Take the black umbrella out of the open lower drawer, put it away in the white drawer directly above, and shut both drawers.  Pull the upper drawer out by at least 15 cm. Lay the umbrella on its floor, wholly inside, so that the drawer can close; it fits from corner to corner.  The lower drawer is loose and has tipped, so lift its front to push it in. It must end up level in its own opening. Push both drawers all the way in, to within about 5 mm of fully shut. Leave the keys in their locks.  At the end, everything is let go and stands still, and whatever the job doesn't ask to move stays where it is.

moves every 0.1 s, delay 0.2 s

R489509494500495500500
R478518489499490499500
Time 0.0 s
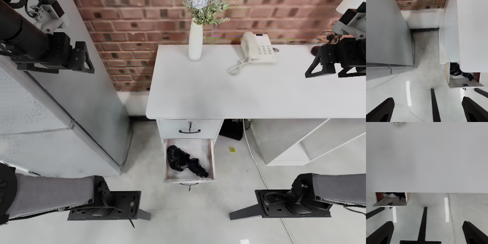C553 R601564335498589545600502500092 L430561336500587549600501499092

R473520486500488499500
R470516486503486499500
R471515487504485499500
R469518487504484499500
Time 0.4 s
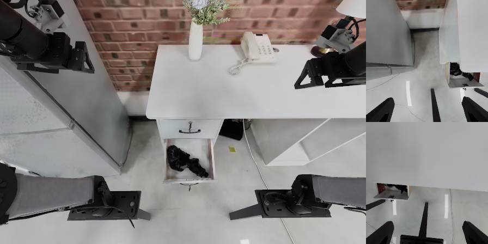C553 R595572331494592539600503508092 L430561336500587549600501499092

R476513492504487499500
R475513492504487499500
R473515492504487499500
R468520488503485499500
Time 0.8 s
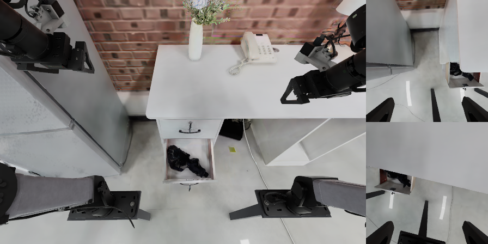C553 R586579326489592537597503523092 L430561336500587549600501499092

R476514491504489500500
R478514493504490500500
R476516494505490500500
R470522490504487500500
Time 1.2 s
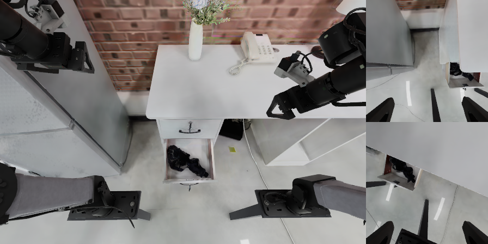C553 R576586322483593534592502539092 L430561336500587549600501499092

R477516494504491500500
R478516497505493501500
R477519498506493501500
R472525495505491501500
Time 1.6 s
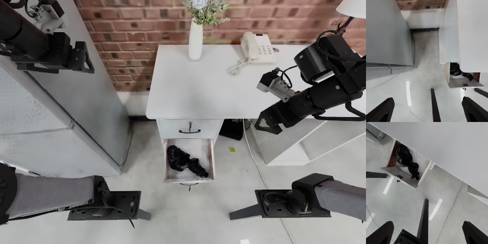C553 R567594318479593531585501553092 L430561336500587549600501499092

R478518498505493501500
R478517502507494502500
R476521503507494502500
R472528501507492502500
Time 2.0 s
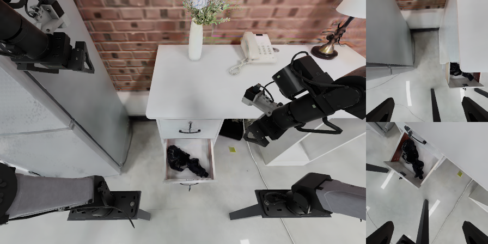C553 R561602314477593528578501562092 L430561336500587549600501499092

R478520503506495502500
R478521507507496503500
R476525508508496503500
R473533506507494502500
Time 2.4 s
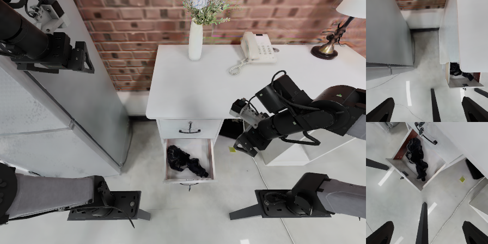C553 R553612313474592529572498570092 L430561336500587549600501499092

R477524506507496502500
R476522511508497503500
R475523512510497504500
R474532511509496503500
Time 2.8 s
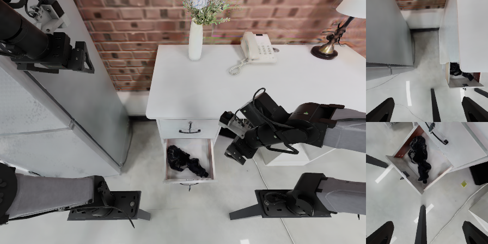C553 R548622311473592529566496575092 L430561336500587549600501499092

R479525509508497503500
R476522512509498505500
R473522514511497506500
R471530512510496505500
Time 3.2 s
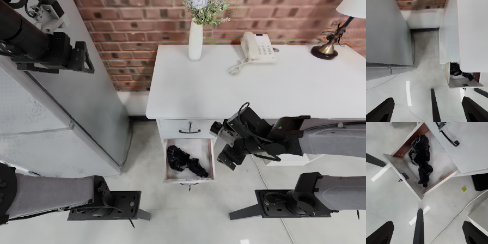C553 R543633311472591530561493579092 L430561336500587549600501499092

R477523511509497505500
R475521513510497506500
R472521514512496506500
R470529512511495505500
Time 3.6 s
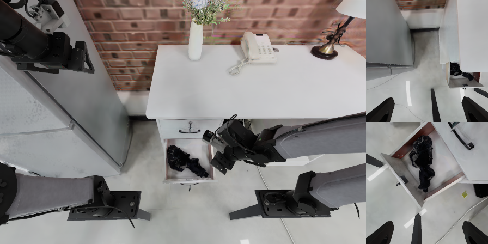C553 R538644312471590532558490581092 L430561336500587549600501499092

R476522510510495504500
R474519512511495506500
R472520513511495506500
R470528510511494505500
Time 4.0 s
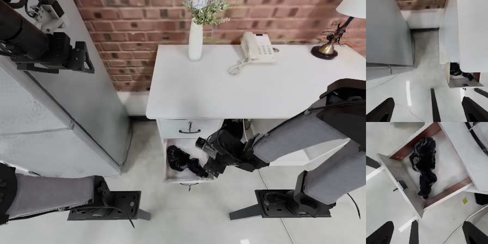C553 R531656313468588536553485583092 L430561336500587549600501499092

R474520510510495505500
R467515515511495507500
R462515518512495508500
R462525517512494507500
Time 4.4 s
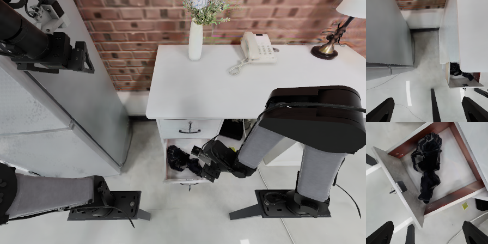C553 R529667312468588536548482586092 L430561336500587549600501499092

R471520512510495505500
R476520514509496505500
R478518517508497506500
R480522517507498505500
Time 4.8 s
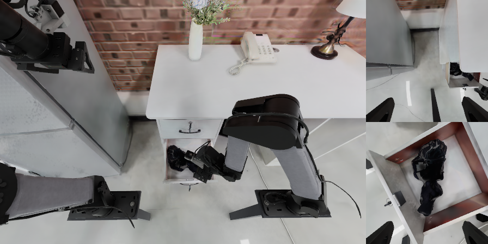C553 R522677314464585539544478587092 L430561336500587549600501499092

R486519514506498504500
R488514512505498504500
R490511513505499504500
R491510512504500504500
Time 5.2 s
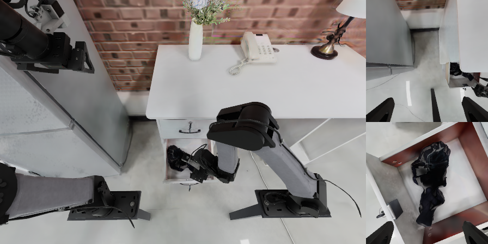C553 R519685316462583541542476588092 L430561336500587549600501499092

R493509511503500503500
R495507510502500503500
R495507510502500502500
R495508509
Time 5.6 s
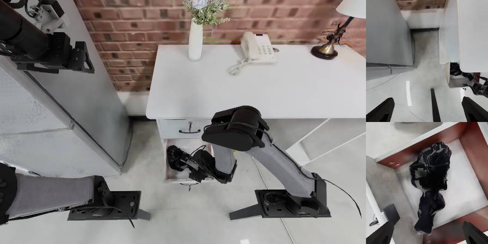C553 R517689319461582542542475587092 L430561336500587549600501499092

R495509507
R496507506
R497504505
R497502505
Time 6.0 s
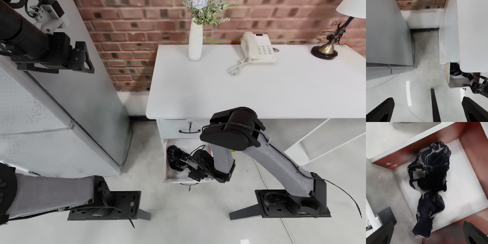C553 R517691320461582543542474587092 L430561336500587549600501499092

R496501504501499503500
R496501504501499503500
R496501504
R497501503
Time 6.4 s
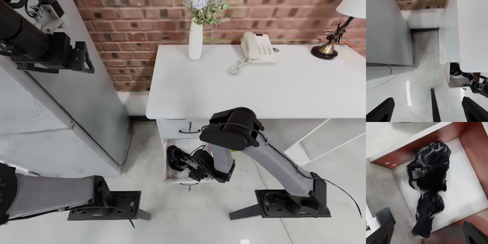C553 R517691320461581543542474587092 L430561336500587549600501499092

R497500502
R498499501
hold
hold
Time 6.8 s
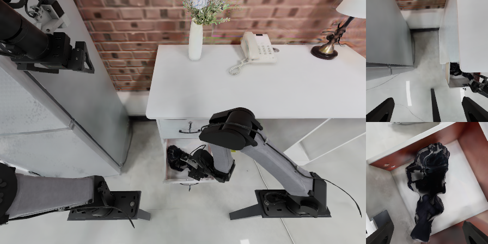C553 R516692321459580544542474587092 L430561336500587549600501499092

hold
hold
R500514505
R499528510
R500528509
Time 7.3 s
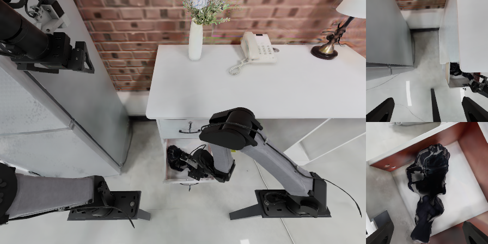C553 R516692321459580544542474587092 L430561336500587549600501499092

R502531509499499500500
R499531511
R496528511
R498531510
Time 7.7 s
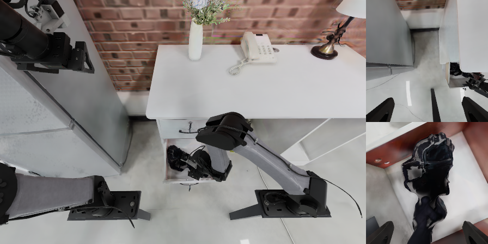C553 R516703326459580543543475587092 L430561336500587549600501499092

R498533509
R498527508
R501527507
R501525506
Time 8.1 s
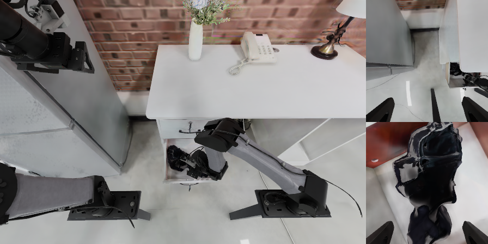C553 R516713329458580544543475587092 L430561336500587549600501499092

R499522506
R502521503
R503519501497499498500
R503519501497499498500
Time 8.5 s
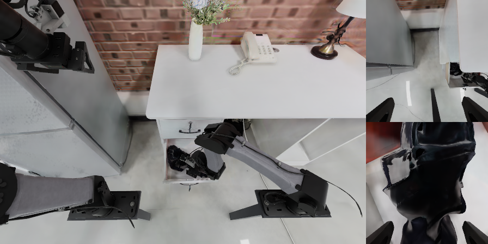C553 R515721333457579544543474587092 L430561336500587549600501499092

R504515499497500497500
R506516496497500496500
R507516494496499496500
R508518494496499496500
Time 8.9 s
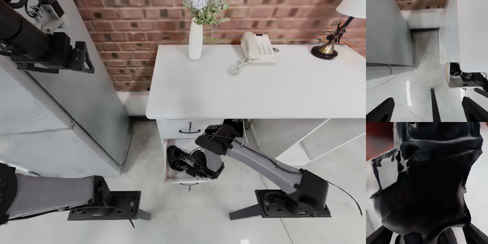C553 R514724335456577545543474586092 L430561336500587549600501499092

R508518494496500496500
R508517495496500496500
R507516495496500496500
R507513495496500496500
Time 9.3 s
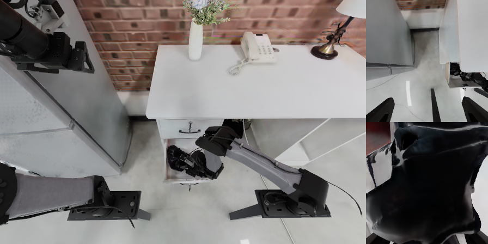C553 R514727336455577545543474587092 L430561336500587549600501499092

R507511494496500496500
R508509493496499495500
R508509492496499495500
R508509493496500496500
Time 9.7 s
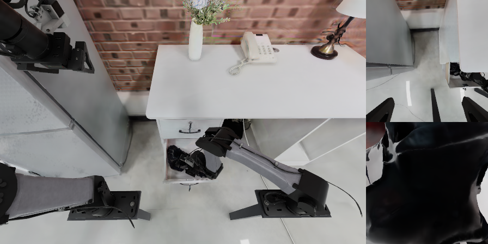C553 R514728336455577545543474586092 L430561336500587549600501499092

R507508493496500496500
R506507494497500497500
R504505496498500498500
R503503497
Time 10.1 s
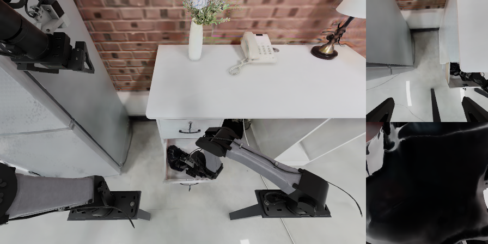C553 R515729335457579544542475587092 L430561336500587549600501499092

R502502498
R502502498
R501502499
hold
R501501499499500499460
R501500499499500499460
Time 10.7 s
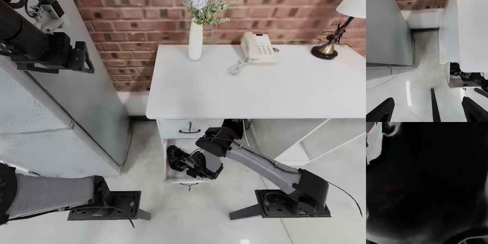C553 R515730335458580543542475587092 L430561336500587549600501499092

R500500499499500500460
R501500500500501500460
R501500499500500499460
R501500499500500499460
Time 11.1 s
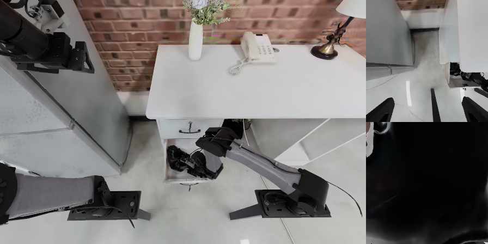C553 R515730334458580542541476588073 L430561336500587549600501499092

hold
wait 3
R501489498500501500490 L500500500500500500460
R502477496 L500500500500500500460
R501466496501501501490 L500500500500500500460
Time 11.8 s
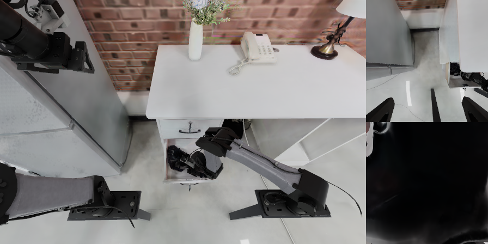C553 R516730334458580542541476588073 L430561336500587549600501499073

R497455500503502503490 L500500500500500500471
R492449501503502505490 L500500500500500500481
R491445500503501506490 L500500500500500500495
R492445499502500505490 L508511494501505502500
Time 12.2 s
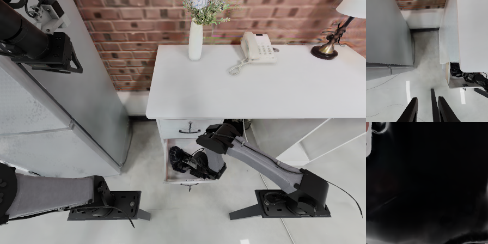C553 R520723330461583540541477588073 L430561336500587549600501499024

R493447500502499505490 L516523489501510504500
R494453501502499504490 L519526486502512505500
R496457501502498503490 L520521487506514507500
R493457503503497504490 L519518490509514508500
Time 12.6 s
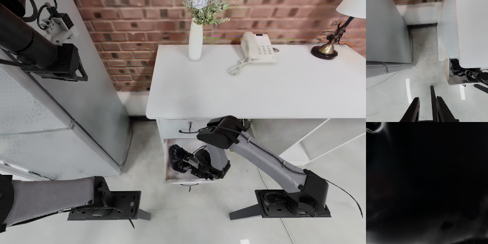C553 R521713326461584537540479589073 L433568333503589545600500494024

R493455504502497504490 L520523489509515509500
R489461506503497505490 L514515494508512508500
R491458506503497506490 L513515496509511508500
R495454507504496506490 L514518496509512508500
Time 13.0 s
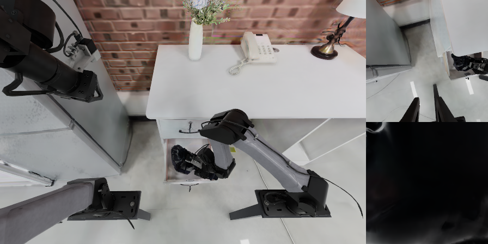C553 R525704323464587534537480591073 L442579326506589546597505476024

R498447506504495506490 L519526491508514508500
R490452512506495507490 L513517494508511507500
R488452515507494508490 L513516497509510507500
R493452512507494507490 L515518499509511508500
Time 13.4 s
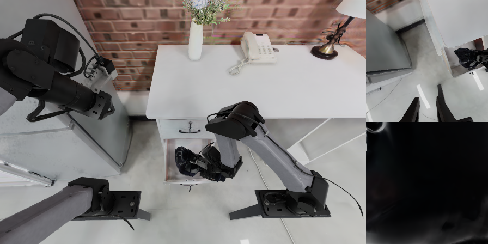C553 R532698318468590530535482592073 L447586322508588547593511465024

R500447510507493506490 L520526495509513509500
R497456510507494506490 L513517498508508507500
R499459511507494506490 L513516502509507507500
R503460511506493506490 L515517504511507507500
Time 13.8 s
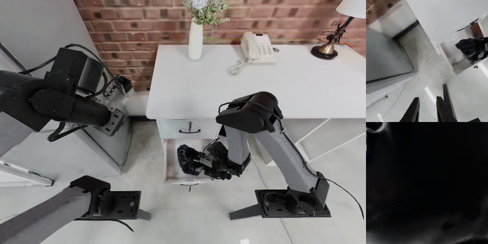C553 R537687317469591529531481593073 L455597317510587548583519448024

R508453512507493506490 L521525501511509509500
R514452513507493505490 L522526502512508509500
R516456513507493504490 L521523507513506509500
R520460512507492503490 L521522511514505508500
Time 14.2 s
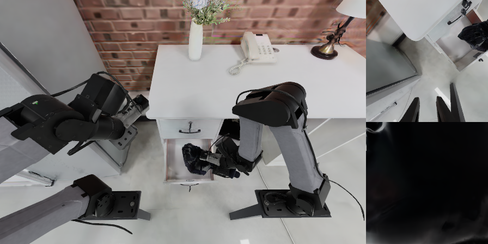C553 R544680317470591528528481594073 L461605315509586550574528438024

R510470511506493504490 L514512512512501505500
R511472511506492504490 L515513514512501506500
R515472511506492504490 L518514515513502507500
R524468512506492504490 L523521513514505509500
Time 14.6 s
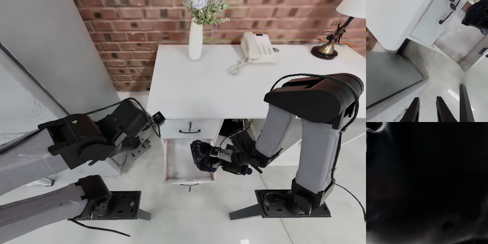C553 R554671317472592527526480595073 L468614315507583556563540433024

R514472513507493504490 L516515512512502506500
R513473511507491503490 L516512514513501505500
R517474508506491503490 L520510516514502504500
R526471508505491502490 L524518515514505507500
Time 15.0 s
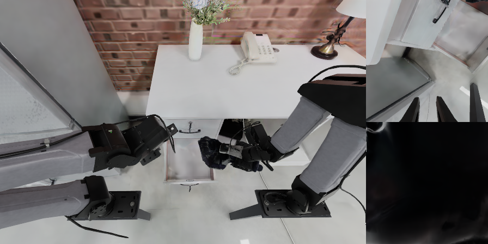C553 R564665319473592528524478594073 L474622316502580560552550431024

R517476509506493503490 L517513512512503505500
R515477507505490502490 L517511513513503505500
R518476506504490502490 L522510515515505506500
R526471510505491502490 L525518514514507510500
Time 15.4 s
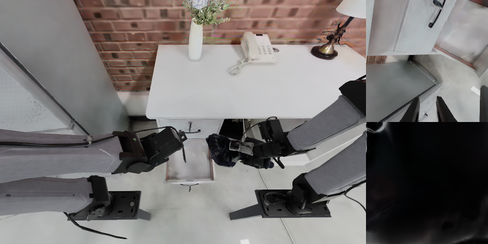C553 R573660320475592529524477594073 L479629317500577564543558431024

R517473516508492503490 L517512512512505507500
R516472518508490503490 L519509513513506506500
R519472515507490502490 L523509514514507506500
R528468516508491502490 L526517512514508510500
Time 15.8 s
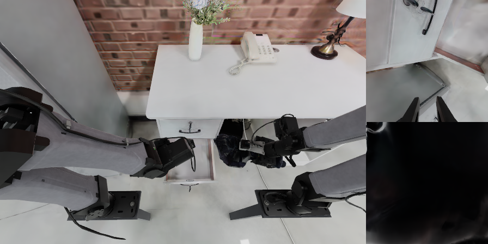C553 R583656319476593527520478595073 L486636319499572570532567433024

R519471518509491502490 L521509511512506507500
R515472517509491502490 L527506518514506505500
R515473514508491502490 L531507525516507506500
R517473514508492502490 L531514525515508508500
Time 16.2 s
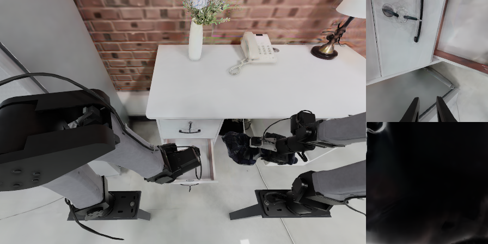C553 R593651321478594527518477596073 L491644321497567574518573435024

R513475516509494502490 L526512531515507508500
R502479516509493502490 L522505536514505505500
R496483514508494503490 L520501537514504503500
R496483514508496503490 L514498533512502502500
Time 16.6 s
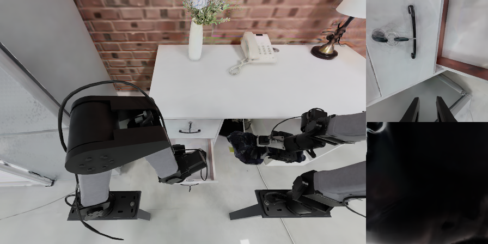C553 R598649321478594526515477596073 L498652325498561579506579439024

R497483517509497503490 L511497527511502502500
R497483518509497503490 L509496523509501502500
R498485517508498503490 L507497521508500502500
R498490511506499502490 L504497519507499502500
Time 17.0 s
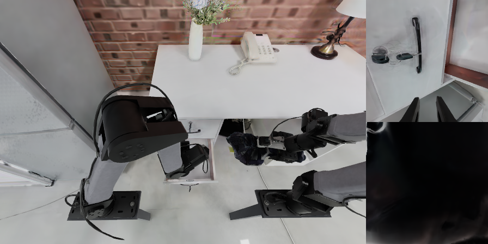C553 R598647321476594526513477596073 L502654333500556583502583444024

R498495505503500502490 L503498517507499502500
R499499501 L501499515506499502500
L501499514506499502500
L501499514506499502500
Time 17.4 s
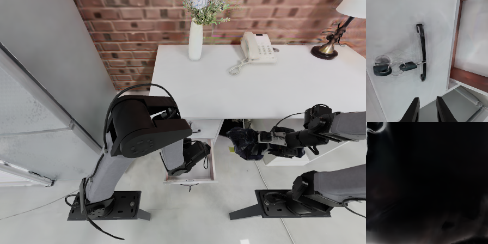C553 R597644324474591531512471595073 L504655338501553585500585447024

L501498513506498501500
L500497510505498501500
L499497507504498501500
L498497506504498501500
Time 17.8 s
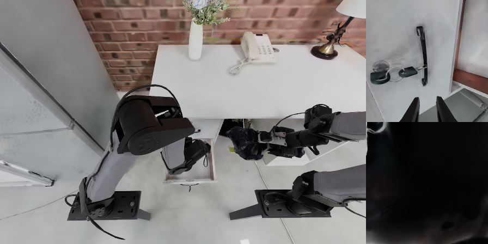C553 R597644324474591532512470595073 L505655340501551586498586449024

L497497506504497501500
L497497506504497500500
L497498505503497500500
L498498503
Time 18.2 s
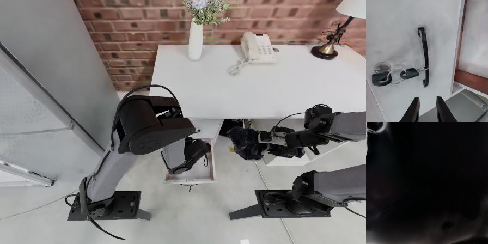C553 R597644324474591532512470595073 L505655341501550586498586450024

L499499502
hold
hold
hold
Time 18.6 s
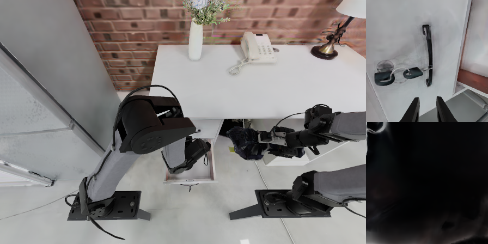C553 R597644324474591532512470595073 L505654342499548588499588452024

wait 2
L500505508
L500510515
L500509514
L503509513
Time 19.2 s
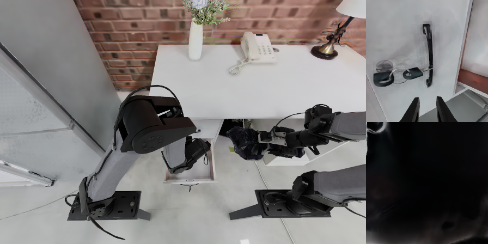C553 R597644324474591532512470595073 L504656344497548588499588452024

L507508511499504499500
R499501498 L509509511499504499500
R499501498 L507508510498504499500
L507507508498504498500
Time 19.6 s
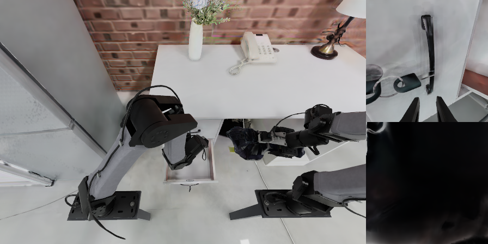C553 R597644324474591532512471595073 L503658349495547588499588453024

L508506507498505498500
L508507506498505498500
L508507506498504498500
L508506506498504498500
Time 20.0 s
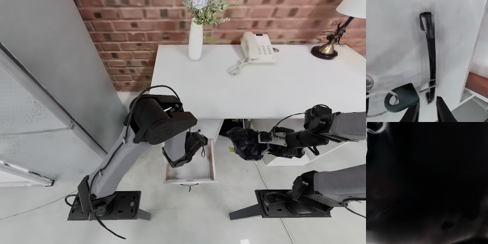C553 R597644324473591531512471595073 L502660351495547588499588453024

L508505505498504498500
L507504502498504498500
L507503502498504498500
L507501502499503498500
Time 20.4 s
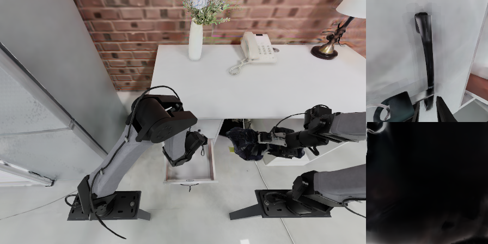C553 R597644324473591531512471595073 L503661353496547588498588453024

L507501502499503498500
L507501502499503497500
L506501502499502497500
L505500502499502498500
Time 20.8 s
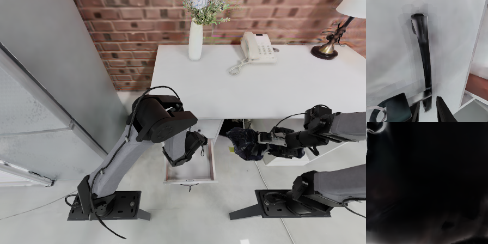C553 R597644324474591531512471595073 L503662353497548588497588452024

L504499502
L503498502
L503498502
L503498502
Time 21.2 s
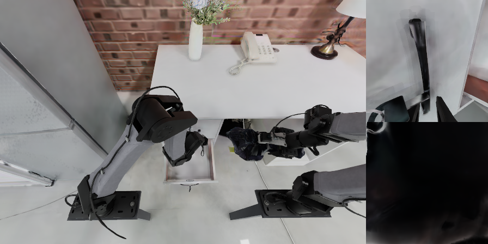C553 R597644324474591531512471595073 L504662353498549587498587451024

L503498502
L503498502
L503498502
L502498502
L502498502
L502498502
L502498502501500498476
L502498502501500498476
L502499499500500499490
L502499499500500499490
L502499499500500499490
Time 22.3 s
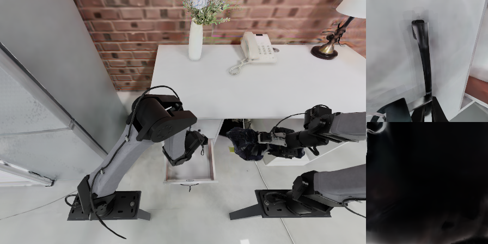C553 R597644324474591531512471595073 L504662353499548587498587452010

L502499499
L502499499
L502499499
L502499499
L502499499
L502499499
L502499499
L502499499
L502499499
L502499499
L502499499
L502499499
L502499499
L502499484
L502499469
L501499470
L500499458
L500499450
L500499452
L499499449
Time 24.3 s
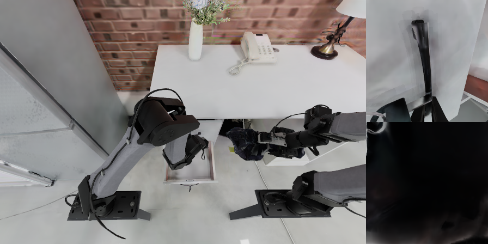C553 R597644324474591531512471595073 L504662346498547588498588453010

L499499448
L499498454
L499498451
L499498449
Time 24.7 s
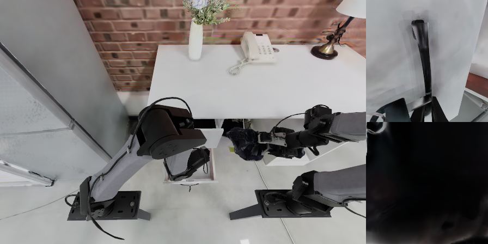C553 R597644324474591531512471595073 L504662334498546589498589454010

L499497454
L499497455
L499497458
L499497461
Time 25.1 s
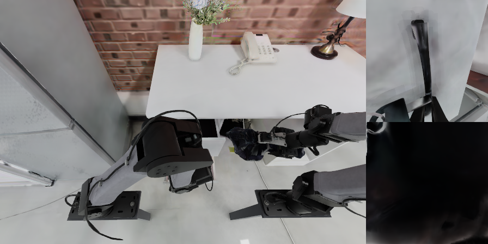C553 R597644324474591531512471595073 L504662323497546589498589454010

L499497469
L499496473
L499496476
L499497477
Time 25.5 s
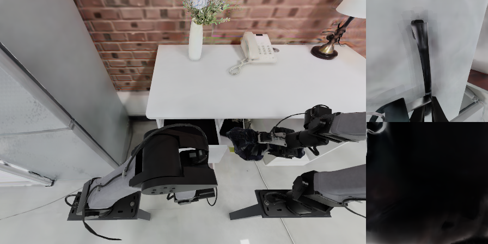C553 R597644324474591531512471595073 L504662315497545589498589454010

L499497481
L499497482
L500497482
L500497482
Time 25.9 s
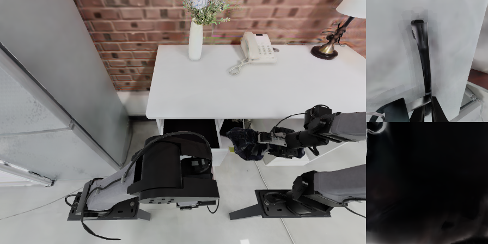C553 R597644324474591531512471595073 L504662312497546589498589454010

L500497481
L500497482
L499497485
L500497488
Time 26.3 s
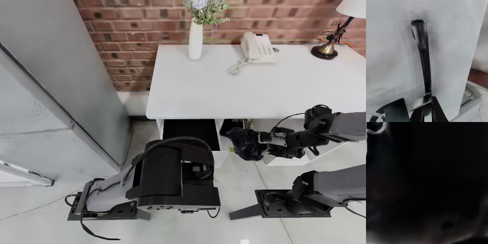C553 R597644324474591531512471595073 L504662309497546589498589454010

L500497490
L500497491
L500497491
L500497491
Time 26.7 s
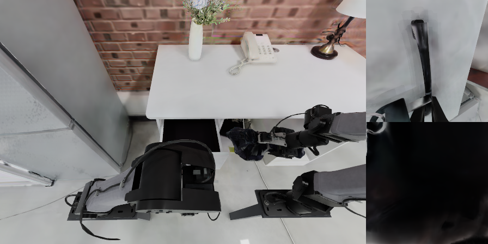C553 R597644324474591531512471595073 L504662308497546589498589454010

L500497492
L500497494
L500497497
L500497499
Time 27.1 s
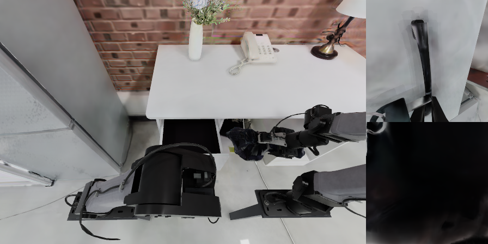C553 R597644324474591531512471595073 L504662306498547588498588453010

L500497501
L500497501
L500497501
L500497501
L500497501
L500497501
L500497501
L500497501
L500497501
R487495503501500497490 L500497501
R473490506501500495490 L500497501
R474491506501500496490 L500497501
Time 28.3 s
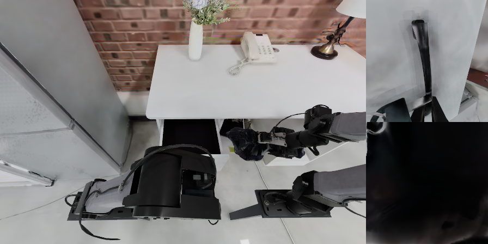C553 R597644324474592531512471595073 L504662306498547588498588453010

R474491506501504496490 L500497501
R475492506500507494490 L500497501
R478493506501506494490 L500497501
R475492508503507495490 L500497501
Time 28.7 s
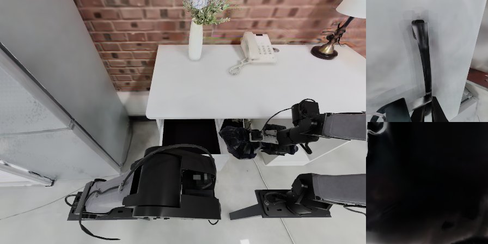C553 R586641325478592532506469595073 L504662306498547588498588453010

R475492510503509495490 L500497500
R480493511504508495490 L501497501
R476490515507508497490 L500497501
R474486521509509497490 L501497500
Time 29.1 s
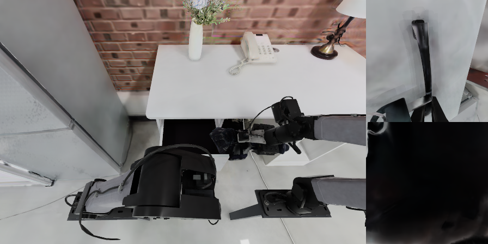C553 R574640324481594530502470595073 L504662306498547588498588453010

R478486522510507497490 L500497501
R473484526511507497490 L500497501
R471484529512508496490 L500497501
R464485531512507494490 L500497501
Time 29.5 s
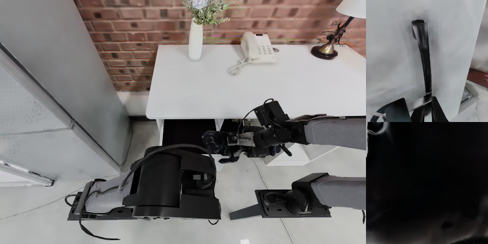C553 R567639322485594531503469595073 L504662306498547588498588453010

R460486530512507494490 L500497501
R462488530512509494490 L500497501
R462490529512509494490 L500497501
R465494527512509495490 L500497501
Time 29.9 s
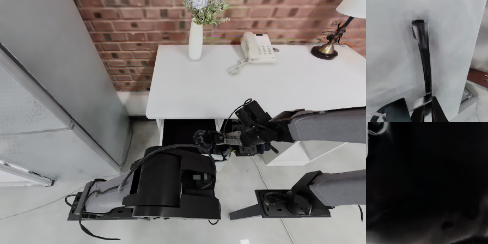C553 R555639324491594534500466594073 L504662306498547588498588453010

R468499526511509495490 L500497501
R470503524511509496490 L500497501
R470505524512508497490 L500497501
R469506527512508498490 L500497501
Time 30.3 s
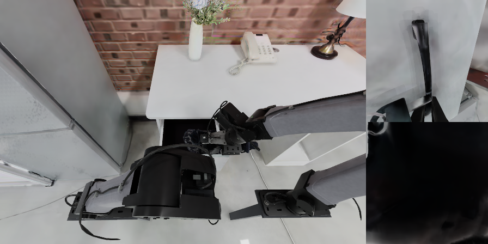C553 R545641326498593536500464593073 L504662306498547588498588452010

R468506530513508499490 L500497501
R469507532512508500490 L500497501
R471508532512507500490 L500497501
R473509532511507500490 L500497501
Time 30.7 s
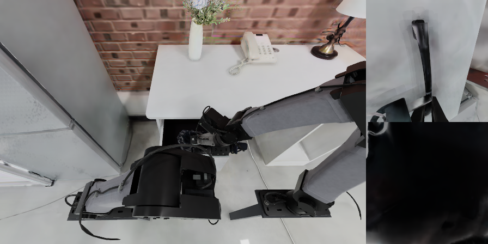C553 R539645328502592538501462592073 L504662306498548588498588452010

R473510532511507500490 L500497501
R473511532513508502490 L500497501
R473513529513510503490 L500497501
R474514529516513507490 L500497501
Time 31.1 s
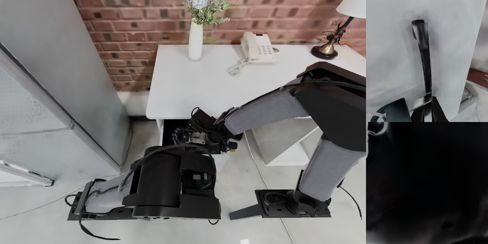C553 R531651333505591540506459591073 L504662306498548588498588452010

R473513530518515510490 L500497501
R472512531520517513490 L500497501
R470512532521518514490 L500497501
R467516529516519521490 L500497501
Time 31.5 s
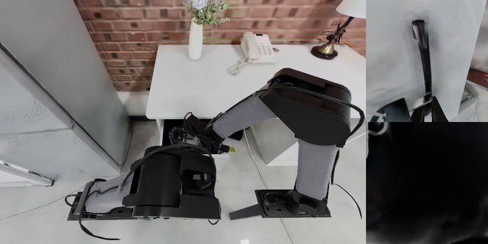C553 R527657335506589544513455588073 L504662306498548588498588452010

R468522525510519526490 L500497500
R481522515501516525490 L500497501
R486525509495515526490 L500497501
R493520507496512519490 L500497501
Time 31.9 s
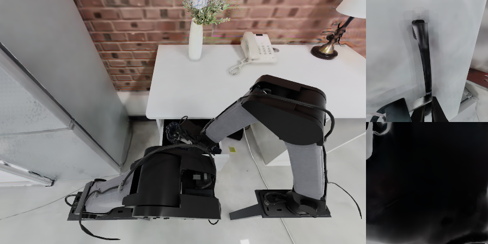C553 R520661339500585552530450582073 L504662306498548588498588452010

R494515507497510516490 L500497501
R491512507498508515490 L500497501
R492513507498507515490 L500497501
R496514507498507513490 L500497501
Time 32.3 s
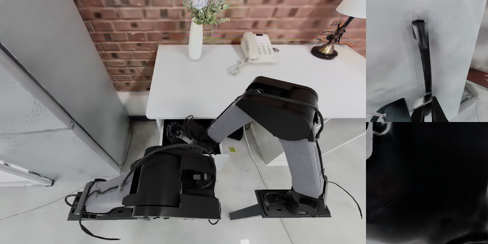C553 R519667337490589544546465582073 L504662306498548588498588452010

R497514507498506512490 L500497501
R495513508499506512490 L500497501
R494512508499506512490 L500497501
R494509509500505510490 L500497501
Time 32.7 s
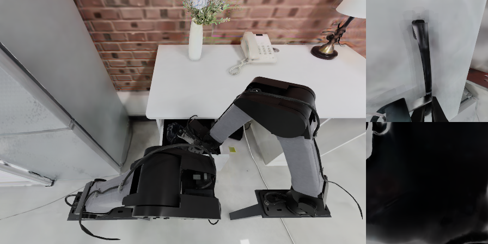C553 R518670336481591537553478582073 L504662306498548588498588452010

R495507508502504507490 L500497501
R496506508503503505490 L500497501
R497506507503503504490 L500497501
R498506507503503503490 L500497501
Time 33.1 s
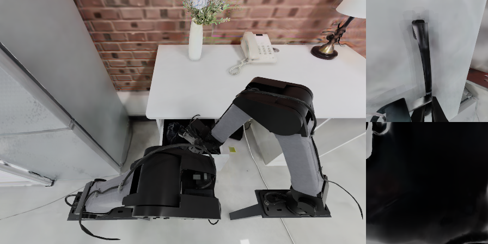C553 R517671336477591536556482581073 L504662306498548588498588452010

R498506507503503503490 L500497501
R499505507503502502490 L500497501
R499501507503502501490 L500497501
R499499506503501501490 L500497501
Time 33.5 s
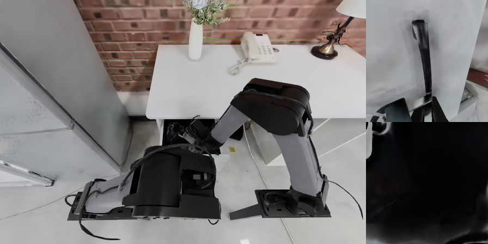C553 R517673336476590536558483580073 L504662306498548588498588452010

R499497505 L500497501
R499498504 L500497501
R500499503 L500497501
R501499502 L500497501
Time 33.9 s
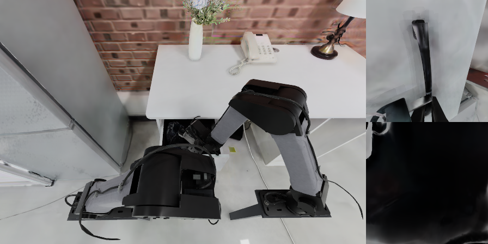C553 R516673337475589537559483579073 L504662306498548588498588452010

R501499502 L500497501
R501500501 L500497501
R501500501 L500497501
R501499501501500499515 L500497501
R501499501500500499515 L500497501
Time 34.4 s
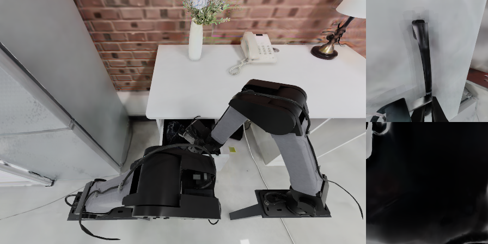C553 R516673337475589538559483579073 L504662306498548588498588452010

R500500500500500499514 L500497501
R501501498 L500497501
R502502497 L500497500
R502502497 L500497501
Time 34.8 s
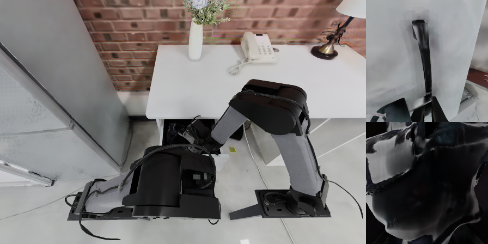C553 R516673339474588540559482578087 L504662306498548588498588452010

R502502497 L500497501
R502502497 L500497501
R502494499503496501500 L500497501
R502486501508493503500 L500497501
R502477504514489506500 L500497501
R499467508519487510500 L500497501
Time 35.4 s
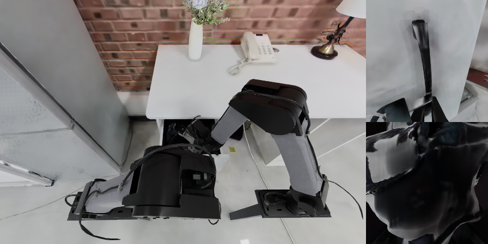C553 R517673338474588540558481579087 L504662306498548588499588452010

R492456516524486514500 L500497501
R487450519526484516500 L500497501
R485447520527483517500 L500497501
R483444520528483518500 L500497501
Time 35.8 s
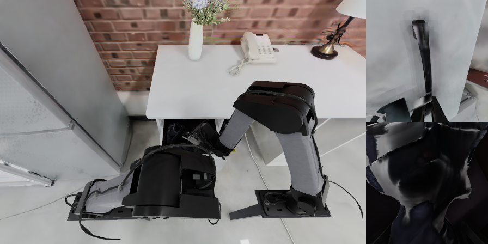C553 R521670337468583547550473582087 L504662306498548588499588452010

R484442519528483519500 L500497501
R486440518527483520500 L500497501
R498445513522485521500 L500497501
R509451507516486521500 L500497501
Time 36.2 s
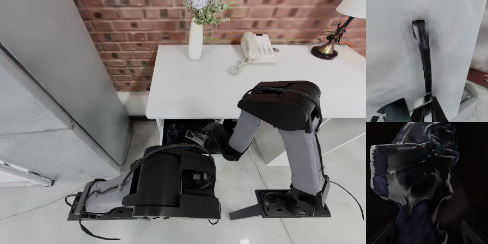C553 R521662341452568555540461583087 L504662306498548588499588452010

R516460498510486520500 L500497501
R517464493507485520500 L500497501
R516467489506485519500 L500497500
R517470486505485518500 L500497501
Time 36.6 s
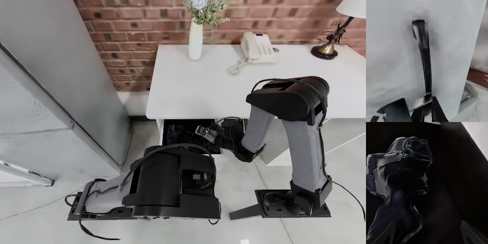C553 R529656343442558557542461582087 L504662306498548588499588452010

R520472481502487515500 L500497501
R523474477500489513500 L500497501
R525475473498492510500 L500497501
R525470474498494509500 L500497501
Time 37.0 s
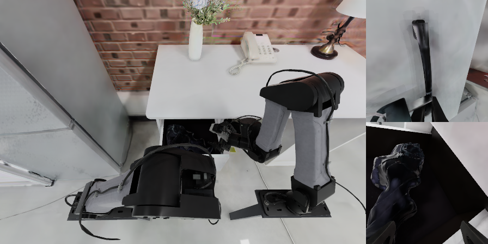C553 R540652342433551554543468584087 L504662306498548588499588452010

R513474480500493507500 L500497501
R515482477497494505500 L500497501
R520489471492495504500 L500497501
R517493473492495504500 L500497501
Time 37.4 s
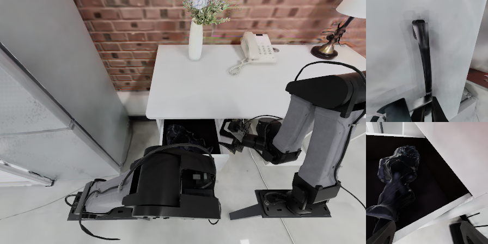C553 R550645339431547554546471584087 L504662306498548588499588452010

R518488473491496503500 L500497514
R518487471488497502500 L500497527
R518485471488498502500 L500497531
R520486469485499501500 L500497539
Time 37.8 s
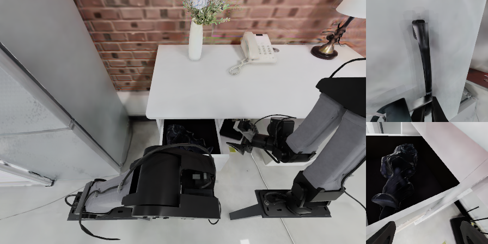C553 R559641336432549555549475584087 L504662306498549587499587451010

R521488469482500501500 L500497541503501500490
R523484470481501501500 L500497544503501500490
R511489473484498503500 L501497533503501500490
R507492470483497504500 L501497537503501501490
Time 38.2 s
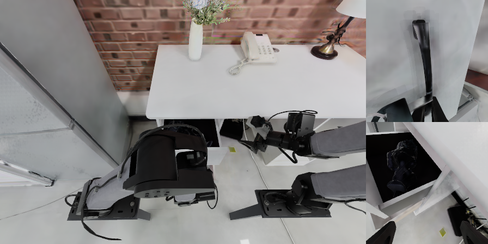C553 R571632334440556557555478581087 L504662317498550587499587450010

R508490471483498504500 L500497542504501501490
R509485477487499504500 L501497542504501501490
R501486483492498504500 L501497546505501501490
R493495483494496505500 L501498548505501501490
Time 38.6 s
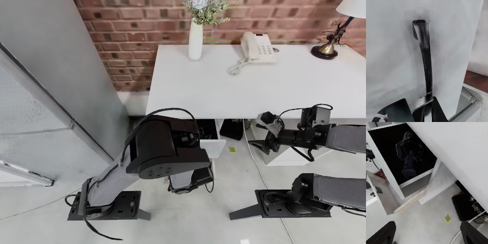C553 R578628330443564552558487581087 L504662326498552585499585448010

R490498485495496506500 L501498545506501501490
R492496490498497505500 L501498546506501501490
R493495494499498505500 L501498542506501501490
R493494495500498505500 L501498539506501501490
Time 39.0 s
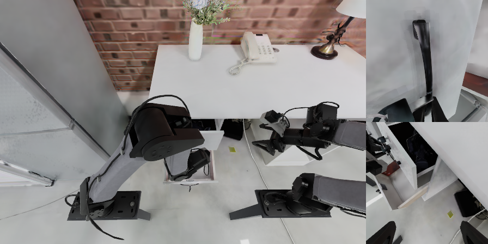C553 R578629327442566547557491582087 L504662337499553585499585447010

R493493497501498504500 L501498534506501501490
R495494498501498504500 L501499530505501501490
R496496499 L501499523505501501490
R498498500 L501499521505501501490
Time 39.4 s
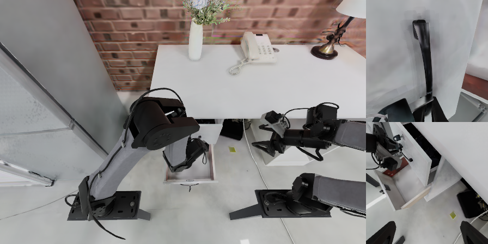C553 R577628326440565546556493583087 L504662345499552585499585447010

L501499521505501501490
L501499522506501501490
L500498522506500501490
L501498522506500501490
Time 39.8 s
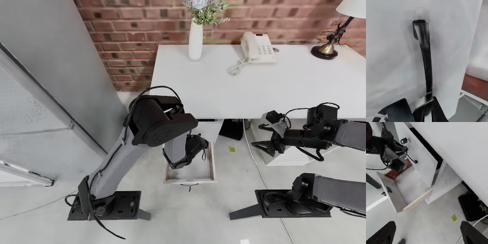C553 R576627326438564546555494583087 L504662348499553585499585447010

L501499521506501501490
L501499520505501501490
L501499517505501501490
L501499514506500501490
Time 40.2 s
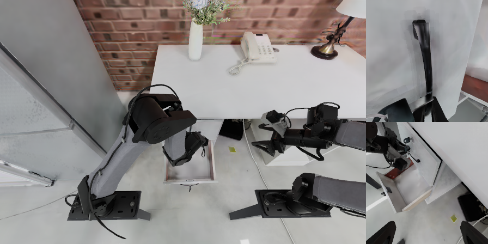C553 R576627326438563546555493583087 L504662351499553585499585447010

L501499513506500501490
L501499513506500501490
L501499511505501500490
L501499508504500500490
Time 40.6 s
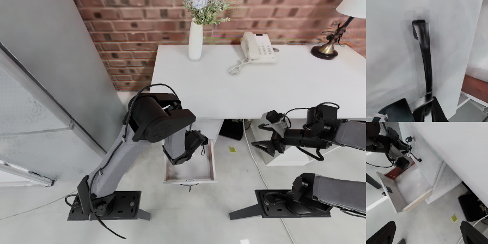C553 R576627326438564546555494583087 L504662353498552585499585448010

L500499507504500500490
L501499506504500500490
L501499506504500500490
L501499506504500500490
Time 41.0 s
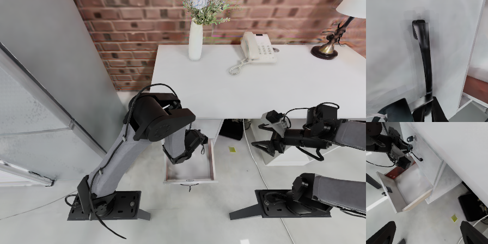C553 R576627326438564546555494583087 L504662353499551586499586449010

L501499506504500500490
L501499506504500500490
L501499506504500500490
L500499506504500500490
L501499506504500500490
L501499506503500500490
L501499506503500500490
L501493494503500500514
L501487482503500500514
L500485470503497496512
L500481463503494491500
L495485461501488487500
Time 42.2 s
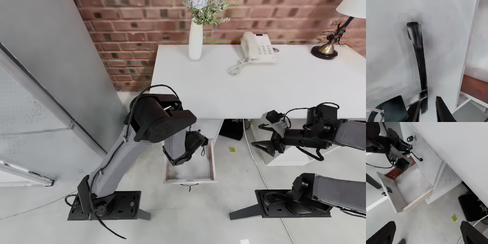C553 R576627326438564546555494583087 L506662349501551586499586449023

L486492463499482485500
L479498464498479484500
L474502463497477485500
L473502463497477485500
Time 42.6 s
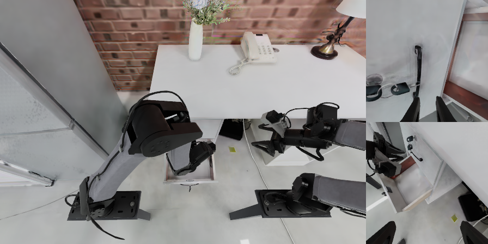C553 R576627326438564546555494583087 L512660337507553585520582447023

L474500464498477484500
L475498465499477484500
L476497466500477484500
L477498467500477484500
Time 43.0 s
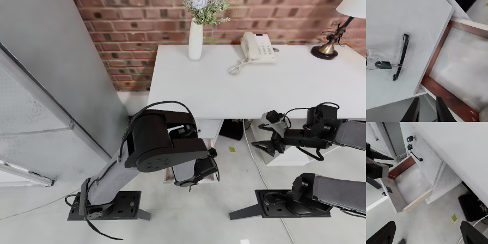C553 R576627326438564546555494583087 L512663325506558581543572445023

L480499469501477483500
L481506472502477484500
L481514474502478485500
L475516484503482493500
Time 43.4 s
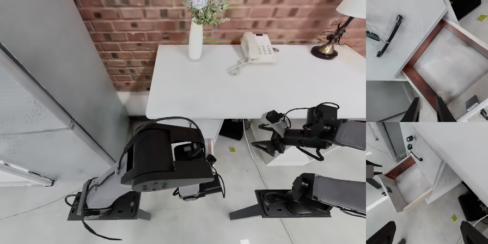C553 R576627326438564546555494583087 L514665311507562578570552452023

L469526487503484498500
L469532489503485500500
L474537487503486499500
L473526491504490502500
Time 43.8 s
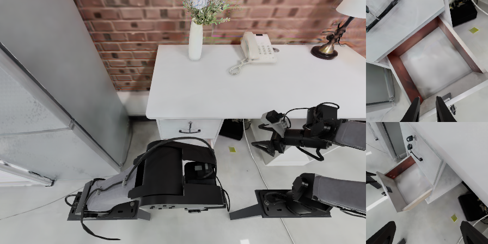C553 R576627326438564546555494583087 L516673304506564577585537462023

L473526493504490502500
L473528494504489502500
L475537491504489501500
L471528493504492504500
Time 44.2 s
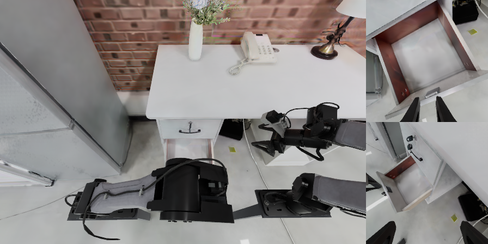C553 R576627326438564546555494583087 L517683298506565576592526471023

L470528494504492505500
L471529494504490504500
L473536492504490502500
L468527495505492506500
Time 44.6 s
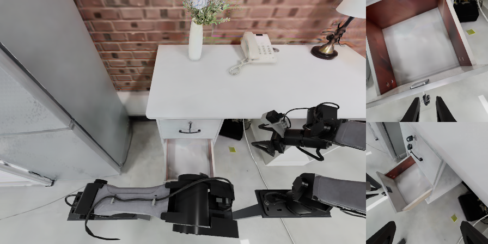C553 R576627326438564546555494583087 L518693294506566575596517477023

L465526496505492506500
L467528497505491505500
L470535495505490504500
L466527498505492507500
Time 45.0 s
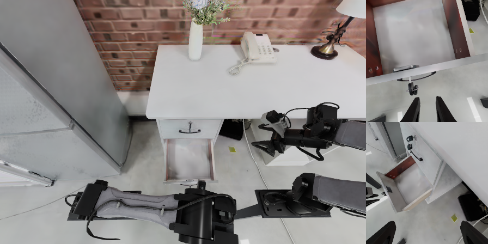C553 R576627326438564546555494583087 L520704288507567574599506485023

L464525501506492507500
L464523503507492507500
L466525503507493507500
L464522504507494509500
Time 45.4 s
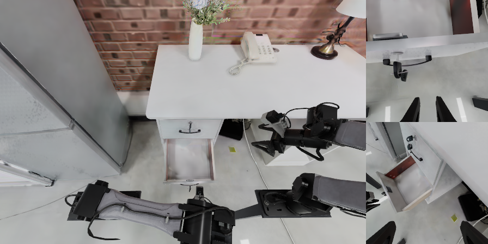C553 R576627326438564546555494583087 L523717283508569572600495495023

L462513508508495511500
L462504517510497513500
L462497523511498514500
L461494527512500515500
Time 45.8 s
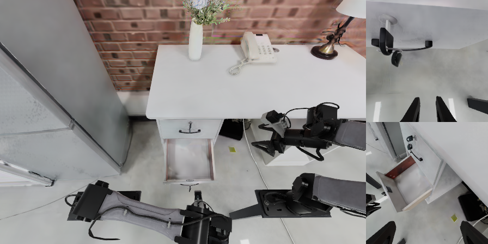C553 R576627326438564546555494583087 L523724280508570571599488501023

L462493528513500515500
L462492530514500515500
L462492531515501515500
L463491531515502515500
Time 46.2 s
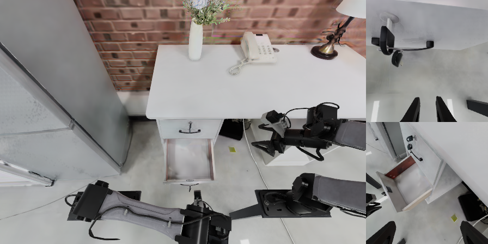C553 R576627326438564546555494583087 L523724281507569572599488503023

L463492528514502515500
L464492525513503515500
L466493522512503515500
L466493520512503515500
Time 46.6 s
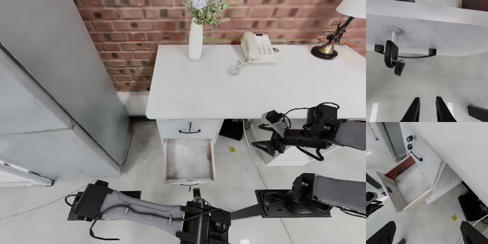C553 R576627326438564546555494583087 L522723284505567574599488504023

L467493520512503515500
L467493520512503515500
L469494518511503514500
L476494513508502512500
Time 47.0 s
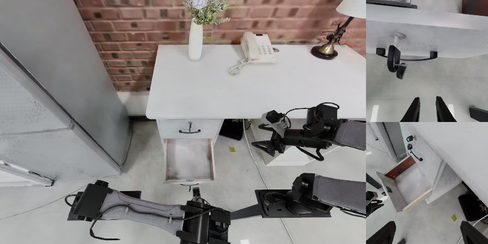C553 R576627326438564546555494583087 L520723286504565576599490503023

L486494508506502508500
L495494504503501505500
L498496501502500502500
L499498500
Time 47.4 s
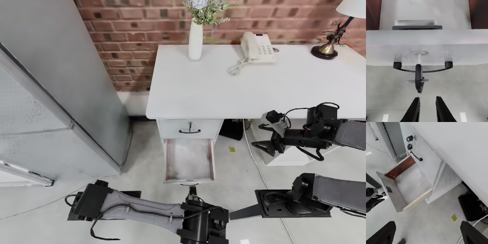C553 R576627326438564546555494583087 L514722289500560580600500500023

hold
L502500498
L503500498
L503500498
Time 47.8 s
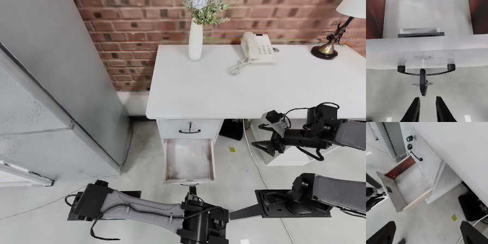C553 R576627326438564546555494583087 L513721290499559581600502500023

L503501498
L503500498
L503500498
L503500499
L503501499
L503498505501500499540
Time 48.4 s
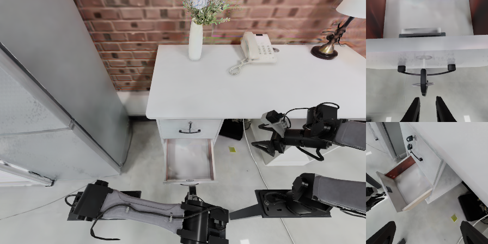C553 R576627326438564546555494583087 L513721290499559581600501501023

L503495512503500500540
L503493519505500500537
L503490525507501500517
L504490525508502499509
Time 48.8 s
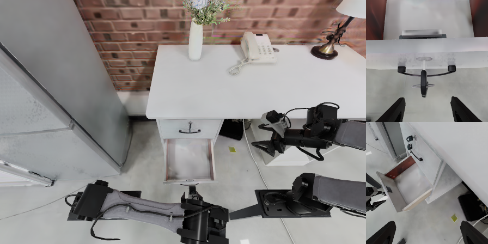C553 R576627326438564546555494583087 L512721292497558582600502502071

L505490522508503499500
L508490518507503498500
L509491515506503498500
L508492513505503498500
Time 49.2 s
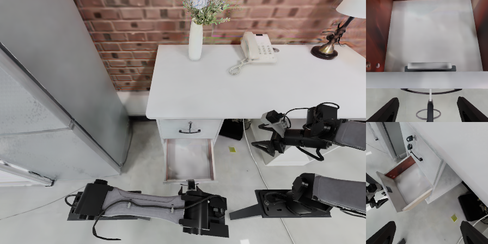C553 R576627326438564546555494583087 L511719298496553585600503503079

L508493511504502498500
L510483514509502497500
L513473518515502496500
L515459523521501495500
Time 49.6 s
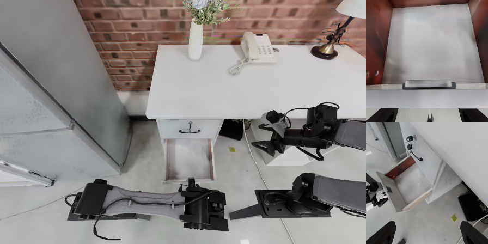C553 R576627326438564546555494583087 L511718301497550586600504502080

L517444529528501495500
L517429533533501495500
L519429533533501495500
L520434531531501494500
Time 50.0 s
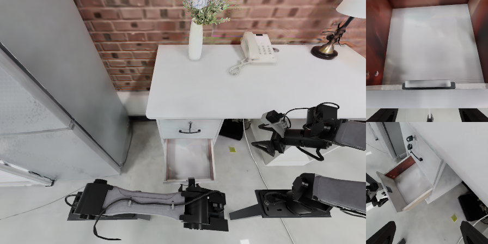C553 R576627326438564546555494583087 L511718301497550587600504501080

L518434531531500495500
L516435531528499494500
L515433533527497493500
L513440531523496493500
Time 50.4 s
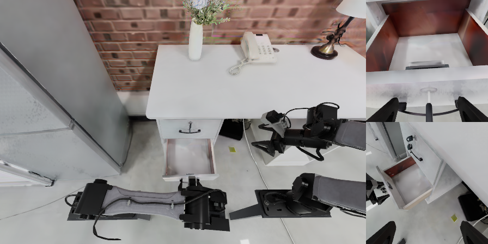C553 R576627326438564546555494583087 L511707305499532595600505499080

L510450526518496493500
L507455531517495492500
L507455537516493490500
L506460546515490489500
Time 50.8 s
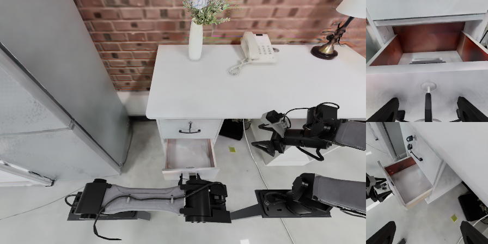C553 R576627326438564546555494583087 L511699309498524597600504501080

L505466553514487487500
L503472562513486486500
L500500500500500500500
L500500500500500500500
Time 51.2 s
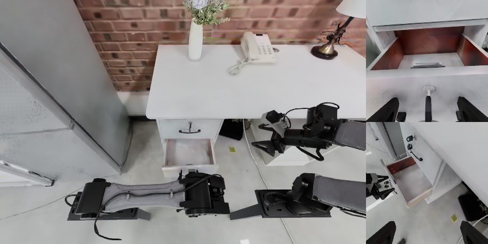C553 R576627326438564546555494583087 L510698313499524597600507500080

L501499494
L500497497
L500497498
L499497500
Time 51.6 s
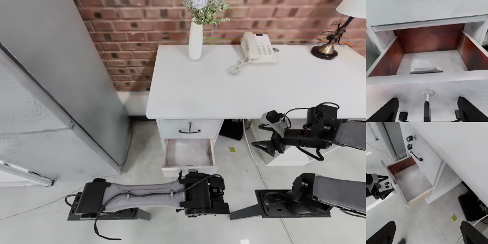C553 R576627326438564546555494583087 L510698312498525597600508500080

L500496501
L501496501
L501496501
L505498505498499495500
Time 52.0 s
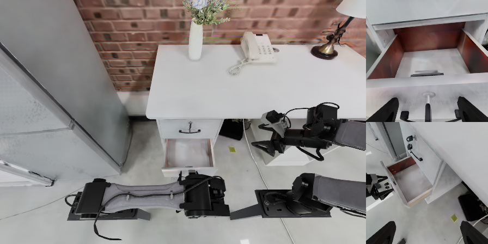C553 R576627326438564546555494583087 L510699312499525597600508499080

L510500509495499491500
L508497512497498491500
L509494516498496490500
L503489528502492489500
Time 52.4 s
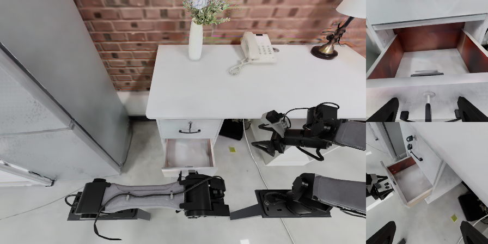C553 R576627326438564546555494583087 L510698312500525597600507499080

L497486539505488489500
L493485545506487490500
L492487556507487490500
L500500500500500500500
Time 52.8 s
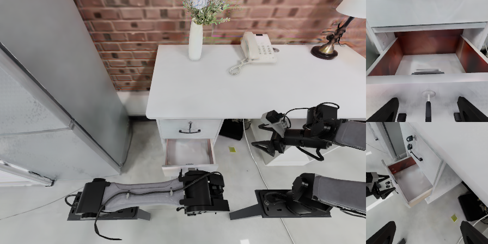C553 R576627326438564546555494583087 L511697314499523597600503501080

L500500500500500500500
L500498497
L501497499501498498500
L505503503496499496500
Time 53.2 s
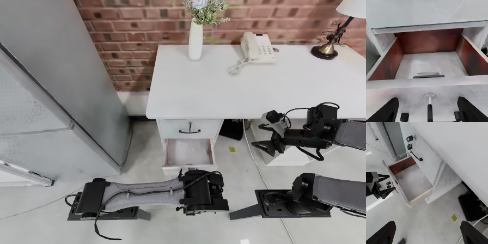C553 R576627326438564546555494583087 L510697314499523597600505500080

L509508507492500493500
L507505511494499493500
L506501514496497493500
L501496526500493493500
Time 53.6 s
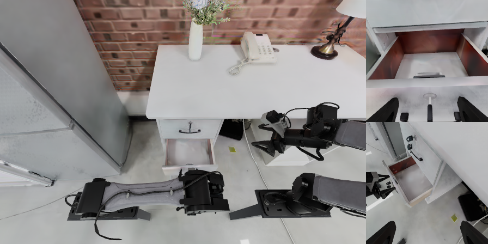C553 R576627326438564546555494583087 L510697314499523597600503501080

L496491538503489492500
L492489544505487492500
L500500500500500500500
L500500500
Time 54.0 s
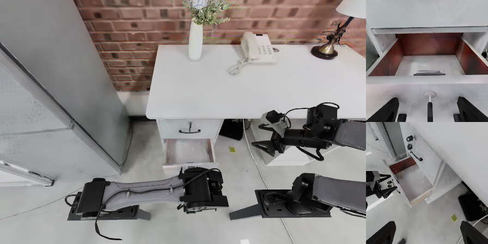C553 R576627326438564546555494583087 L511696316498522597600501501080

L500502497
L500502498
L500501498
L503508502496501499500
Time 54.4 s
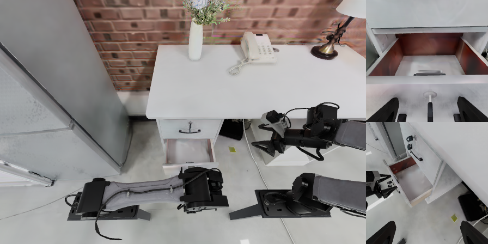C553 R576627326438564546555494583087 L511696316498522598600501502080

L506514506491503499500
L504511510493501498500
L502508513495499497500
L497502526499494495500
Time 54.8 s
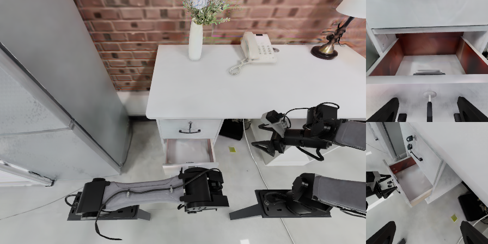C553 R576627326438564546555494583087 L511696316498523597600503502080

L493497539503489492500
L490493547506487490500
L500500500500500500500
L500500500500500500500
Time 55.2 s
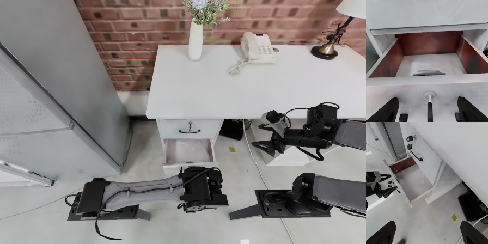C553 R576627326438564546555494583087 L511696317498522598600505501080

L501501504500497498500
L501500505501497497500
L501502503499498498500
L501503502
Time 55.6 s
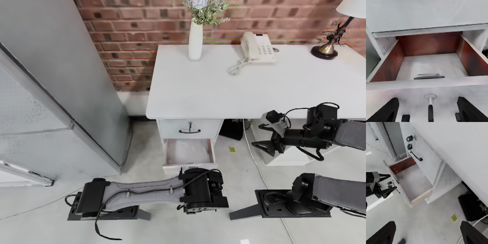C553 R576627326438564546555494583087 L511696316498521598600507501080

L501503502
L501502502
L498498510501497498500
L495493519503495498500
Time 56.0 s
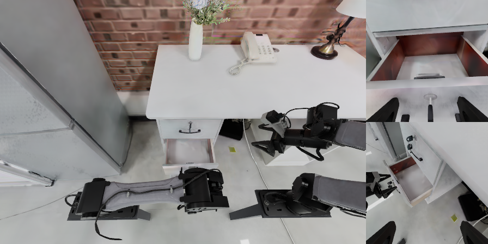C553 R576627326438564546555494583087 L511696316497521598600506502080

L490488531505491496500
L485486540505488495500
L480482552507483493500
L480482552508482492500
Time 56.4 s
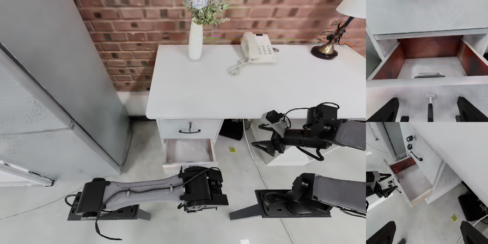C553 R576627326438564546555494583087 L511695317497519598600506502080

L482482562507482490500
L500500500500500500500
L500500500500500500500
L497498506501496498500
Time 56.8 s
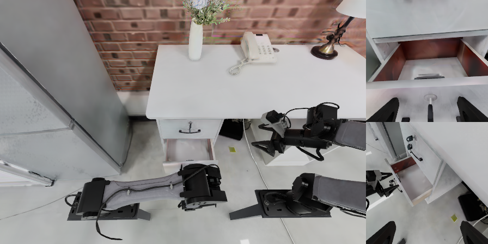C553 R576627326438564546555494583087 L511694318498519598600508500080

L497497509501495497500
L498499504500498498500
hold
L501498499
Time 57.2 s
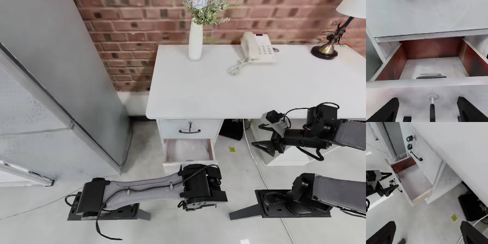C553 R576627326438564546555494583087 L510694319496519598600508503080

L501498499
L495492512503496496500
L489486524505492493500
L486482533507489491500
L488481547507488489500
L488479559507486488500
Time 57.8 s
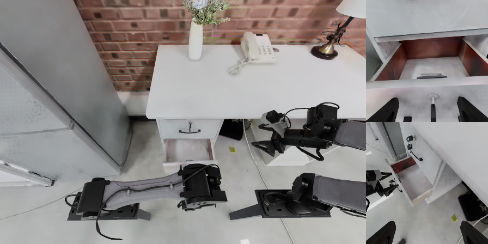C553 R576627326438564546555494583087 L510694319496519598600507502080

L500500500500500500500
L500500500500500500500
L498500496
L500499496
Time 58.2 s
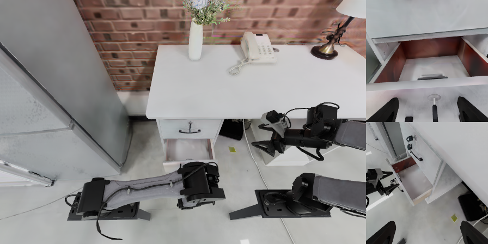C553 R576627326438564546555494583087 L510694320498521598600508500080

L502498496
L504497498
L506496498
L507496499
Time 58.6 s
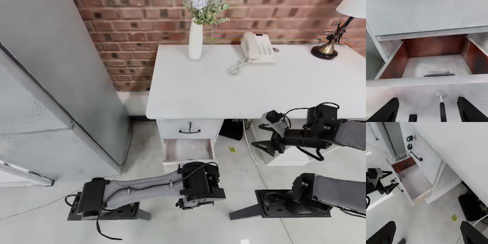C553 R576627326438564546555494583087 L507695320495521598600509503080

L507495499
L507496499
L507496499
L506497499
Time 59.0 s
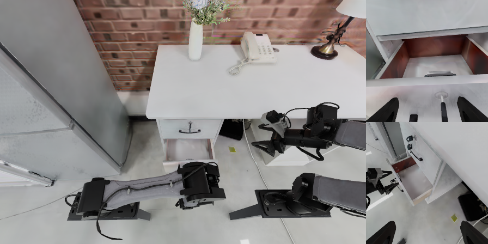C553 R576627326438564546555494583087 L507695320495521598600508503080

L504497500
L503497500
L503497500
L512507499499503495500
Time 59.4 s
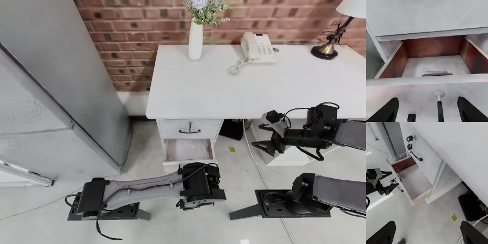C553 R576627326438564546555494583087 L508695319496520598600508503080

L520518498499505491500
L514515505500503492500
L499513512501499495500
L481509524501495500500
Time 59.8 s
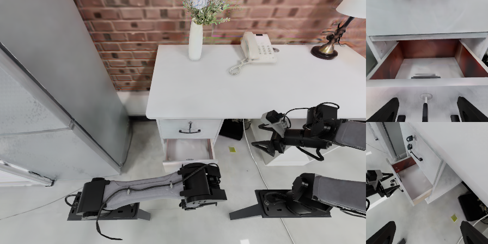C553 R576627326438564546555494583087 L516694320500519598600498501080

L476506535502492499500
L473503547502489498500
L500500500500500500500
L500500500500500500500
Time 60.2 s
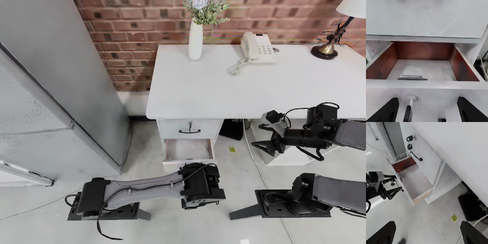C553 R576627326438564546555494583087 L517694321500517599600496501080

L497503497
L497503498
L499502499
hold
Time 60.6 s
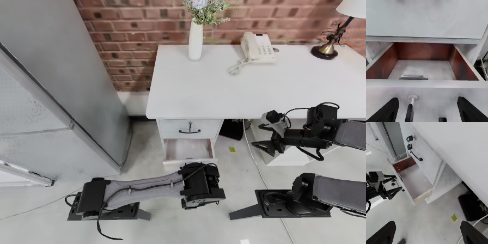C553 R576627326438564546555494583087 L516694321499516599600497502080

hold
hold
hold
L495512496497503502500
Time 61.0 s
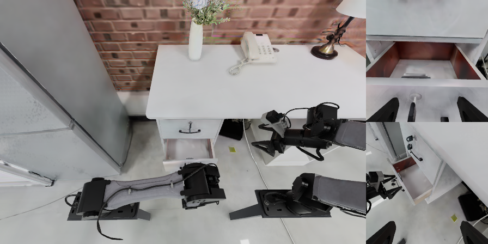C553 R576627326438564546555494583087 L516694321499516599600497502080

L489524492494505505500
L489523492494505505500
L488523494494504505500
L483518510496500504500
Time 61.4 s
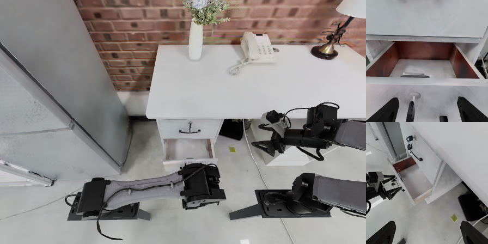C553 R576627326438564546555494583087 L517694320500517599600497501080

L479514526498497503500
L478511537499495501500
L478512533499496501500
L476508544499493499500
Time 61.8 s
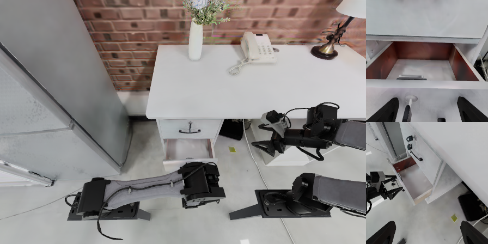C553 R576627326438564546555494583087 L517694323500516599600497501080

L475504554500491496500
L500500500500500500500
L500500500500500500500
L498504494
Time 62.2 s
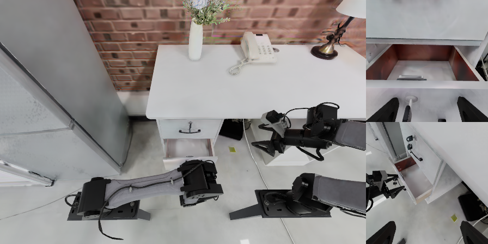C553 R577627326438564546555494583087 L517693326499516599600497501080

L497502499
L499501498
hold
hold
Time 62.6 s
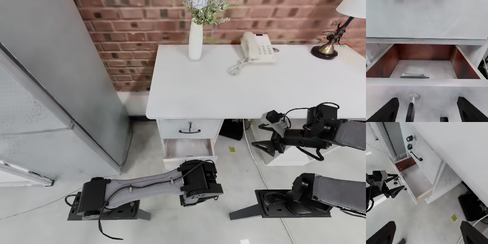C553 R577627326438564546555494583087 L516694325498516599600498502080

hold
hold
L495514497497502501500
L490528495494504503500
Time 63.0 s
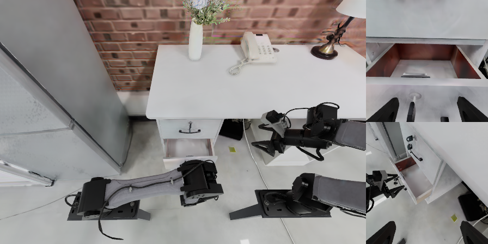C553 R577627326438564546555494583087 L516694325498516599600498502080

L484541492492506504500
L482542492492506506500
L479538492493505507500
L483528494494504505500
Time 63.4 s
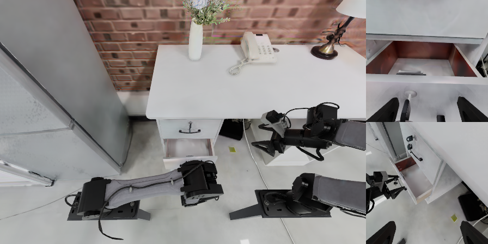C553 R577627326438564546555494583087 L517696324500517598600496501080

L486517510497500501500
L484512525498497500500
L483508537500495498500
L481508533500496499500
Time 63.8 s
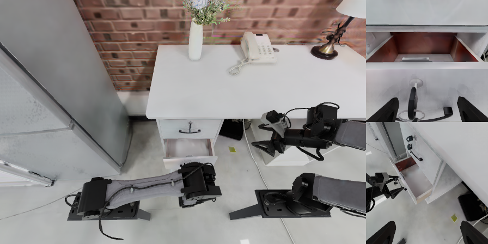C553 R577627326438564546555494583087 L516699325500519598600497501080

L500500500500500500500
L500500500
L499503494
L499502495
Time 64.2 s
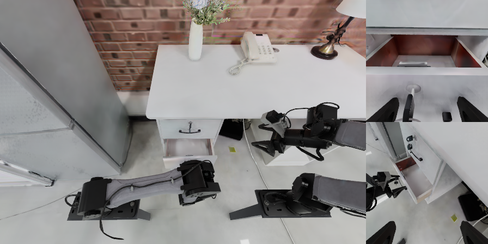C553 R577627326438564546555494583087 L516699326500519598600498501080

L499502496
hold
hold
hold
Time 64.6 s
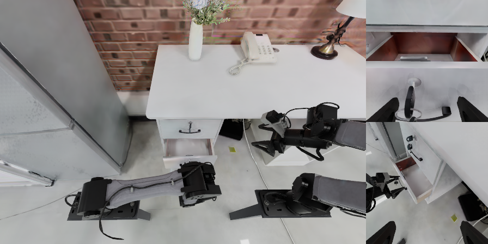C553 R577627326438564546555494583087 L516700324500519598600498500080

hold
L490507498498504503500
L480514496496509505500
L480514496496508505500
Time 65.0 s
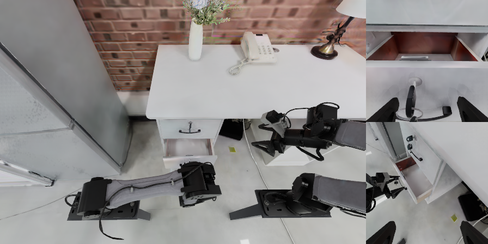C553 R577627326438564546555494583087 L515700324500519598600498500080

L483515495496507504500
L484512510498502502500
L484507525499499500500
L480505537501495499500
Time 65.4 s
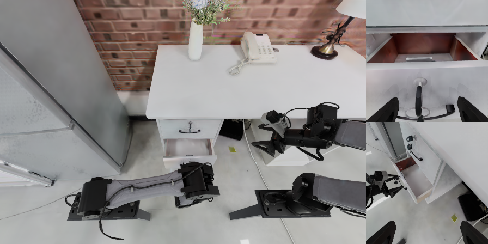C553 R577627326438564546555494583087 L514699324504520598600499496080

L482506531500497499500
L500500500500500500500
L500500500
L499503495
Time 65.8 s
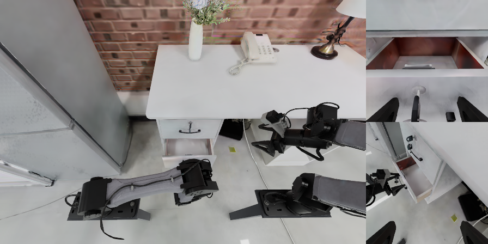C553 R577627326438564546555494583087 L513698327502519598600499498080

L498503497
L498502497
L500501498
hold
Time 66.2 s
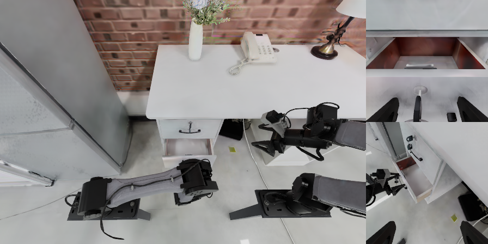C553 R577627326438564546555494583087 L513698327501519598600499499080

hold
hold
hold
L500500505
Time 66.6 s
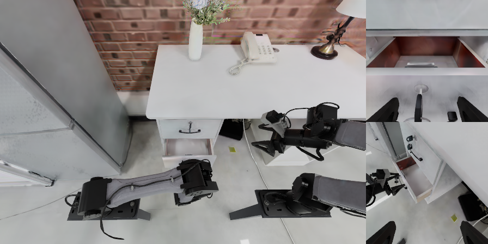C553 R577627326438564546555494583087 L512699326501519598600499499080

L500501512
L500500515
L501501516
L500503514
L500503514
L499501529
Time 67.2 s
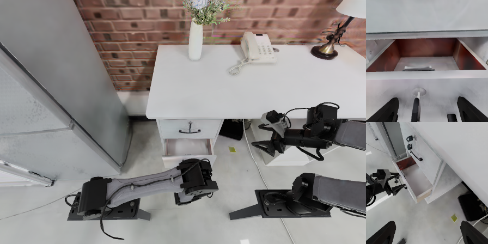C553 R577627326438564546555494583087 L513698327501518598600502499080

L498499544499500497500
L498499545499500497500
L497496559499499496500
L497495571499499495500
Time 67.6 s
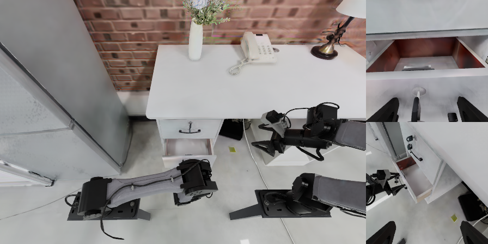C553 R577627326438564546555494583087 L513698327502518598600504498080

L497495570499499495500
L497494570499498494500
L497495570499498494500
L497494570500498494500
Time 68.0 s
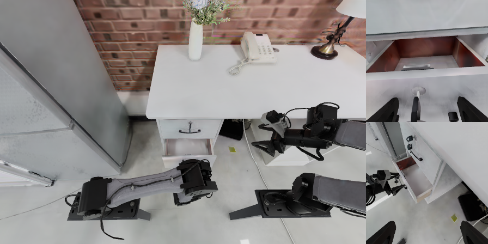C553 R577627326438564546555494583087 L513698327502518598600505497080

L497494570500499494500
L497494570500499493500
L497494570500499493500
L497494570500499493500
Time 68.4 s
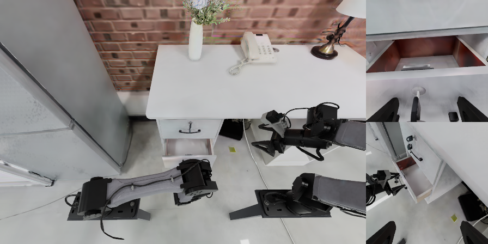C553 R577627326438564546555494583087 L513698327502518598600505497080

L497494570500499493500
L497494570500499493500
L497494570500499493500
L500500500500500500500
L500500500500500500500
L494502507
L494504496
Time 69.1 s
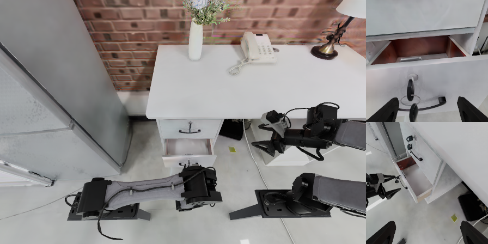C553 R577627326438564546555494583087 L516696322504518598600504495080

L497504495499502502500
L495504498
L494504500
L494504500
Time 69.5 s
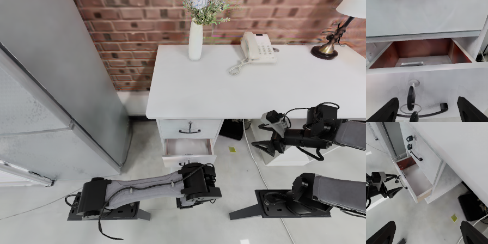C553 R577627326438564546555494583087 L515696323503517598600504496080

L491510502498498501500
L490514504497497501500
L489517505496496501500
L491517506496496500500
L491517506496496500500
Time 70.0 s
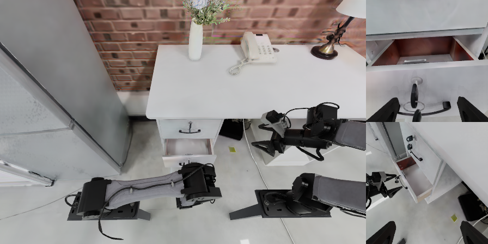C553 R577627326438564546555494583087 L514697323502519598600504497080

L492516505496497500500
L492515505496498501500
L493515506496499501500
L493515508496499501500
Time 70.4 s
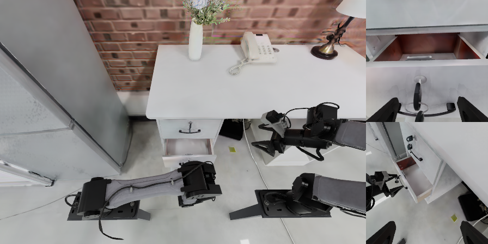C553 R577627326438564546555494583087 L513699324498520598600502501080

L494514506497499501500
L494514503497500502500
L493514501497501503500
L492514500497501503500
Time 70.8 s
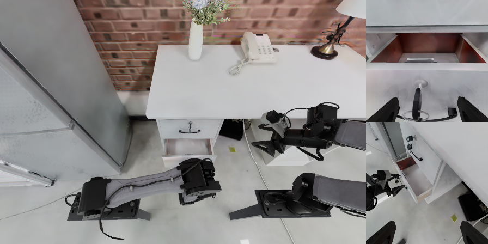C553 R577627326438564546555494583087 L513700326497521598600501503080

L492514500497501503500
L491514500497501503500
L491513500497501503500
L492510499498501503500
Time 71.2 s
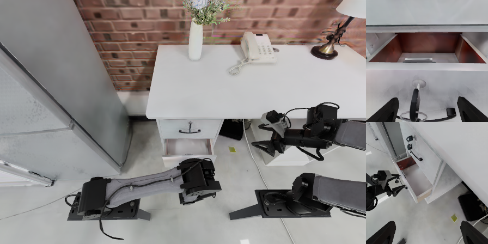C553 R577627326438564546555494583087 L513700326497522598600500503080

L496505499
hold
hold
hold
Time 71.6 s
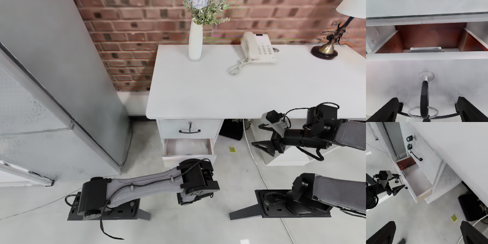C553 R577627326438564546555494583087 L511703326497524597600504502080

L502499500
hold
hold
hold
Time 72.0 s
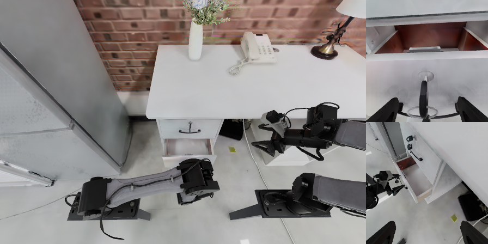C553 R577627326438564546555494583087 L511703326497524597600504502080

L502498504501499498500
L503497507502498498500
L500493513503495497500
L496489517504492496500
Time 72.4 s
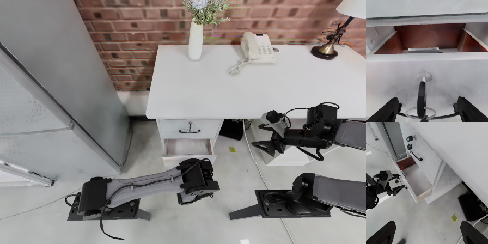C553 R577627326438564546555494583087 L511703326497524597600503502080

L492484524506489494500
L490478533508486492500
L490476543509485490500
L489473551509484489500
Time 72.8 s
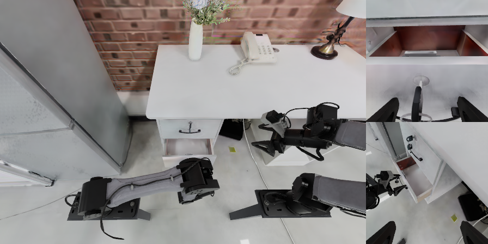C553 R577627326438564546555494583087 L512703328497524597600501503080

L487472557510485489500
L500500500500500500500
L500500500500500500500
L499498499
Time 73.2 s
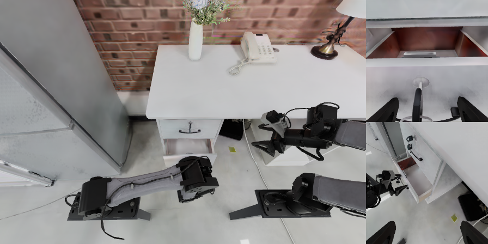C553 R577627326438564546555494583087 L513703329498524597600502501080

L500496499
L501497498
L501496500
L501495500
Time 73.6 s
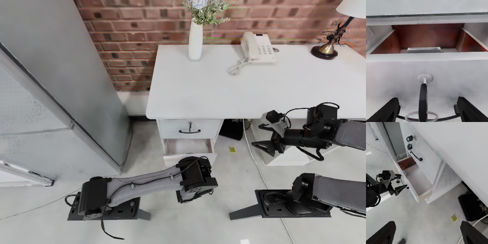C553 R577627326438564546555494583087 L512704329498524597600501501080

L501495500
L501492504502497499500
L501489508503496498500
L501487511504495497500
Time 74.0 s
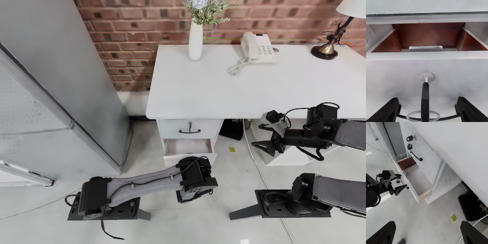C553 R577627326438564546555494583087 L511704329498525597600502502080

L502485512505494496500
L501479525506492493500
L500473538508491490500
L499468551510489487500
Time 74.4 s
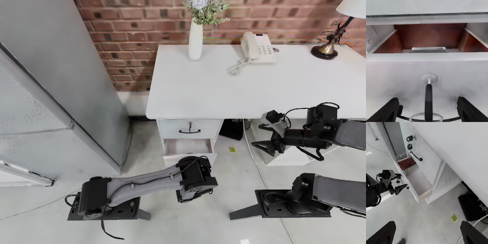C553 R577627326438564546555494583087 L511704329497524597600502503080

L499467552510488485500
L500500500500500500500
L500500500500500500500
L499501498
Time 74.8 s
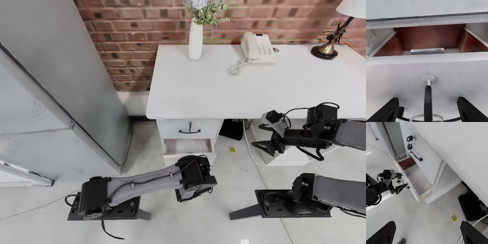C553 R577627326438564546555494583087 L511703331497524597600506502080

L499501497
L499501497
hold
hold
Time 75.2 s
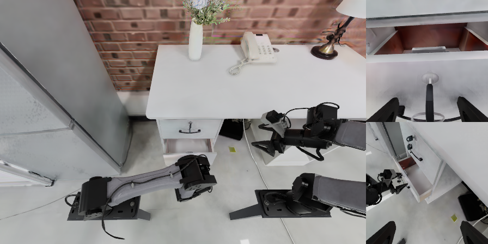C553 R577627326438564546555494583087 L510704330496524597600505503080

hold
hold
L501498500
hold
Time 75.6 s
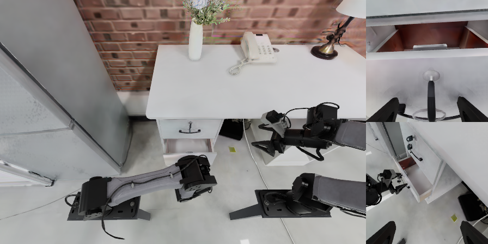C553 R577627326438564546555494583087 L510704330496524597600505503080

hold
hold
hold
L501494508502498495500
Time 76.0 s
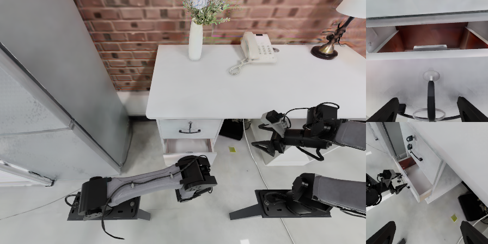C553 R577627326438564546555494583087 L510704330496524597600505503080

L502489515503495491500
L500482525506492488500
L498475533508489486500
L499473539509489485500
L499472543509488484500
L500471548509488482500
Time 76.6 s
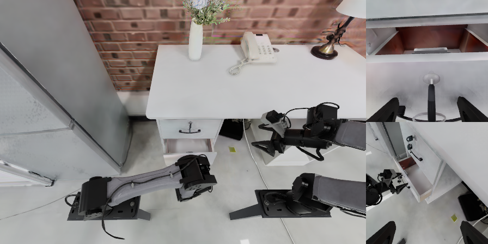C553 R577627326438564546555494583087 L510704331496523597600504504080

L501471553509488481500
L502470557509488480500
L502469562509488479500
L502468567509488478500
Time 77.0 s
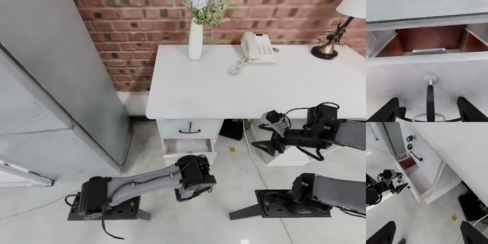C553 R577627326438564546555494583087 L510703331496522597600506502080

L500500500500500500500
L500500500500500500500
L498501497
hold
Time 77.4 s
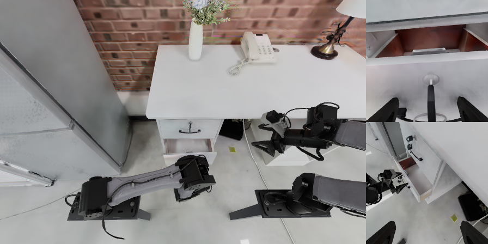C553 R577627326438564546555494583087 L510704331496522597600507502079

hold
hold
L502498501
L503498501
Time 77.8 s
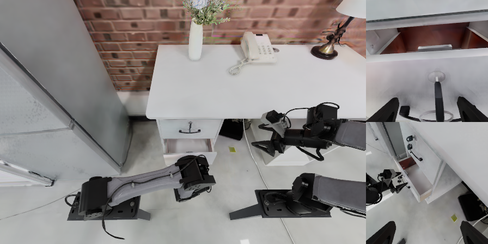C553 R577627326438564546555494583087 L509704331495522597600507504080

L503498501
L507496499
L510496498
L513495498
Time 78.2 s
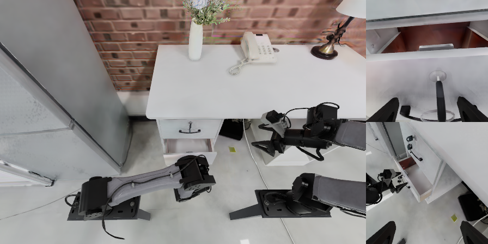C553 R577627326438564546555494583087 L508704331495522597600507504080

L515493500500501496500
L515492502500501493500
L514493502500502491500
L513495502499502491500
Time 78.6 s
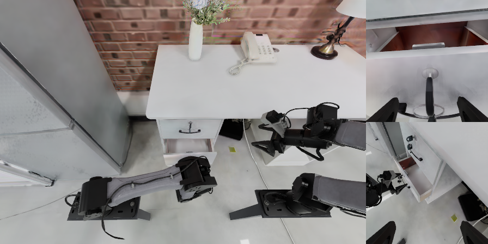C553 R577627326438564546555494583087 L511704330495522597600507503080

L512495502499502491500
L512495503499502492500
L512496503499502493500
L512496502499503493500
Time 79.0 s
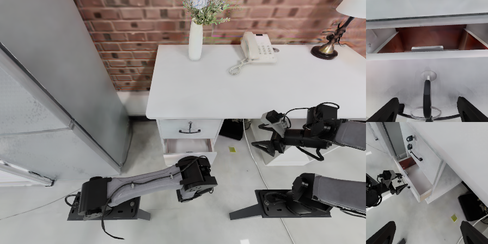C553 R577627326438564546555494583087 L511704330495522597600504504080

L512496503499503493500
L512496503499503494500
L509497502499502496500
L507497501
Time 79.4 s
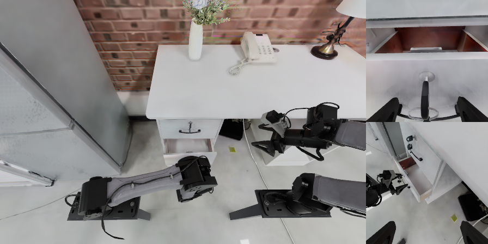C553 R577627326438564546555494583087 L512703330497523597600500503080

L504498501
hold
hold
L498501499
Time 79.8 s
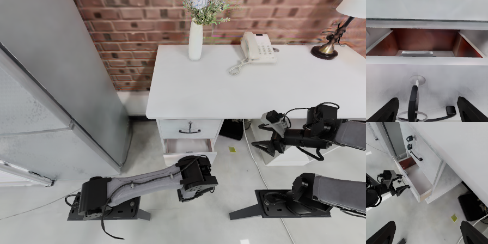C553 R577627326438564546555494583087 L515702330499523597600497501080

L498501499
L498501500
L498501500
L498501500
L498501499
L498501499
L498501500
L495499503
L492497507501498502500
L491490514503495499500
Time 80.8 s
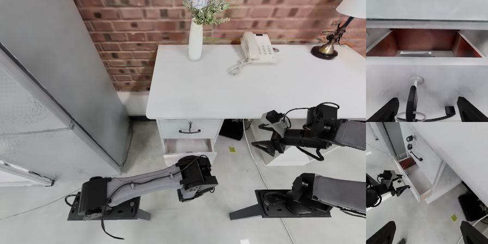C553 R577627326438564546555494583087 L515702330500523597600498501080

L493484522505491494500
L492477530508488490500
L489470539510483486500
L487466546511480484500
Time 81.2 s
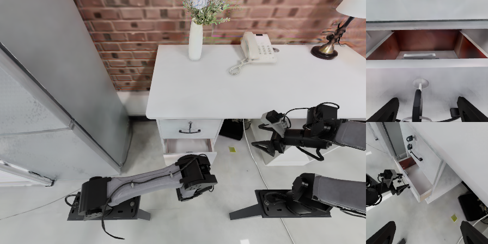C553 R577627326438564546555494583087 L513702331499523597600501501080

L484461552513478481500
L485460554513479481500
L486460554514479481500
L500500500500500500500
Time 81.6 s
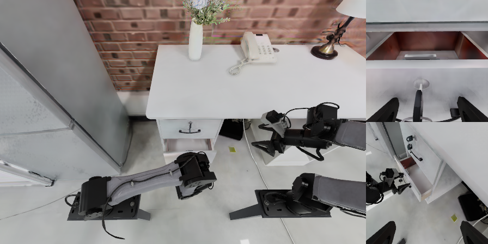C553 R577627326438564546555494583087 L513702334498524597600501502080

L500500500500500500500
L500499500501498498500
L501498502501498497500
L501499501501498497500
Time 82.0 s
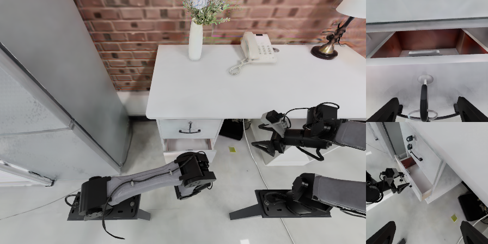C553 R577627326438564546555494583087 L512702333498525597600503501080

L502497507503497495500
L503495513505496493500
L500487522507492490500
L493482528508488488500
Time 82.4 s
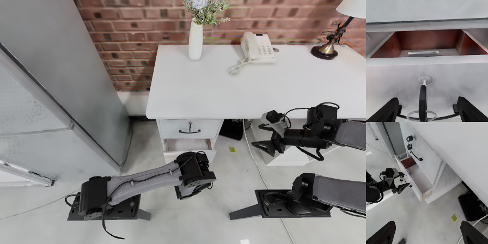C553 R577627326438564546555494583087 L513702334498524597600502501080

L489477534510485485500
L487470542512482482500
L486468546512481480500
L485465550513480479500
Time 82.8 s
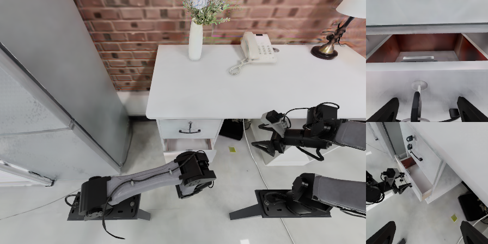C553 R577627326438564546555494583087 L514701335498524597600502501080

L486465552513481479500
L486464555513481478500
L486463558514481477500
L500500500500500500500
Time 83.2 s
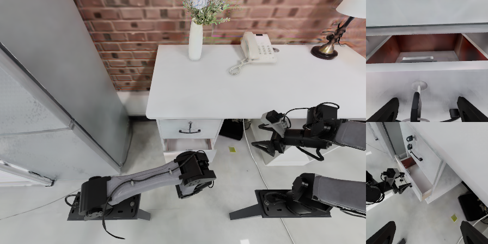C553 R577627326438564546555494583087 L514701335498523597600503501080

L500500500
L499497508502496496500
L498497507502496496500
L501498501502498497500
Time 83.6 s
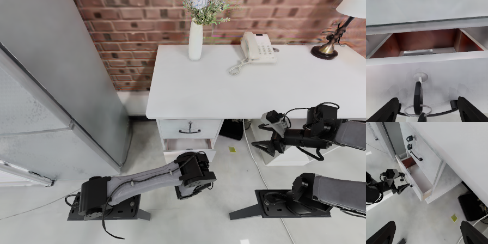C553 R577627326438564546555494583087 L512702335498525597600505501080

L501498500502499497500
L501498500502499497500
L501496504503497494500
L501495508505496490500
L498487517507492487500
L495481524509489485500
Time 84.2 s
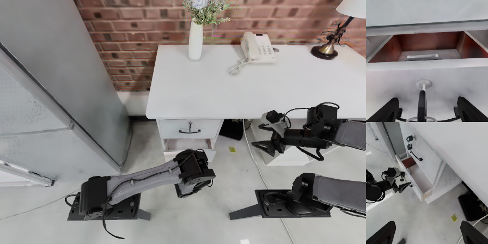C553 R577627326438564546555494583087 L513701335498524597600504502080

L493473533511486481500
L490466542513482478500
L489459554515481475500
L500500500500500500500
L500500500500500500500
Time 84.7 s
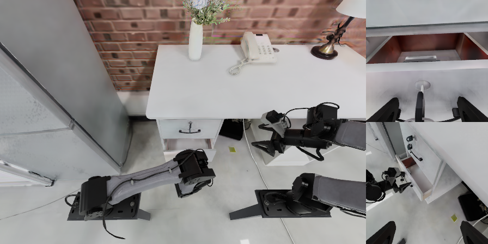C553 R577627326438564546555494583087 L513701336498524597600504501080

L500497508502496495500
L499495515503494493500
L499497507502496495500
L500498501502498496500
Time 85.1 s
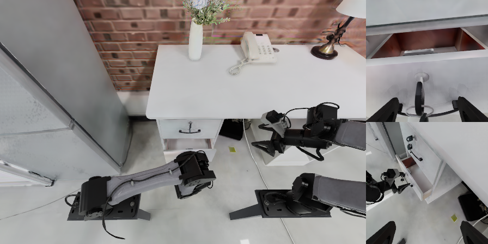C553 R577627326438564546555494583087 L512702335498525597600507500080

L500498501502498496500
L500498501502498496500
L499497503502499493500
L497497505503500490500
L494490513505498488500
L492483521507495485500
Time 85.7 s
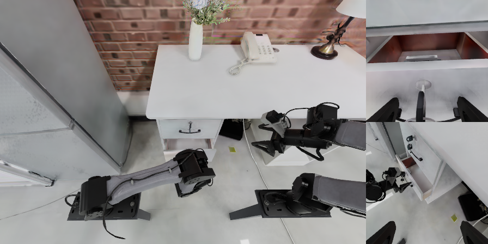C553 R577627326438564546555494583087 L513701336497524597600504502080

L489477529509491484500
L486471536511487482500
L484468542512484481500
L483464547513482480500
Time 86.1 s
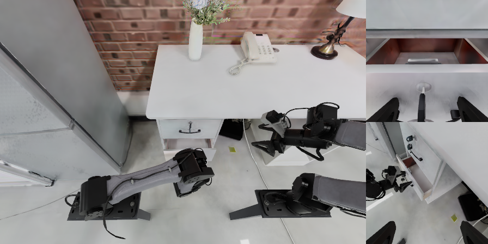C553 R577627326438564546555494583087 L513700337499523597600499501080

L484464551513483480500
L500500500500500500500
L500500500500500500500
L498502494
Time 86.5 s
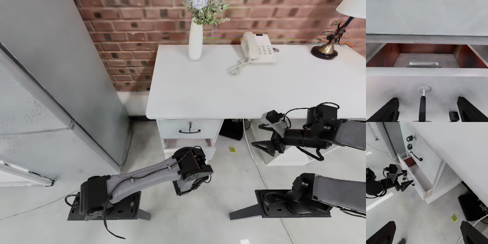C553 R577627326438564546555494583087 L513699340500522598600497501080

L496501497
L497502497
L497502497
L498502497
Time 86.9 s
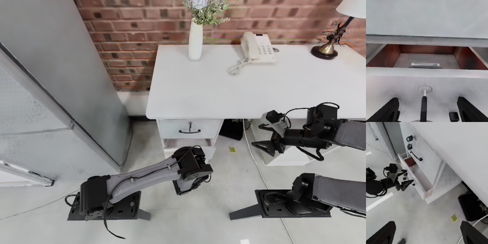C553 R577627326438564546555494583087 L512699340499522598600496502080

L495507500497502503500
L493513502494504506500
L491503512497501502500
L492493521501498497500
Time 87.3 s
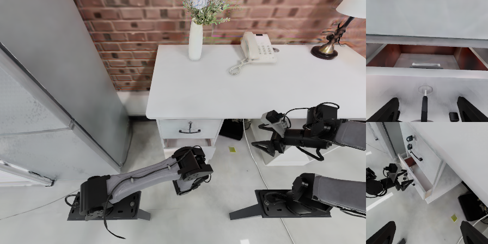C553 R577627326438564546555494583087 L512699340499522598600496502080

L491483529504493494500
L489474538507489490500
L487468546509486487500
L485462555511484485500
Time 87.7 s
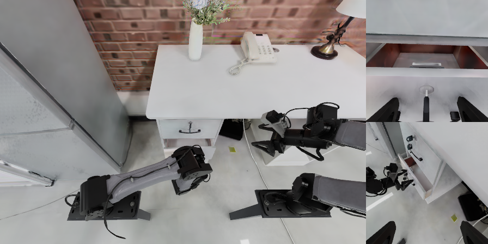C553 R577627326438564546555494583087 L512699340500523597600496501080

L486459562511485485500
L487460557511485485500
L487459560512485484500
L488456564513485483500
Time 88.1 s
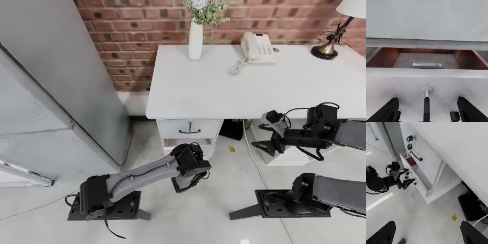C553 R577627326438564546555494583087 L512699343500523597600496501080

L500500500500500500500
L500500500500500500500
L498501495
L497501497
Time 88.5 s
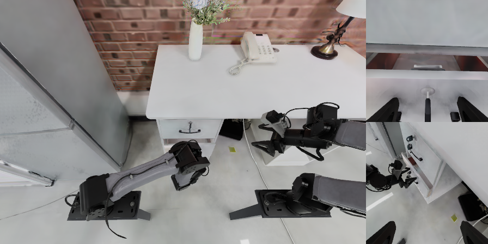C553 R577627326438564546555494583087 L512698346500523597600496501080

L496507500498500502500
L496515502496502505500
L495503514499499500500
L495491523503496496500
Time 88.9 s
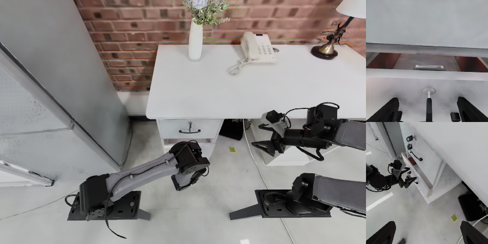C553 R577627326438564546555494583087 L511698346499522597600495502080

L492481533506493492500
L490471543509489488500
L488463552511487485500
L486456560514484482500
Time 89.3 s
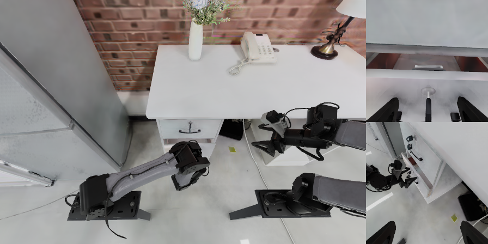C553 R577627326438564546555494583087 L512698346499522597600495502080

L487457555514485482500
L500500500500500500500
L500500500500500500500
L498502495
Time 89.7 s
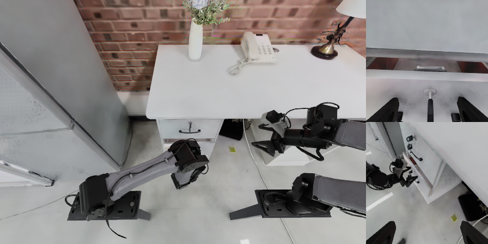C553 R577627326438564546555494583087 L511698348499522598600495502080

L497501498
L497501498
L498502498
L498502498
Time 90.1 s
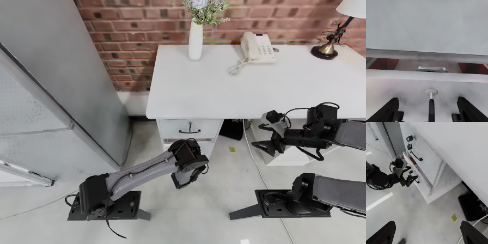C553 R577627326438564546555494583087 L511697348498522598600494503080

L498509501497502503500
L498516504494505506500
L497506514497503502500
L497496523500501499500
L495486533503497495500
L493478543506494492500
L492473553507493491500
L492469561508493489500
L492465566510492488500
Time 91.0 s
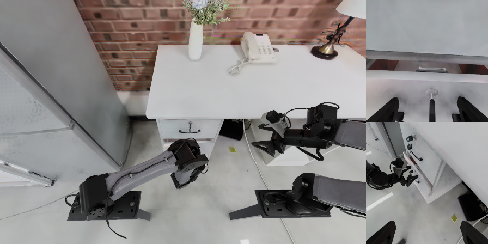C553 R577627326438564546555494583087 L511697349499522598600495502080

L500500500500500500500
L500500500500500500500
L498501498
L499501498
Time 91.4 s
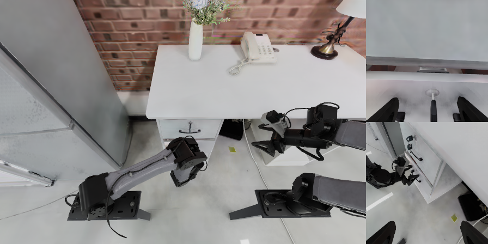C553 R577627326438564546555494583087 L510697351499522598600495502080

L499502498
L500502499
L500502499
L500502499
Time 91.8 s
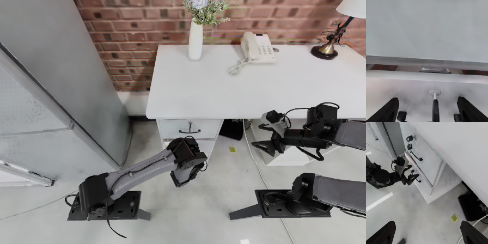C553 R577627326438564546555494583087 L510697351497521598600494504080

L501509502497504503500
L502516506494507506500
L501505517497505502500
L499494525501501498500
L496484535504497495500
L494474545507494492500
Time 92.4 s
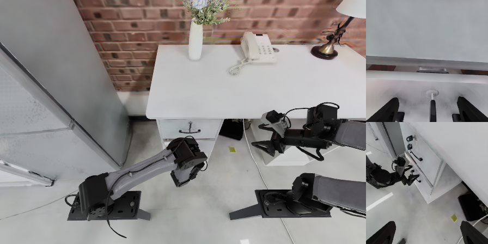C553 R577627326438564546555494583087 L510697351499522598600494503080

L493469555508494490500
L500500500500500500500
L500500500
hold
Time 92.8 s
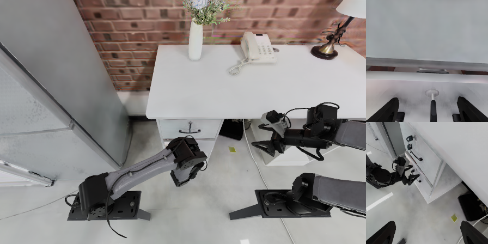C553 R577627326438564546555494583087 L510697352500522598600494502080

L497500501
L497505504498501503500
L498511507496503505500
L497498519500500501500
L497484530504497496500
L495472541508494491500
L492460551511490487500
L490451560514488484500
L490452557514488484500
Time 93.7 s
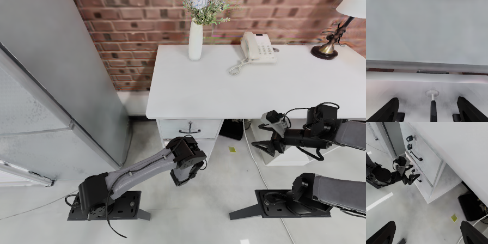C553 R577627326438564546555494583087 L510697352500522598600495502080

L500500500500500500500
L500500500500500500500
hold
hold
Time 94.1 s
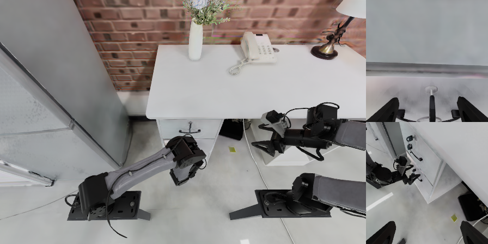C553 R577627326438564546555494583087 L510697353501523597600495500080

L498500501
L499499487
L499498472
L499495459498500501500
L501490455
L501487471499498499500
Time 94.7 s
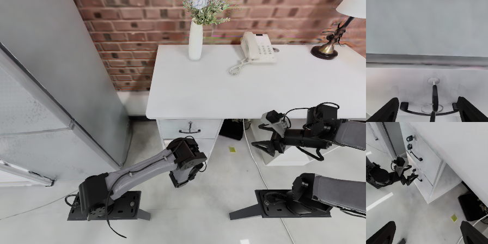C553 R577627326438564546555494583087 L509698347501523597600497500080

L500484478497497499500
L496485480495497501500
L493486480493497502500
L494491480494498503500
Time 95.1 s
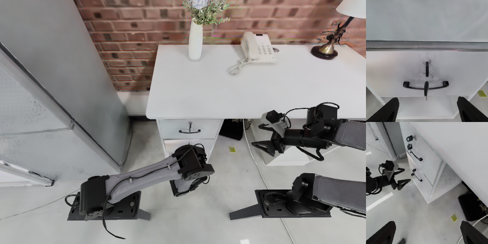C553 R577627326438564546555494583087 L511695336503526597600496498080

L492492477492498504500
L489489473490498506500
L489490480492498506500
L491496488494498505500
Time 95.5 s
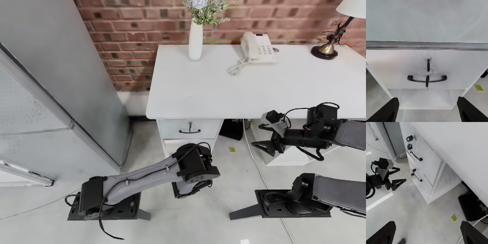C553 R577627326438564546555494583087 L511690329502533594600497499080

L489504496496498504500
L489506497497499505500
L492504498498500504500
L493503498498500504500
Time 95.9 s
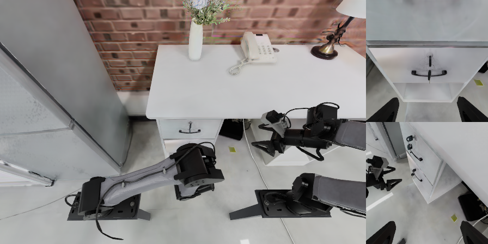C553 R577627326438564546555494583087 L510688326501536593600498500080

L495502499498500503500
L497501499
hold
hold
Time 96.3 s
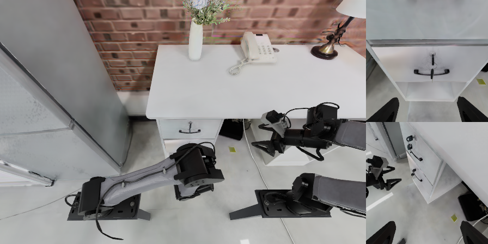C553 R577627326438564546555494583087 L508688325499537593600501501080

L503498501
L503498501
L502499501
hold
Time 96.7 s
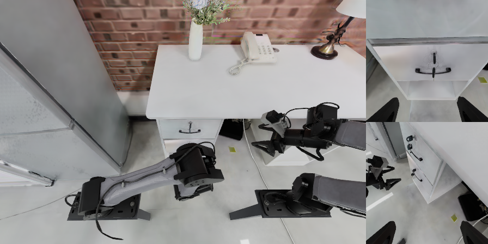C553 R577627326438564546555494583087 L508688325499538592600501500080

hold
hold
hold
hold
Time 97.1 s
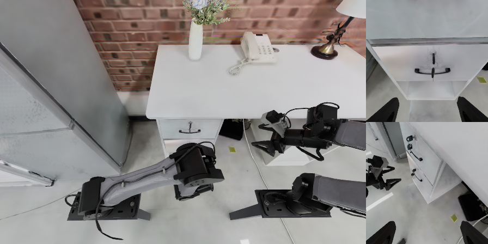C553 R577627326438564546555494583087 L508688325499538592600501500080

hold
hold
hold
hold
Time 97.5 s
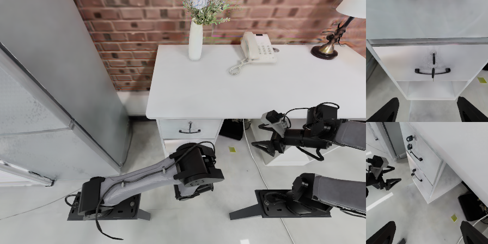C553 R577627326438564546555494583087 L508688325499538592600501501080

hold
hold
hold
hold
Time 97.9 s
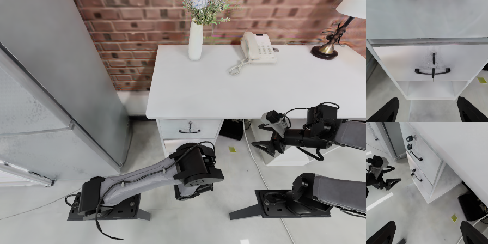C553 R577627326438564546555494583087 L508688325499538592600501501080

done
